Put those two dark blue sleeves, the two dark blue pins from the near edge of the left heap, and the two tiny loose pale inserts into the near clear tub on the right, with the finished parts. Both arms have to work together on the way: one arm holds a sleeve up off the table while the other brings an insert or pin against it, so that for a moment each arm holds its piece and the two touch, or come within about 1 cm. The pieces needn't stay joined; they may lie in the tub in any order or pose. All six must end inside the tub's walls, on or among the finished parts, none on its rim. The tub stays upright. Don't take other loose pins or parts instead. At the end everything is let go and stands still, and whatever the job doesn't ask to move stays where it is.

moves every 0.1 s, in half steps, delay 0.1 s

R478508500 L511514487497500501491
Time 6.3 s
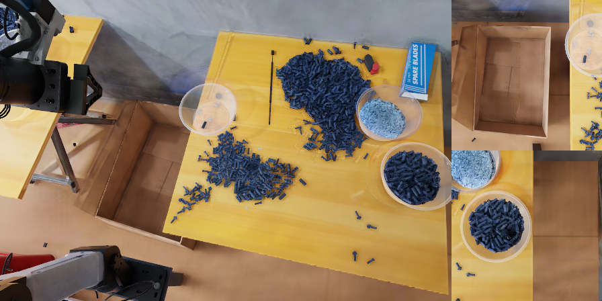C567 R597606285508590543598502478093 L428602323510587547598500479092

R456516498 L524528473496500500491
R410532494497502501487 L550556444493500502475
R380536489500506500487 L567568423495500502479
R363542487500512500484 L575580409493496502468
R366546486500520500489 L570584409492492503478
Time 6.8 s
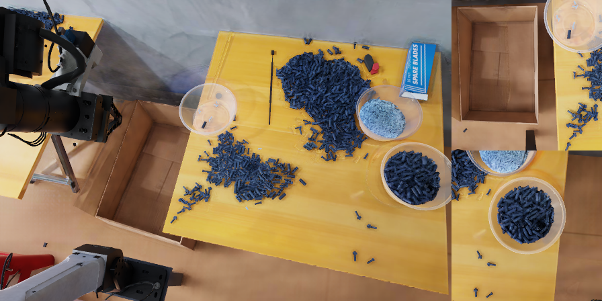C567 R575613285503591540599501489075 L440616311512591539596499472052

R371550488500526500485 L559578422492486503475
R374550491500528500490 L549568436495482502485
R373550495500530500485 L531544461500480500488
R369554500500530500490 L517528474503482499495
R368556502502528501486 L506510491505484498500
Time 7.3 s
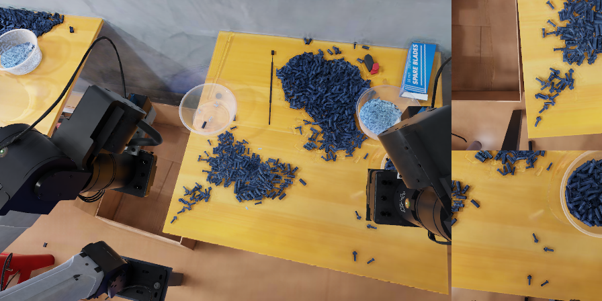C567 R542624281505593536599499489051 L451630297509594533596501473023

R366554501504526501490 L501500498505490498500
R381544502504524501488 L497496503505492498500
R390530506507522505493 L497496503
R420510511510518506494 L499496502
R444500512510514506500 L499496502
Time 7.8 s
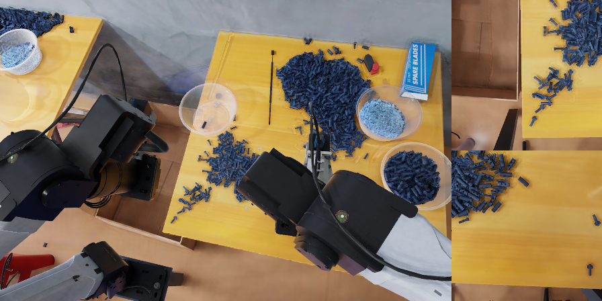C567 R518637279510594531598495483034 L452631296508594534597500478023

R469492513510512506500 L499496502
R481488514510510506500
R489486513509508504500
R490486513509504504500
R491488512507504503500
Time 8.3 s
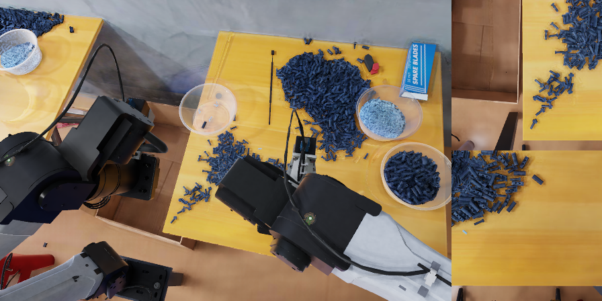C567 R515637280510594532598497479033 L451630297508593535598500478023

R492490510507502503500
R493492508506502502500
R496494505
R499496504
hold
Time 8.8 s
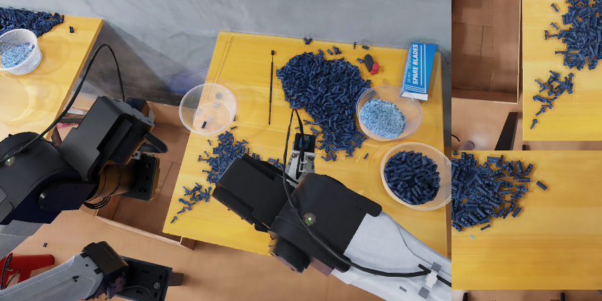C567 R514635281509593535598499478033 L451630297508593535598500478023

hold
hold
R497520512493502502500
R497538525488502504500
R493576551472504506500
R496606569460504510500
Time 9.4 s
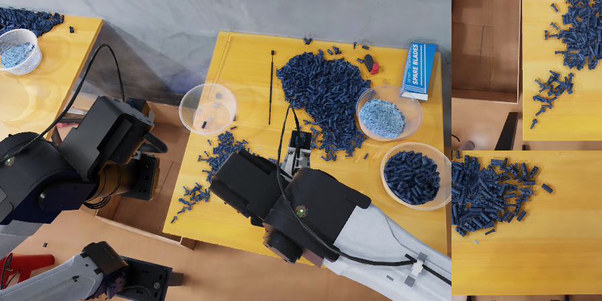C567 R513640285509594532597500475033 L451630297508593535598500478023

R494628571450502512500
R490630558448500516500
R492612525457496517500
R496596499465496518500
R499564480477494515500
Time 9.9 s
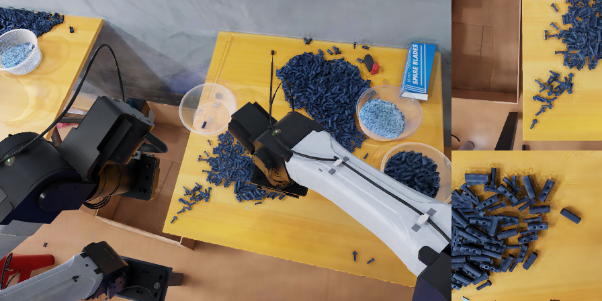C567 R512665299504600506595498469033 L451630297508593535598500478023

R507552471482494508500
R511536472486496503500
R511526478487496501500
R511518483488498502500
R510518485488498502500
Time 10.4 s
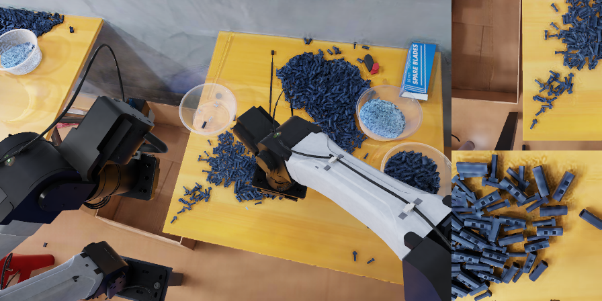C567 R512670297501600502596499471033 L451630297508593535598500478023

R510516485491498501500
R512516485491498501500
R510514487491498501500
R505508493
R501504496
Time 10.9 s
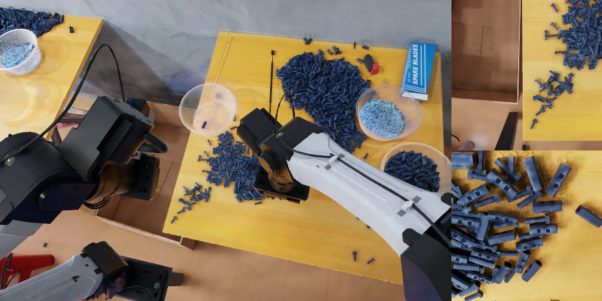C567 R513671296501600499596499471033 L451630297508593535598500478023

R501502496
R501502496
hold
hold
hold
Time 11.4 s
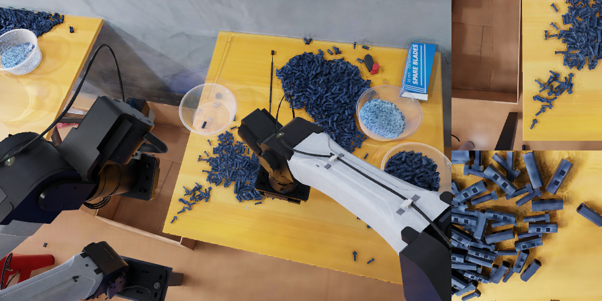C567 R513672295500600498596499472033 L451630297508593535598500478023

hold
R502500501500480500500
R502500501500460500500
R502500501500424500500
R500500500502396501500
R500500500502378501500
R500500500502372501500
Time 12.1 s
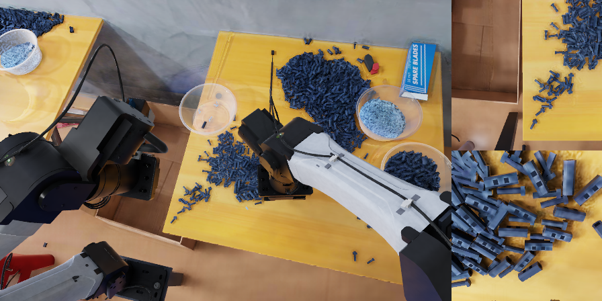C567 R513672295501600497599500515033 L451630297508593535598500478023

R499498504502394501500
R498498506502416501500
R498496506502446501500
R498496506502468501500
R496496505502484501500
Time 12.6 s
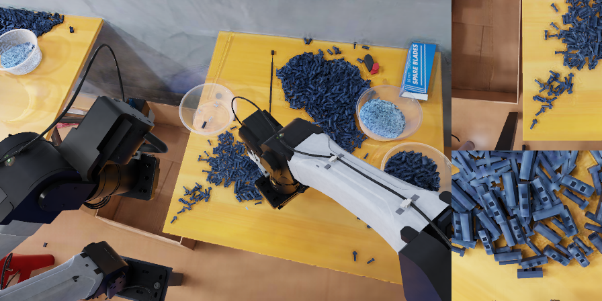C567 R513672295501600497580501560033 L451630297508593535598500478023

R496496505502492501500
R496496505
R498496506
R498496506
R498496506
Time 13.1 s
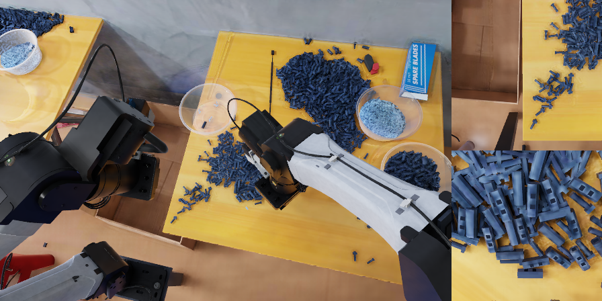C567 R514672295501600497578501563033 L451630297508593535598500478023

R498496506
R496496505
R496496505
R499498504
hold
hold
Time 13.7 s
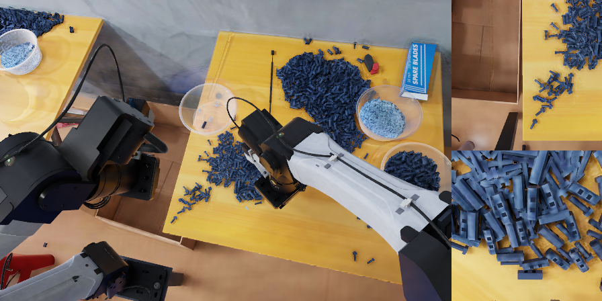C567 R513672295501600497578501563033 L451630297508593535598500478023

R505510498502502501506
R513520494502502501506
R514530491
R519536484
R513532488
R511532487
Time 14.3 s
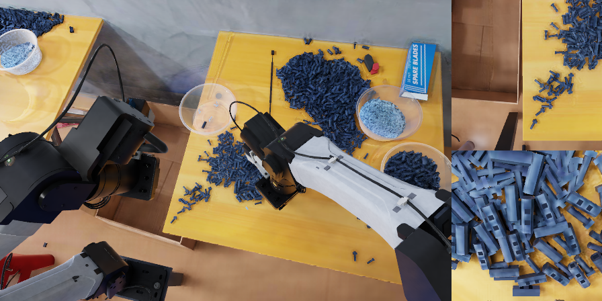C567 R513676296499600500578501562038 L451630297508593535598500478023

R512532485495500496500
R512530485495500496500
R512524485495500496500
R512518485
R512516485
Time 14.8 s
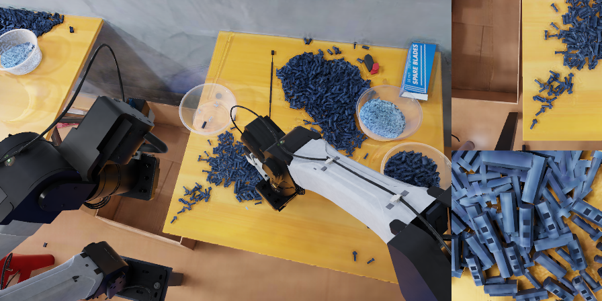C567 R513678296499600500578501562038 L451630297508593535598500478023

R512516485
R512516485
R508510490
R504506495
R504506495
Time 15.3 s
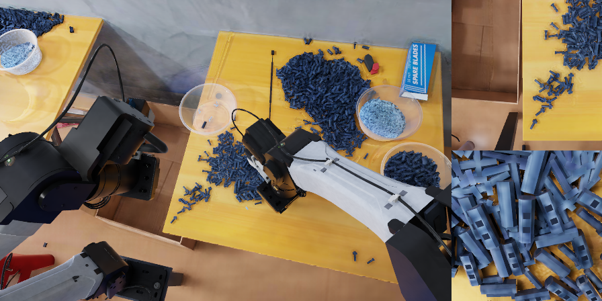C567 R514680295500600499578501562038 L451630297508593535598500478023

R505506493498500499462
R504506495498500499462
R503506493496500499484
R503506493496500499484
R503506493498500499484
R503506493
R503506493
R501506492
R501506492
R501506492
R504484491
R504460491
R533422498497512501490
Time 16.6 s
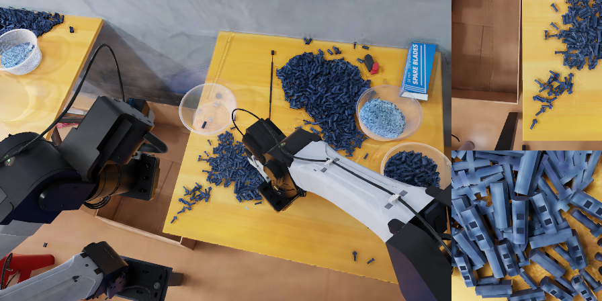C567 R516679294503600497578499562017 L451630297508593535598500478023

R557386514502524505490
R589378537513536511490
R609390545519544512490
R629414534514546508490
R640436517507546505490
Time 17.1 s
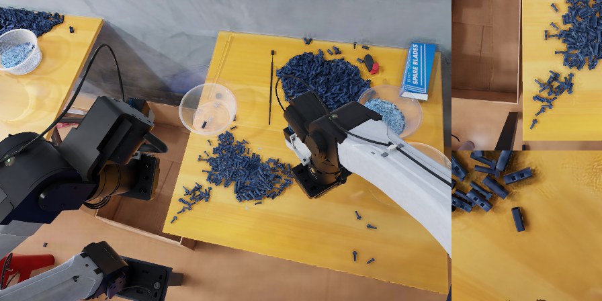C567 R538664298502600497591499542017 L451630297508593535598500478023

R644454512505544504490
R645460514506542502490
R645474514506540502490
R642484517506538502490
R618504517506534502490
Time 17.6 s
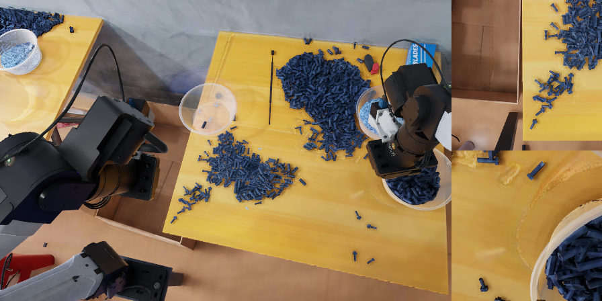C567 R571660301501600496600500506017 L451630297508593535598500478023

R593524515506528502490
R550534515504518501490
R521538502499510502490
R501524498
R496510499
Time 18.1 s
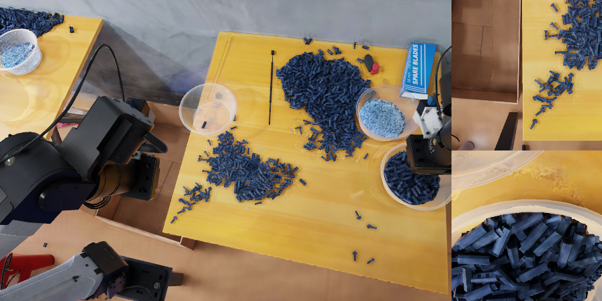C567 R583666303500600498600499493017 L451630297508593535598500478022

R497500501502502501514
R497498501502502501511
R497496501502502501509
R497496501
R497496501
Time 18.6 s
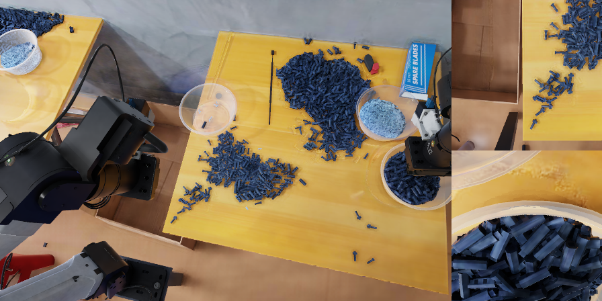C567 R583667303500600497600499492028 L451630297508593535598500478022

R497496501
R497496501
R497496501
R497496501
R497496501
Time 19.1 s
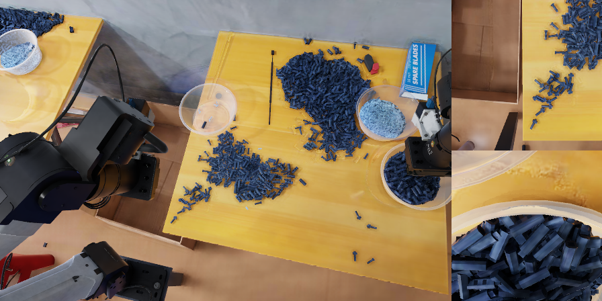C567 R583667303500600498600500491028 L451630297508593535598500478022

R497496501
R497496501
R497494501
R499496502
R499494502
R499494502
R499496502
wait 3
R497480501500506500500
R494462500500510500500
R458446498502522501500
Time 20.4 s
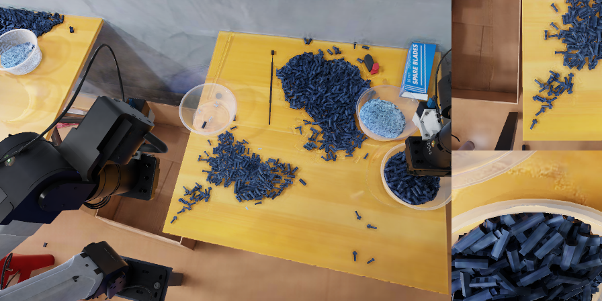C567 R583666302500600496599500489028 L451630297508593535598500478022

R423436504506530500500
R387452503507536498500
R375474500504542500500
R373492495502548501494
R374502491500552500494
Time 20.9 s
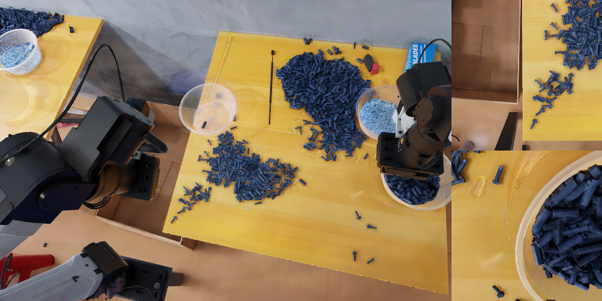C567 R561658301500600499597500474025 L451630297508593535598500478022

R374506493498554499495
R374510493498554499500
R373514499498554499500
R373522499496554499500
R372524503497554497500
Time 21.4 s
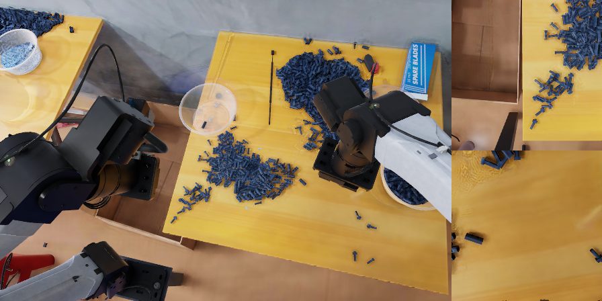C567 R534659297499600499587501450021 L451630297508593535598500478022

R372524503497554497500
R380536500497552497494
R390550495495552496494
R437568490496538494500
R475580492498526495500
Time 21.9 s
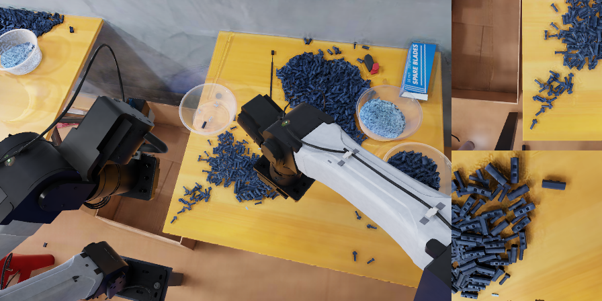C567 R509664296498600500571501429016 L451630297508593535598500478022

R504570491496516494500
R517564483491508490500
R513546490493504491500
R511536494495502491500
R510532496495502491500
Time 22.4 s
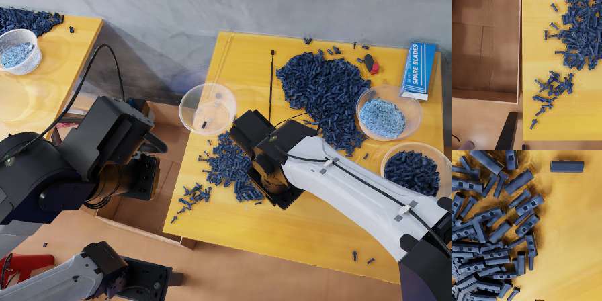C567 R509670295497600501566503425016 L451630297508593535598500478022

R510532496495500491500
R510530496495500491500
R510530496495500491500
R508526497495500491500
R507516498498500495500
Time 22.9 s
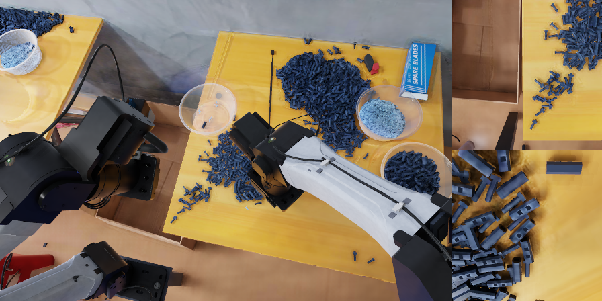C567 R509673294499600498566499425016 L451630297508593535598500478022

R504506501
R503500503
hold
hold
hold
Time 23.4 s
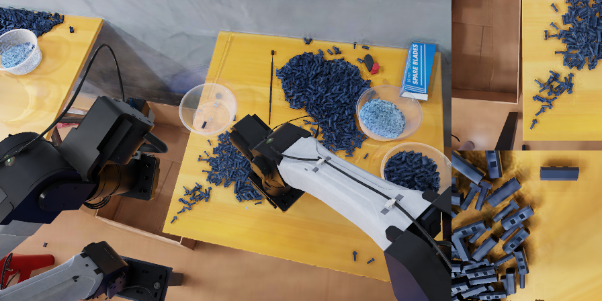C567 R510674294501600498566498425016 L451630297508593535598500478022

hold
R498508499500506500500
R499516497500512500500
R501526496498512499500
R504530495498508499500
R504526495
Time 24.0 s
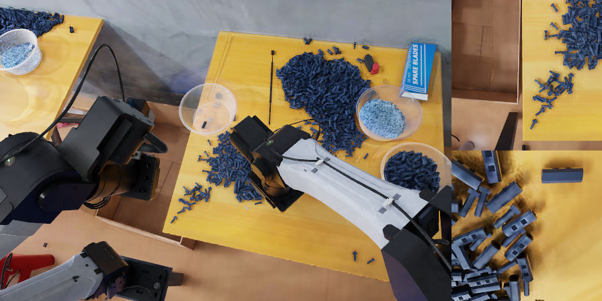C567 R509677295500600500563500422016 L451630297508593535598500478022

R502520494
R501512496
R501508496
R501506496
R501506496
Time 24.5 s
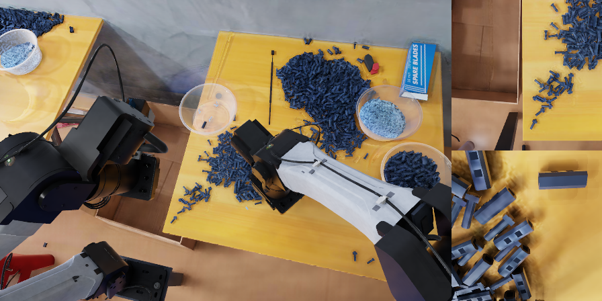C567 R510679295500600499562499422016 L451630297508593535598500478022

R501506496
R501504496
hold
hold
hold
R500502500
R500504500
R500504500
R500504500
R498504499
R498504499
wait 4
R500504500498500499485
R501504498498500499485
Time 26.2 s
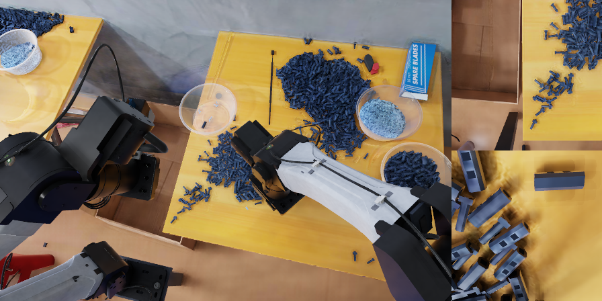C567 R510680295500600500562500421004 L451630297508593535598500478022

R504504495
R502504494
R501504496
R501504498
R501504498
R501504498
R501504498
R501504498
R503480499
R503458499
R535422505500492500497
R558388521506482507497
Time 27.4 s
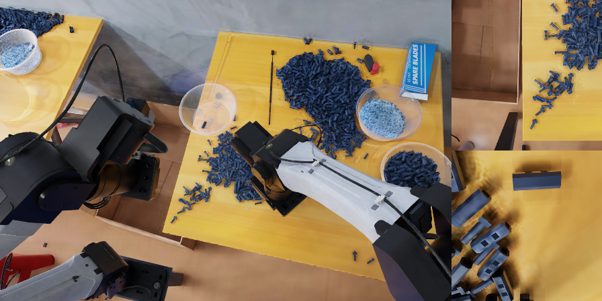C567 R513679291505600493562492422004 L451630297508593535598500478022

R599382537511472511497
R625384547518464516497
R645408536515456512497
R653428520509450506497
R653440515509446506497
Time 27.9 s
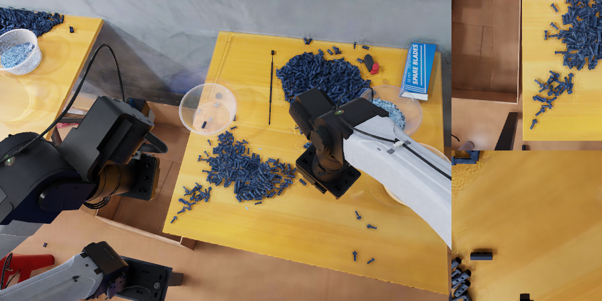C567 R540664298502600494571495430004 L451630297508593535598500478022

R655444516510444506497
R656456512511442504497
R655470510509442504497
R629494506510444502497
R605514505510448502497
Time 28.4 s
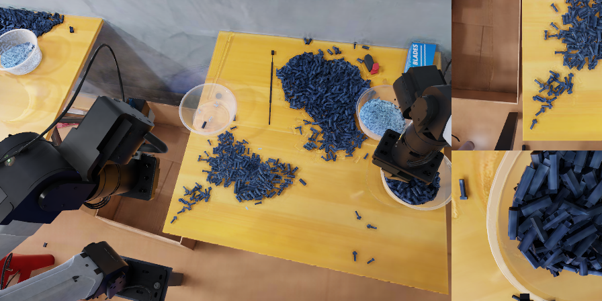C567 R573662300499600494585498447004 L451630297508593535598500478022

R561520503508456501497
R532520502506466500497
R510510502504476500497
R504498501504484500497
R505488504504490500527
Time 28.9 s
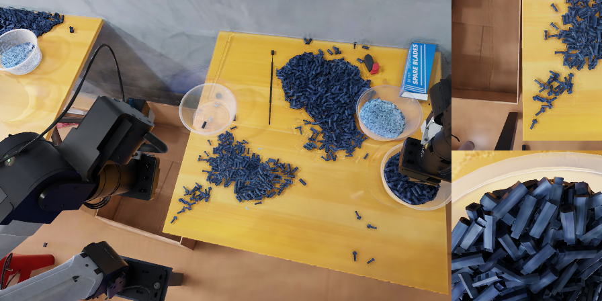C567 R580668300499600495593499463004 L451630297508593535598500478022

R506486507506494500527
R506486507507496498517
R506486507507496498500
R504486506506498500500
R503486503
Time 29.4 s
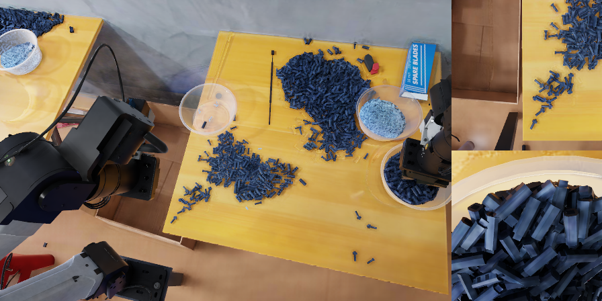C567 R580668300499600496594500465029 L451630297508593535598500478022

R502486505
R500486504
R499488504
R499490504
R499496502
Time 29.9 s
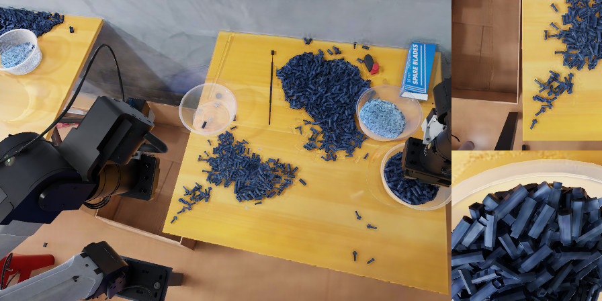C567 R581667300499600498594500466029 L451630297508593535598500478022

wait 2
R497482501500496500500
R493464502500494500500
R460446503503486499500
R425436509505480498500
R391454509505476498500
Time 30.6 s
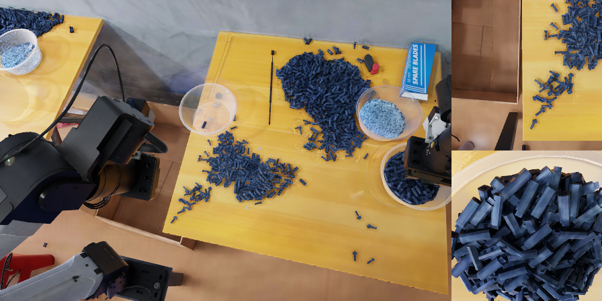C567 R576661299499600497596500471029 L451630297508593535598500478022

R377476507504478500500
R373494499502482501500
R373498495500484500500
R372502492500486500500
R371506494500486500500
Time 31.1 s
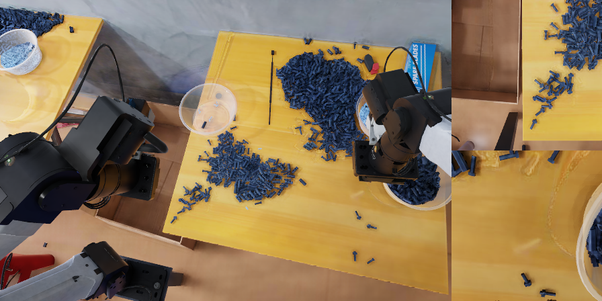C567 R550658298500600500600500491029 L451630297508593535598500478022

R372514492496486499500
R370522492494486498500
R371522490494486498500
R371522490494486498500
R371522490496486499500
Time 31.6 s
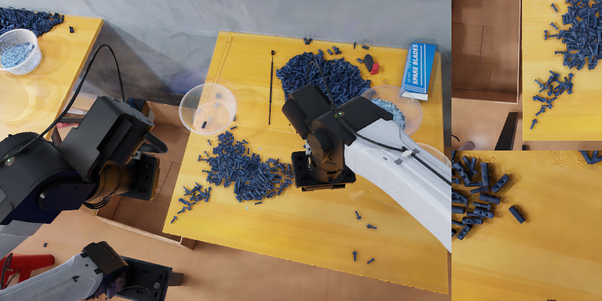C567 R523659297499600501600501507029 L451630297508593535598500478022

R370524487497484497500
R380538483495486496500
R389552482495486496500
R436570481495494496500
R475580482495500496500
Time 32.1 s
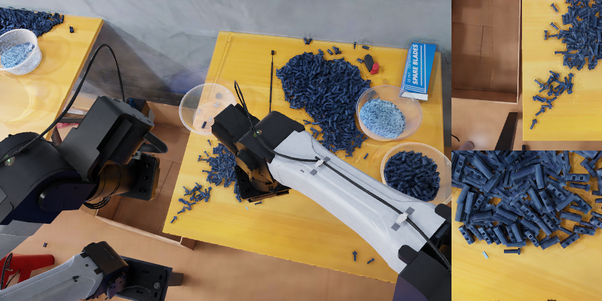C567 R500664294499600501598501521029 L451630297508593535598500478022

R498570482493504495500
R511564477491504490500
R507546483492502493500
R506538485492502493500
R503532486492502493500
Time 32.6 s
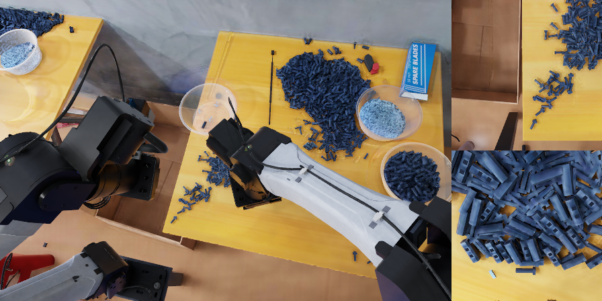C567 R500670293498600501598502521029 L451630297508593535598500478022

R503532488494502493500
R503532488494502493500
R503532488494502493500
R503528488494502493500
R501518492
R498506495
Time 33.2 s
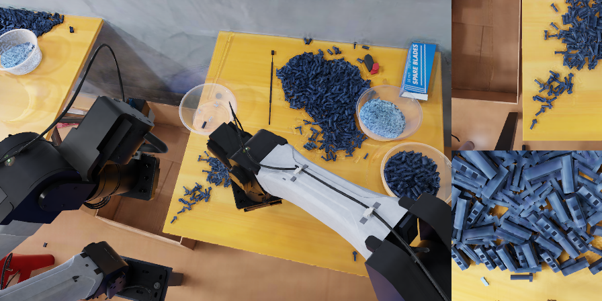C567 R501674292501600498598499519029 L451630297508593535598500478022

hold
hold
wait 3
R500510500
R501520498
R501528496
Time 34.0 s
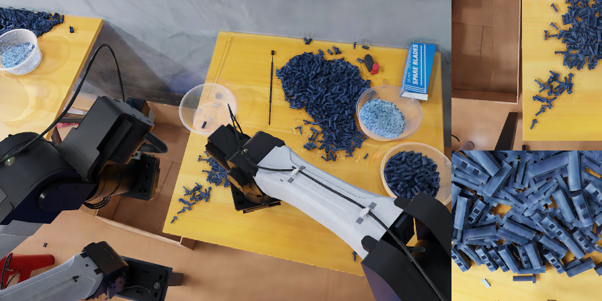C567 R500675292500600499598500519029 L451630297508593535598500478022

R504530495
R503524499
R503518499
R502510501
R503506499
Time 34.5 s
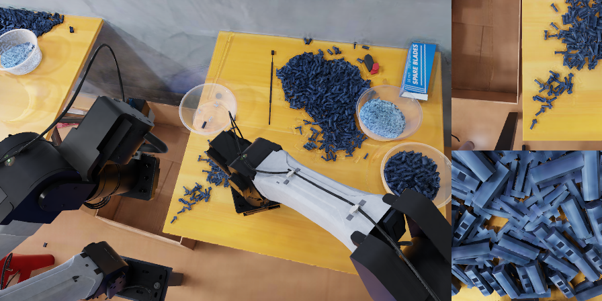C567 R501679291501600498598499519029 L451630297508593535598500478022

hold
hold
R502502501500500500471
R502502501500500500471
R502502501500500500487
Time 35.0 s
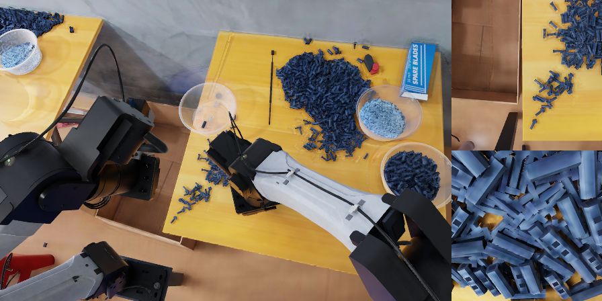C567 R500680291501600498598500520015 L451630297508593535598500478022

R502502501500500500487
R502502501500500500487
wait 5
R504480501
R504458500
R538422508
R564390523505502504490
R599384539511502511490
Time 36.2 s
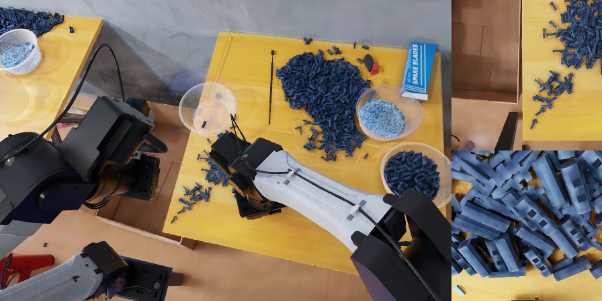C567 R506676288506600492598495519015 L451630297508593535598500478022

R629400549515500512490
R651428536510496508490
R658448524505494504490
R658452519504490501490
R657448521506488502490
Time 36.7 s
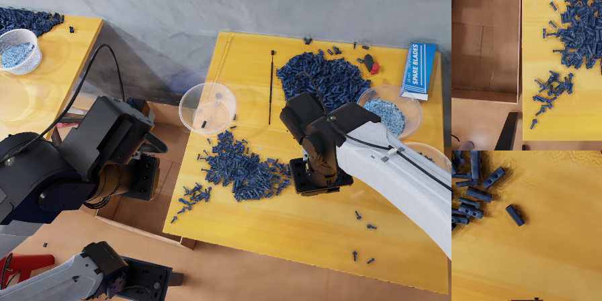C567 R536663296501600496599499511015 L451630297508593535598500478022

R658456519507488503490
R661464518507488503490
R661478512506486502490
R659486511504486500490
R633506505504484500490
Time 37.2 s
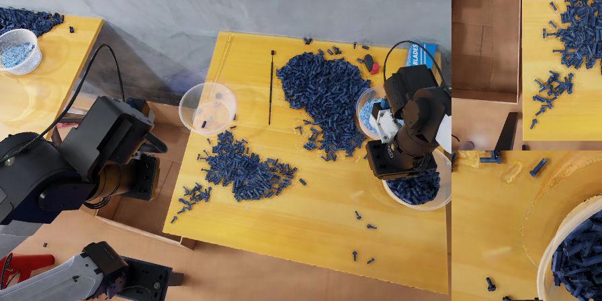C567 R570660301500600496600501508015 L451630297508593535598500478022

R607526506504484500490
R561536503502484501490
R532540495497486501490
R511524494499490502490
R508510497501494503490
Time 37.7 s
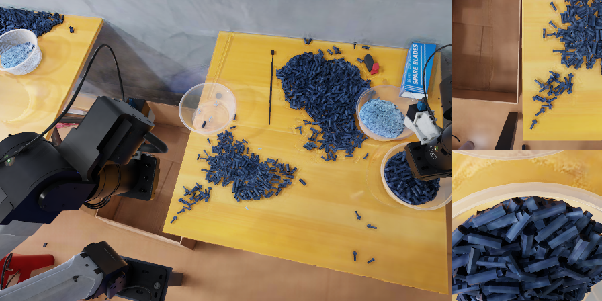C567 R583667301500600498599500513015 L451630297508593535598500478022

R509500499502496501514
R508496501502496501511
R508496501502498501509
R506496500
R506496500
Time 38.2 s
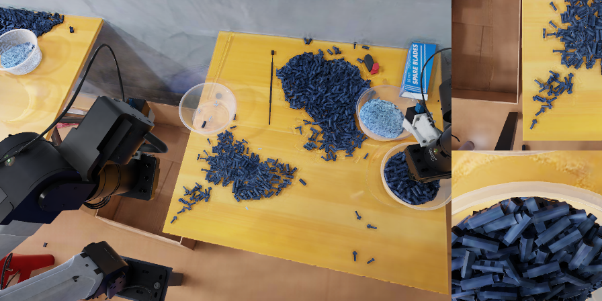C567 R583667301500600498599500514026 L451630297508593535598500478022

R504496501
R502496501
hold
hold
hold
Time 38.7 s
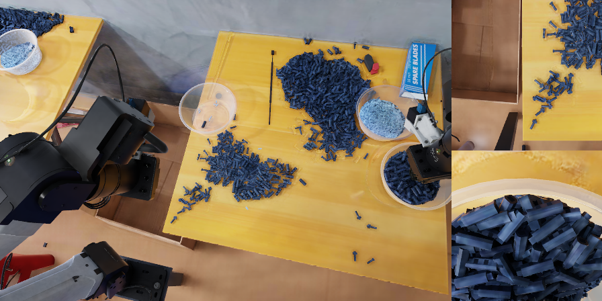C567 R584667301500600498599500515026 L451630297508593535598500478022

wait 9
R496480500
R492464499
R457448500
R424436507
R390450510506502500500
R377470507506506500500
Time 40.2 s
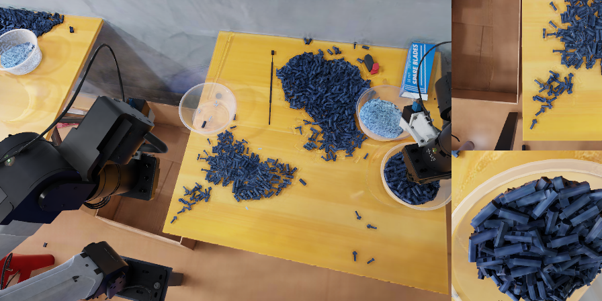C567 R575659299500600498599500517026 L451630297508593535598500478022

R373488499502510501500
R371494494500514500500
R373498490500514500500
R373500490500516500500
R371504494500516500500
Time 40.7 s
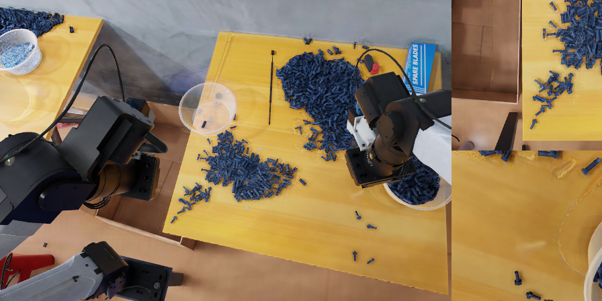C567 R549658297500600499598500518026 L451630297508593535598500478022

R371508494498516499500
R371516490496514499500
R371518490496514499500
R371518490496514499500
R371518490494514498500
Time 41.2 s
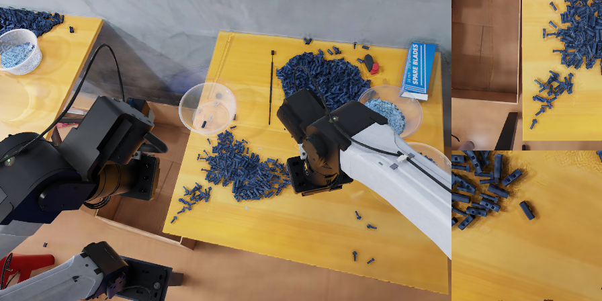C567 R522659295499600501599500516026 L451630297508593535598500478022

R370520487494514498500
R370520487496514499500
R379534484497512497500
R389548482497512497500
R433568480495510496500
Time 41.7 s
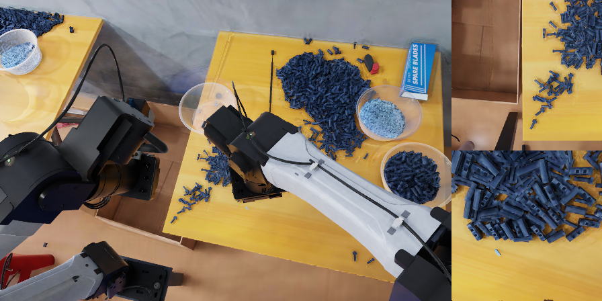C567 R496662293499600501599501513026 L451630297508593535598500478022

R473578481495508496500
R497568486496506494500
R510562480493504491500
R506544485495504491500
R504534489495502491500
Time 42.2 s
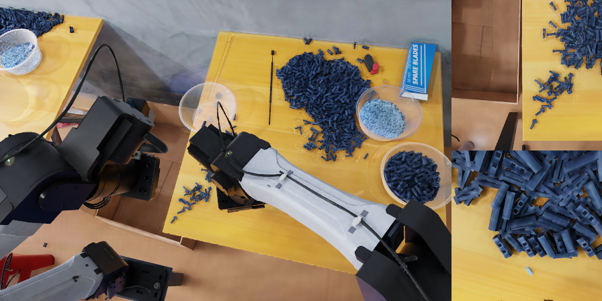C567 R493671291498600500599502510026 L451630297508593535598500478022

R504528491496502494500
R503528493496502494500
R504526491496502494500
R501524492496502494500
R503522493496502494500
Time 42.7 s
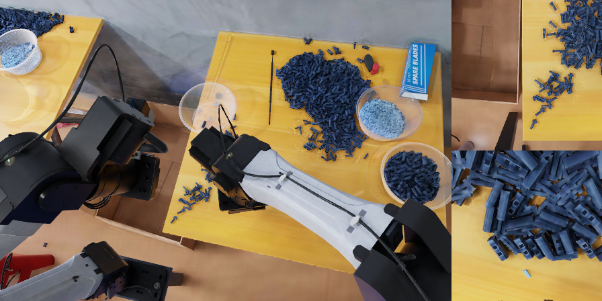C567 R494672290499600500600501509026 L451630297508593535598500478022

R502518494496500494500
R501510496
R499502497
hold
hold
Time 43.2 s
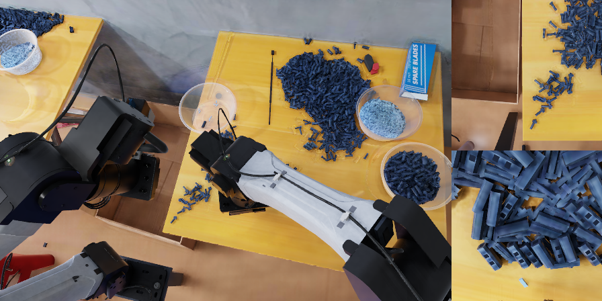C567 R494674290501600498600500509026 L451630297508593535598500478022

R497498501
R499498504
R499496504
R499496504
R499496504
R496496505
R499498504
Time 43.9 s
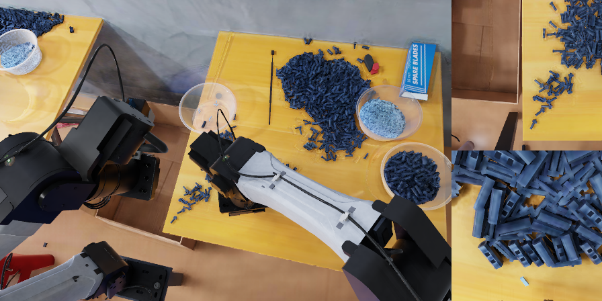C567 R494674290501600498600499509026 L451630297508593535598500478022

hold
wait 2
R501510498
R502520494
R505528493
R508536490
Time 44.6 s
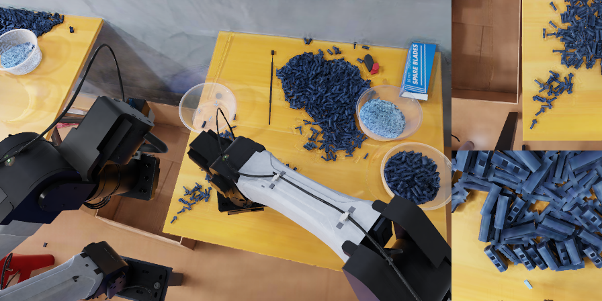C567 R493675290500600499600500509026 L451630297508593535598500478022

R509536488
R510532487
R509524488
R509518488
R508516490
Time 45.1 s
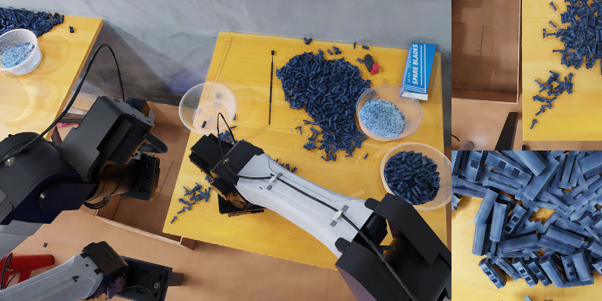C567 R493678290500600499600500509026 L451630297508593535598500478022

R510516491
R508516490
R507512492
R504506495
hold
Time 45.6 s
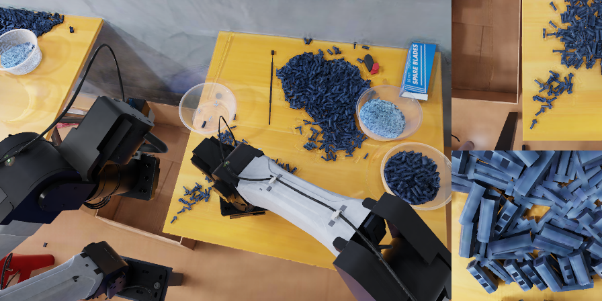C567 R494680289501600498600499509026 L451630297508593535598500478022

hold
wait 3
R501502498500500500475
R501502498500500500475
R505504498499502497493
R505502498
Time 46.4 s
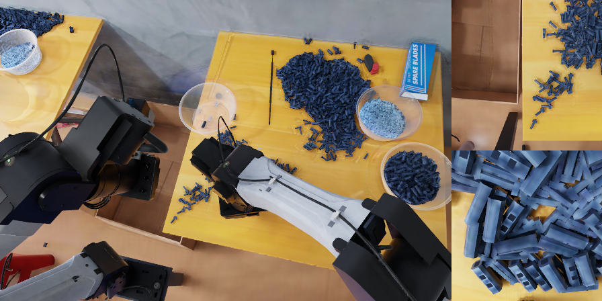C567 R493680289500600499600500510004 L451630297508593535598500478022

R505502498
R505502498
R505502498
R505502498
R505502498
R505502498
R507478498 L516510508497508503500
R507456498 L533518520493516506500
R542422508502496501497 L568538540487534510500
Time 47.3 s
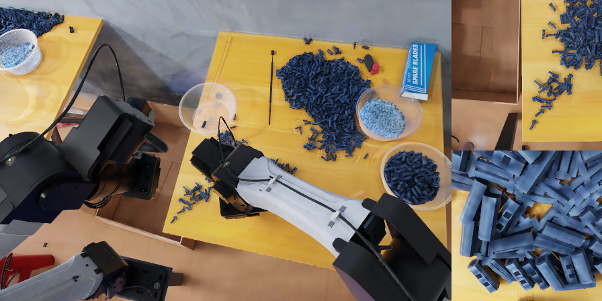C567 R496679287505600496600496509004 L453631298508593535597501477022

R564390529507492509497 L596552555484550513500
R603384543511486515497 L615558563481562514500
R633400550513482516497 L618560560479566515500
R651428543509476510497 L622554561482568512500
R654442535506470507497 L623554564480570512500
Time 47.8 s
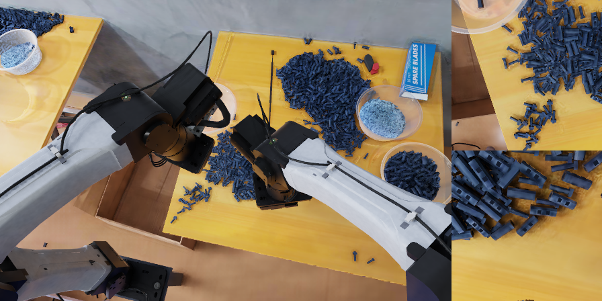C567 R519667291504600495599497510004 L474645312505598519584506446022

R654444535508468507497 L623556564480570512500
R655440533510466508497 L623558564480570512500
R655444533510464508497 L613566556480570512500
R656452534510462508497 L608574553481568510500
R656466534510462506497 L569580527484552507500
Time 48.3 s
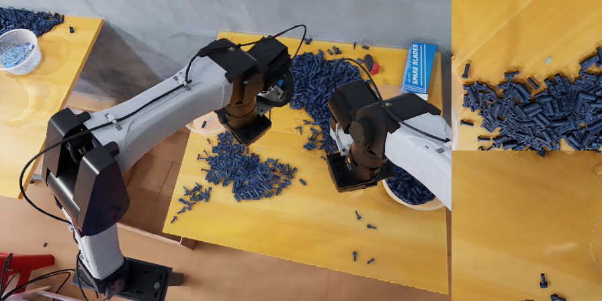C567 R553661298502600494598499520004 L498659327499600504555504417022

R655478531509462506497 L533584504490536503500
R631498528509462504497 L508560490494522500500
R607518529509464504497 L496548483493514502500
R560530524507470503497 L494534483493508502500
R530534512503476503497 L497524486493506502500
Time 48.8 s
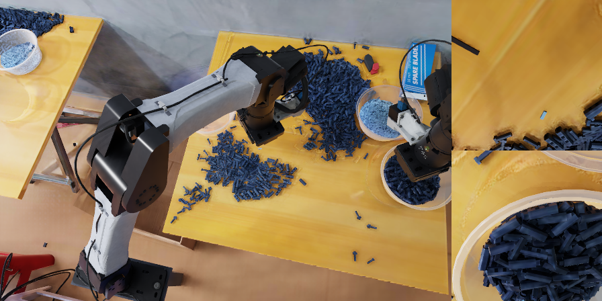C567 R580664302501600496595500532004 L501670328498600502543502410022

R508516507505482504497 L498514488494504500500
R504500510507488505497 L500512489496504500500
R504492512507494503520 L500512489496504500500
R504488512507496503520 L500512489496504500500
R504488512507496503514 L499510491
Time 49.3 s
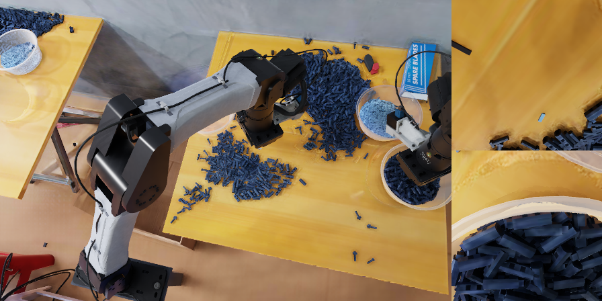C567 R581668301502600495592500538023 L501671327498600500542501409022

R504488512507496503500 L500506494
R504488512507498503500 L501504496
R500488511505498504500
R498488510
R498488510
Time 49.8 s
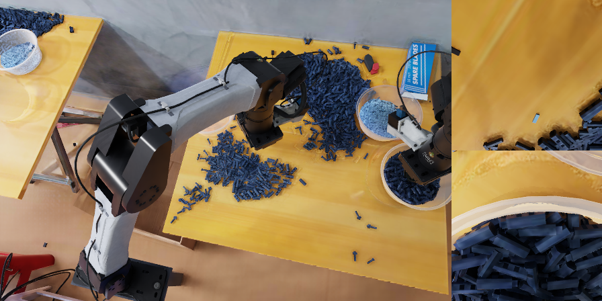C567 R581668301501600496592501540023 L501671326498600499541500409022

R498488510
R499490508
R500492504
R499494502
R500496500
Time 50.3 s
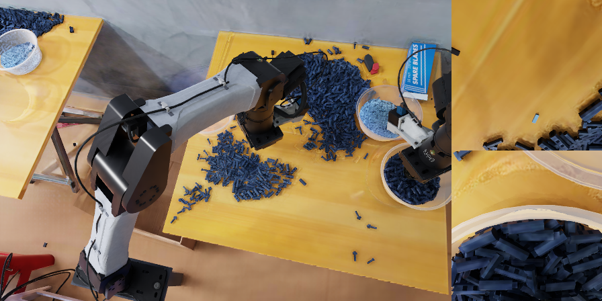C567 R581667303500600498592501540023 L501671326498600499541500409022

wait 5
R500486500 L500500500500478500500
R500476500 L500500500500460500500
R501460503 L500500500500422500500
R500452504 L500500500500394500500
R500460504 L500500500500378500500
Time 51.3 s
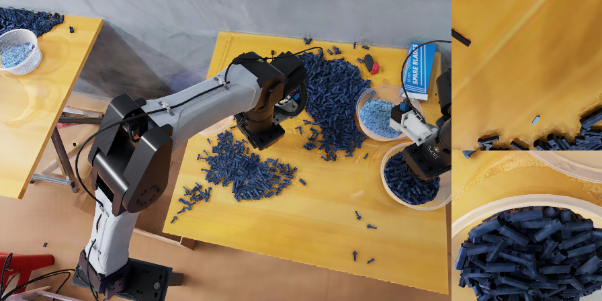C567 R581661303500600497592501540023 L501672326498600499564500423022

R500472504 L500500500500370500500
R500488500 L500500500500392500500
L500500500500414500500
L500500500500446500500
L499500502500468500500
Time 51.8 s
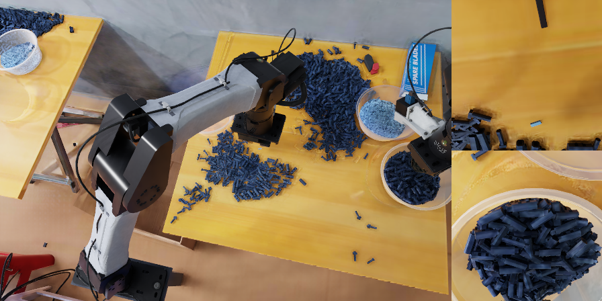C567 R581658303500600499592501540023 L501672326498600499596501473022

L499500502500482500500
L499500502500490500500
L499500502500492500500
hold
hold
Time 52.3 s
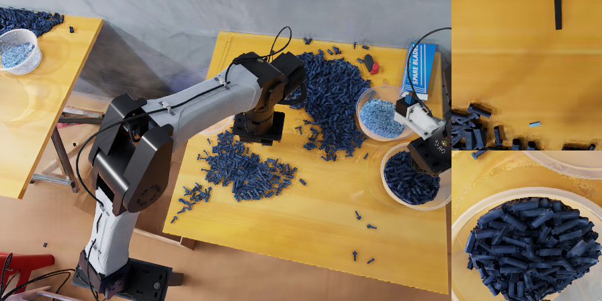C567 R581658303500600498592501540023 L501672326499600498598501479022

hold
hold
L503510499502500501505
L504518495502500501505
L503530493
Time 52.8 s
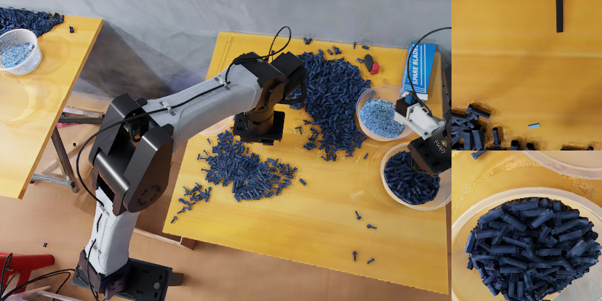C567 R581658303500600498592501540023 L502672327500600500598500481027

L496540488
L494540489
L493536491
L492526493
L492522493
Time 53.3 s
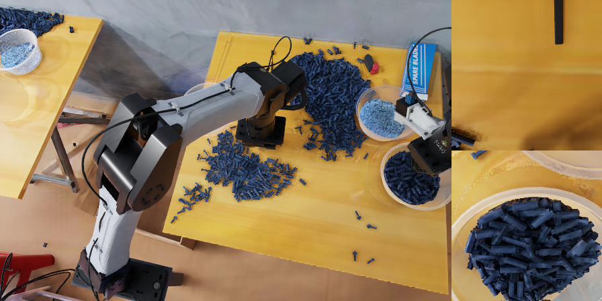C567 R581658303500600498592501540023 L502678326500600499598500481027

L494514493
L494510493
L494508493
L494508493
L494508493
L494508493
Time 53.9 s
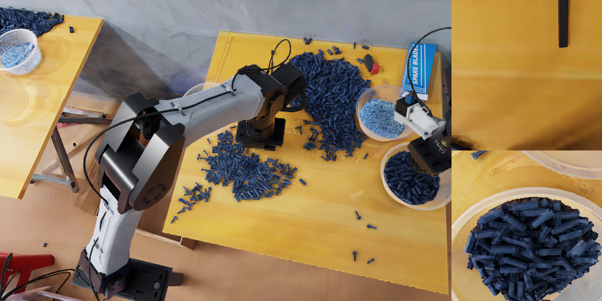C567 R581658303500600498592501540023 L502680326499600499598500481027

L496504494
L496504494
L496504494499502502473
L496506494497502501473
L496506494499502502492
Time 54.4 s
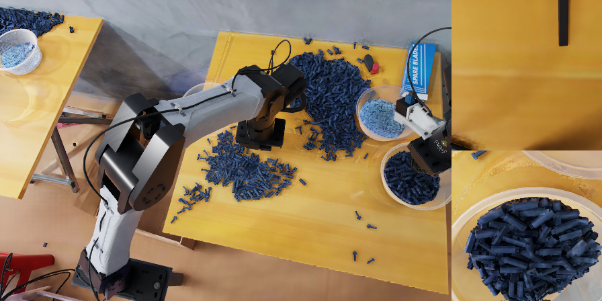C567 R581658303500600498592501540023 L502680326500600499598500481006

L496506494499502502494
L495506496499502502494
L496506494499502502494
L496506494
L496506494
L496506494
L496506494
R482502502 L496492494
R464504503500496500500 L496478494
R427506505500490500500 L494448487502504484494
R395510504500484500500 L496416483506504464494
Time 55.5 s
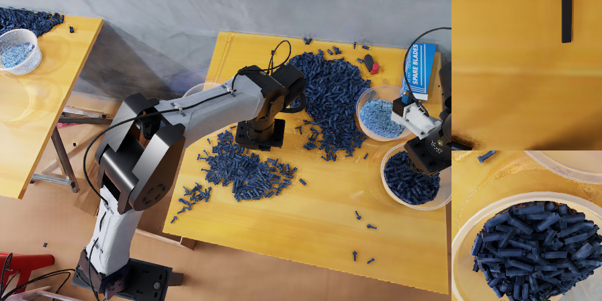C567 R577658303500600498591501542023 L502680325499600498598501481006

R376514503498482499500 L491400462512504438494
R374518504498484499500 L491390447515506418494
R377522507498488499500 L478410425514508411494
R377526512498488499500 L472436407509510411494
R377534512496488499500 L470456396505512412494
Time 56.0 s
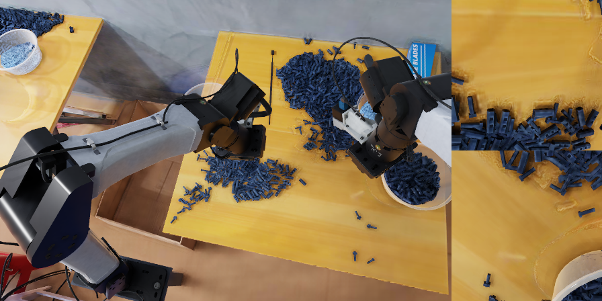C567 R550657304500600500582500557023 L499666315549586513586455475006

R375536511496488499500 L469460393503512411494
R385548508496488499500 L474462402501512421494
R393560503496488499500 L478466409497512432494
R438576495494492498500 L483474433493510458494
R475586488494496498500 L485480451490506481494
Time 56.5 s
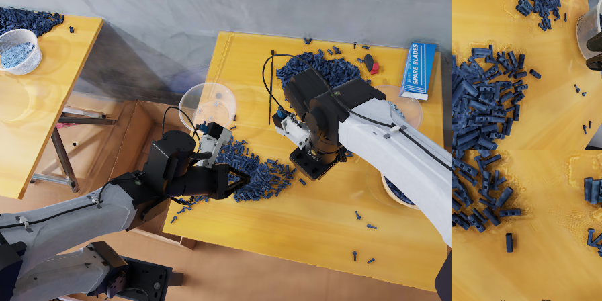C567 R526663306499600501575500566023 L494662297585551514552421468006

R501578481493500495500 L494476476496504490494
R514574471488502493500 L499478491501502492494
R511556477490502494500 L498486495500502494494
R510546480490500494500 L497488497
R509540482490500494500 L499486497502502494494
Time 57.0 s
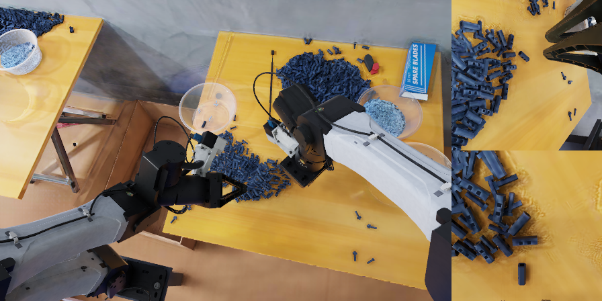C567 R525669305499600502575499566023 L493661295586549512550419470006

R508538484491500494500 L501486498504502495494
R508538484491500496500 L501488498504502495494
R508538484489500496500 L500492500
R508532486491500496500 L500496500
R504520491494500498500
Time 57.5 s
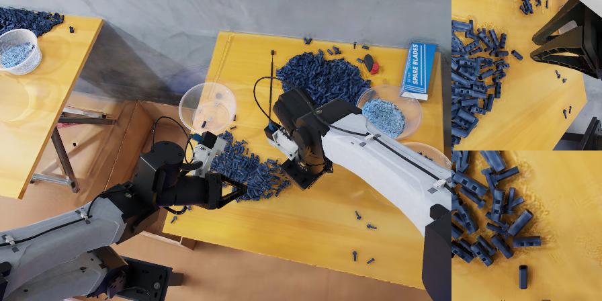C567 R526673304501600499575500566023 L493659294588547511548418469006

R501508496
hold
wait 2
R500510500500504500500
R500520500500506500500
R501526498
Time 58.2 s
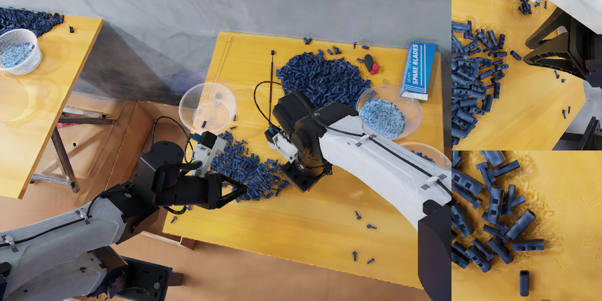C567 R526675304500600499576500565023 L493659295588547511548418469006

R501528496
R501522496
R501516496
R501508498
hold
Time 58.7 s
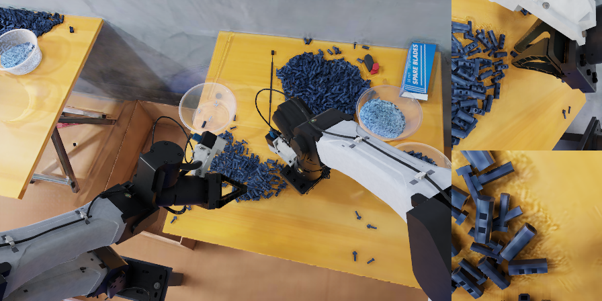C567 R526679303501600498576500564023 L493659295588547511548418469006

R501504498500502500477
R501502498500502500477
R500502496498502499494
R501500496498502499495
R501500496498502499495
R501500496
R501500496
R501500496
R501500496
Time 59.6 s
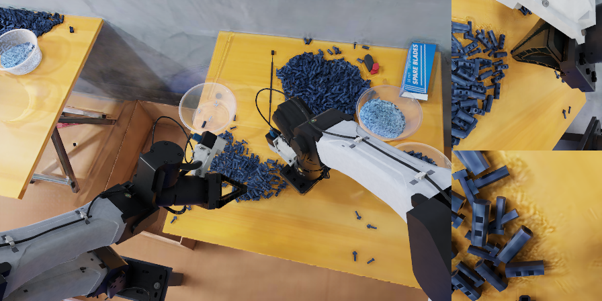C567 R526679304501600499577500564006 L493659295588547511548418468006

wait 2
R501494498
R501486498
R498468499499504513495 L522500500
R497452501501510524495 L544500498
R493436502502518548495 L590504495
R496420499503528568495 L629502500495496502494
R495414496506532582495 L639494508497492501494
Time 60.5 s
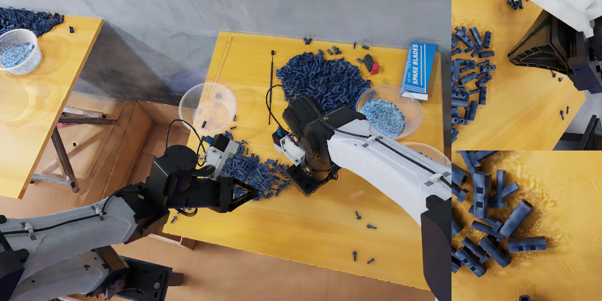C567 R529676302486599496581514556006 L505659292588546508546418465006

R493416486504532588495 L626496513497488503494
R493424474501532591495 L591498515497486503494
R493426469500530592495 L568494514497488501494
R497428464500530592495 L539496511498490499494
R499428465502528593495 L525496508498494499494
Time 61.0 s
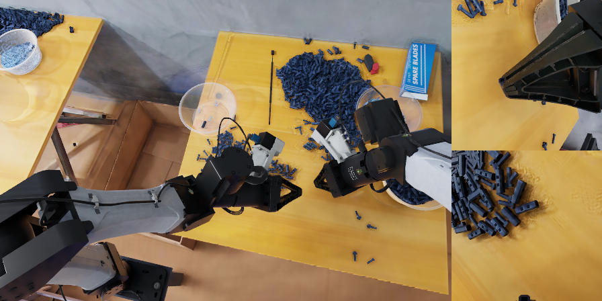C567 R533668298439579508576555535006 L522660293588547510548418467006

R499432465501524584495 L517498505
R500434468501518574495 L517496505
R495440474504510551495 L517496505
R495446485505502532495 L518496503
R493454495508498518495 L513498501
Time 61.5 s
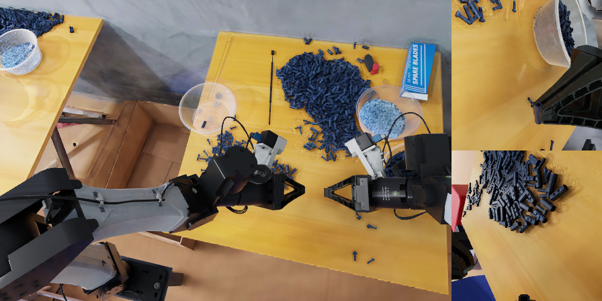C567 R534663292416552518555581522006 L523659293588547511548418468006

R497462501510498513495 L506500500
R499466504512498509495
R499470504510500506495
R499470504510500506495
R499472502510500506495
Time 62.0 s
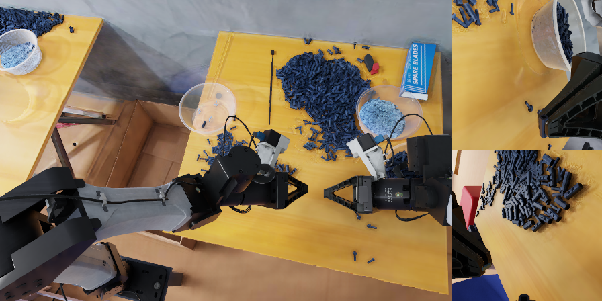C567 R534661292415549518552583523006 L524659294588547511548418469006

R500478504509498504495
R499488502506498502495
R499494502
R501496503
hold
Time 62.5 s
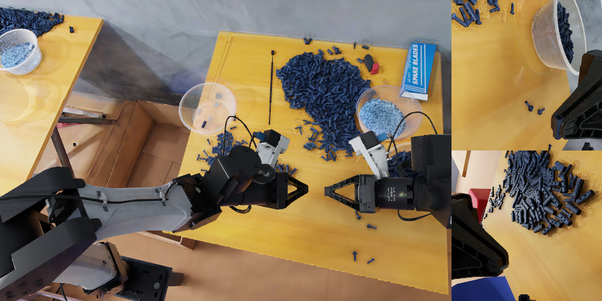C567 R534658292413546519550583525006 L524659294588547511548418469006

hold
hold
hold
hold
hold
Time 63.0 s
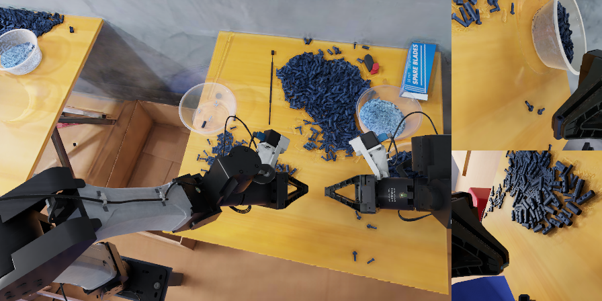C567 R534659292413546519550583526006 L524659294588547511548418469006

R500498504 L507500498
R500498504 L512498496
R500498504 L524498494
L531496497
L530498499
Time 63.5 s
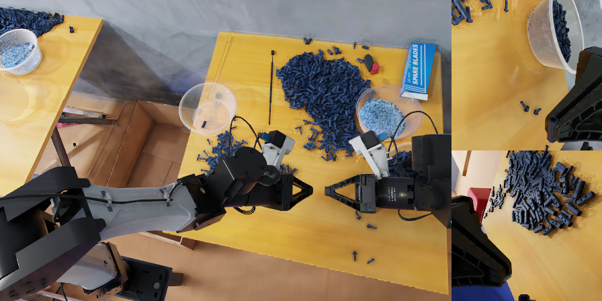C567 R534658292413546519550583526006 L528659292588547510547418468006

L525498501
L516500502
L510502502
L503502503
hold
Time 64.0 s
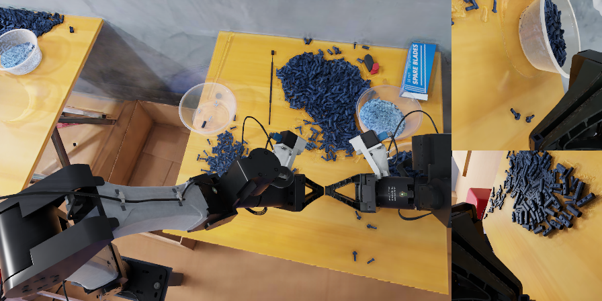C567 R534658292413546519550582527006 L531658292588547510548418468006

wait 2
R518498503
R538496508
R578494520494504476495
R606496527491506451495
R630504534492506428495
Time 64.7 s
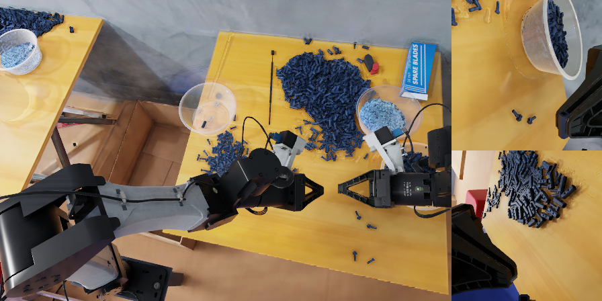C567 R544654294418554518557581515006 L531659292587547511548418469006

R645520531490506416495
R653542520480508410495
R659554511473512410495
R640568504470512417495
R622578497472512424495
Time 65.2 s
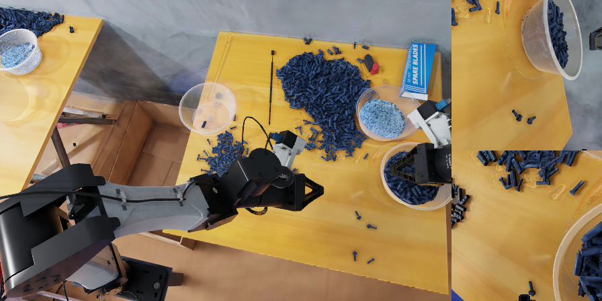C567 R571656301456588518590544505006 L531659292587547511548418469006

R584572490473510442495
R559560491478508457495
R535542492485506473495
R517530494490504483495
R507522494493502491514
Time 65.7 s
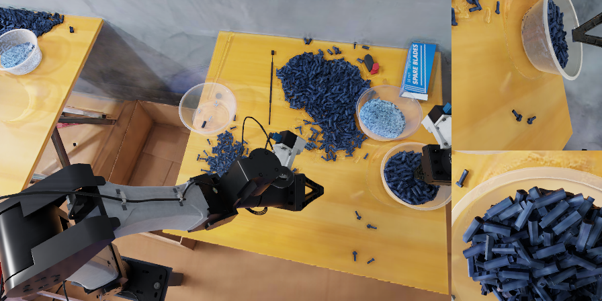C567 R582664300480597510598520498006 L531659292587547511548418469006

R501520492491502494511
R498520493493502495508
R498520493493502495500
R498518493493502497500
R498516488494500500500
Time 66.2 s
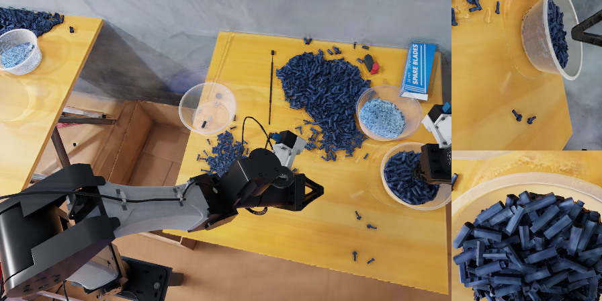C567 R583665301483598510598518497017 L531659292587547511548418469006

R497512490
R498506493
hold
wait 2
R503478499501504498500 L518498503
R504454500502508494500 L536496508
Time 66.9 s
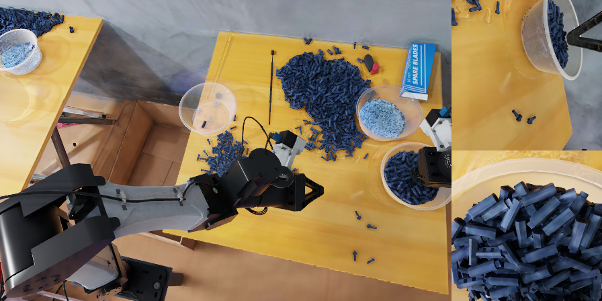C567 R583666299483598508598517496017 L532658293588547511548418468006

R544420487507518488500 L570494513519506512494
R583386486516526481500 L594498518536512523494
R627388477523530475500 L613490523556518527494
R657408467524532471500 L617488529568522529494
R646438457517526474500 L614496532576522532494
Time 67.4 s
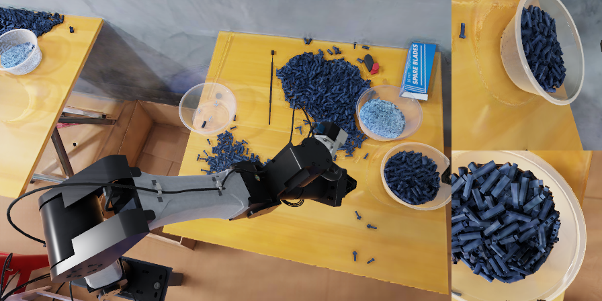C567 R598654293493599513597510479017 L552657296581557513555433450006

R629448456511518477500 L613502534577524533494
R592452470509508482500 L611514535578524535494
R568452482510504485500 L609522534578524537494
R539458494510500487500 L589538531572522535494
R522462498508498490500 L571550528565520530494
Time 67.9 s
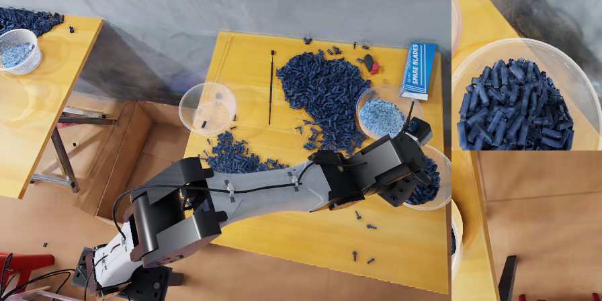C567 R615651286502599514595503469017 L578659300572564527553474420006

R516464502508498490500 L539550522550514526494
R514464503510498491500 L517544517537510521494
R514464503510498491500 L504526512525506514494
R514464503509500493500 L499512508514502508494
R514470503507500492500 L500508504509502506514
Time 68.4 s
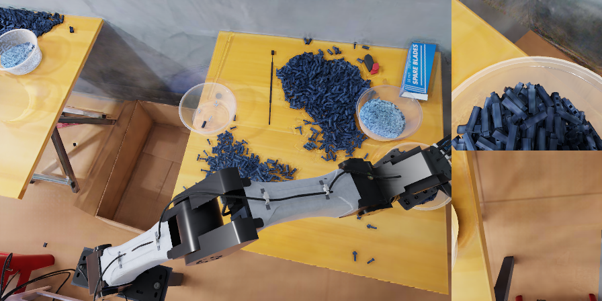C567 R616649286504599517595502470017 L583666303567565536549498413006

R508482501 L499508502505500504511
R501494498 L500510500505500504507
L498514499
L499512497
L499508497
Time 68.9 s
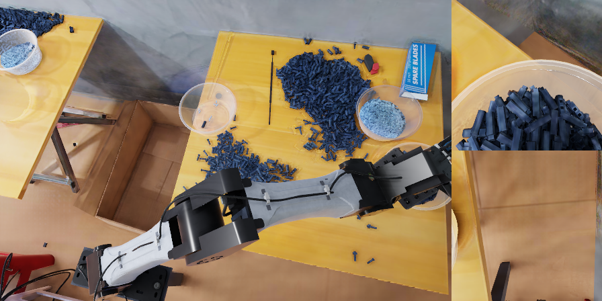C567 R617647286505598518595500470017 L583666303566565537549500413017

hold
hold
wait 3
L500478500
L500456500
L484410496
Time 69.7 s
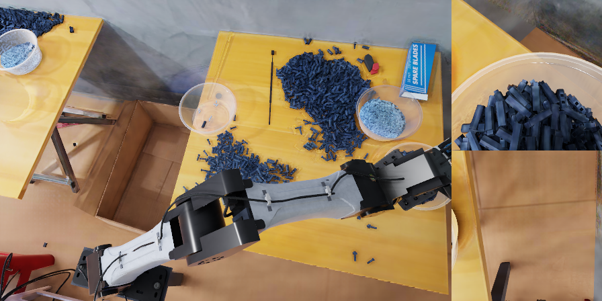C567 R617647286505598518595500470017 L582666303564567537549502413017

L468370489500500494500
L445354482502500490500
L429344478502500484500
L435382479503500488500
L448428484501500492500
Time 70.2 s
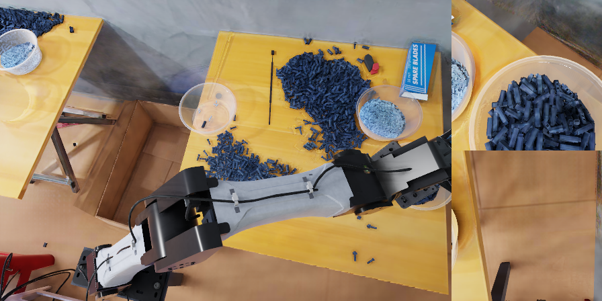C567 R617647286505598518595500470017 L573646300565566537549501413017

L468470489
L477486493
L485478494
L489472496
L489470496
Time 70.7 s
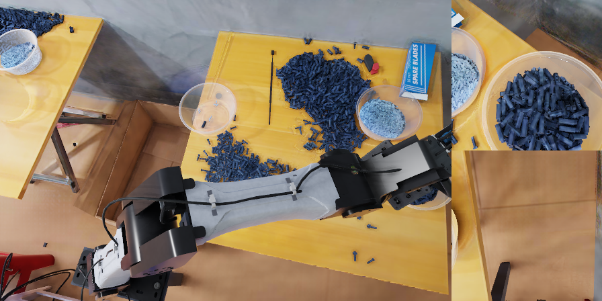C567 R617647286505598518595500470017 L570646299565567537549502413017

L489472496
L493472497
L496476499
L498488499
hold
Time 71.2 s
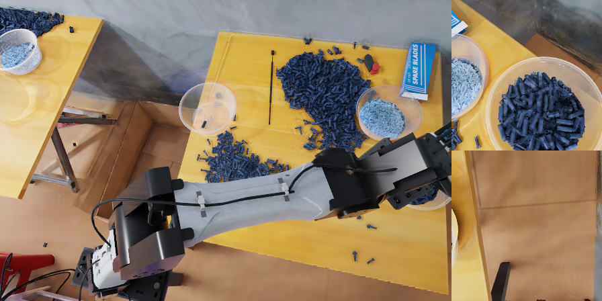C567 R617647286505598518595500470017 L569642299567565538549501413017

L498508499
L500506500
hold
hold
hold
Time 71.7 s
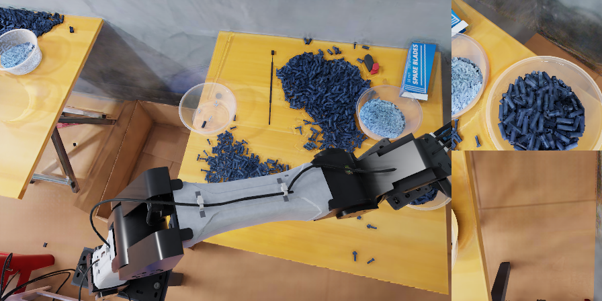C567 R617647286505598518595500470017 L569643299566565538549501413017

hold
hold
hold
hold
hold
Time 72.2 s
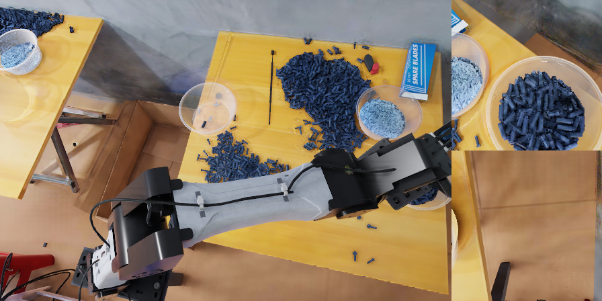C567 R617647286505598518595500470017 L569643299566565537549501413017

hold
hold
hold
hold
hold
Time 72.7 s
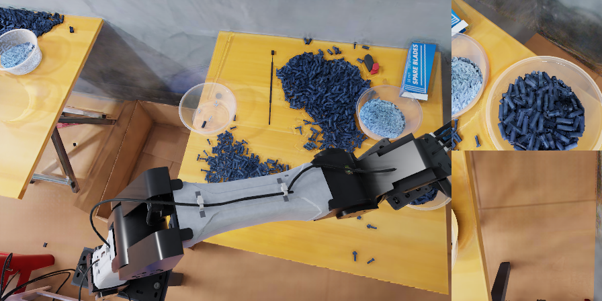C567 R617647286505598518595500470017 L569643299566565538549501413017

done
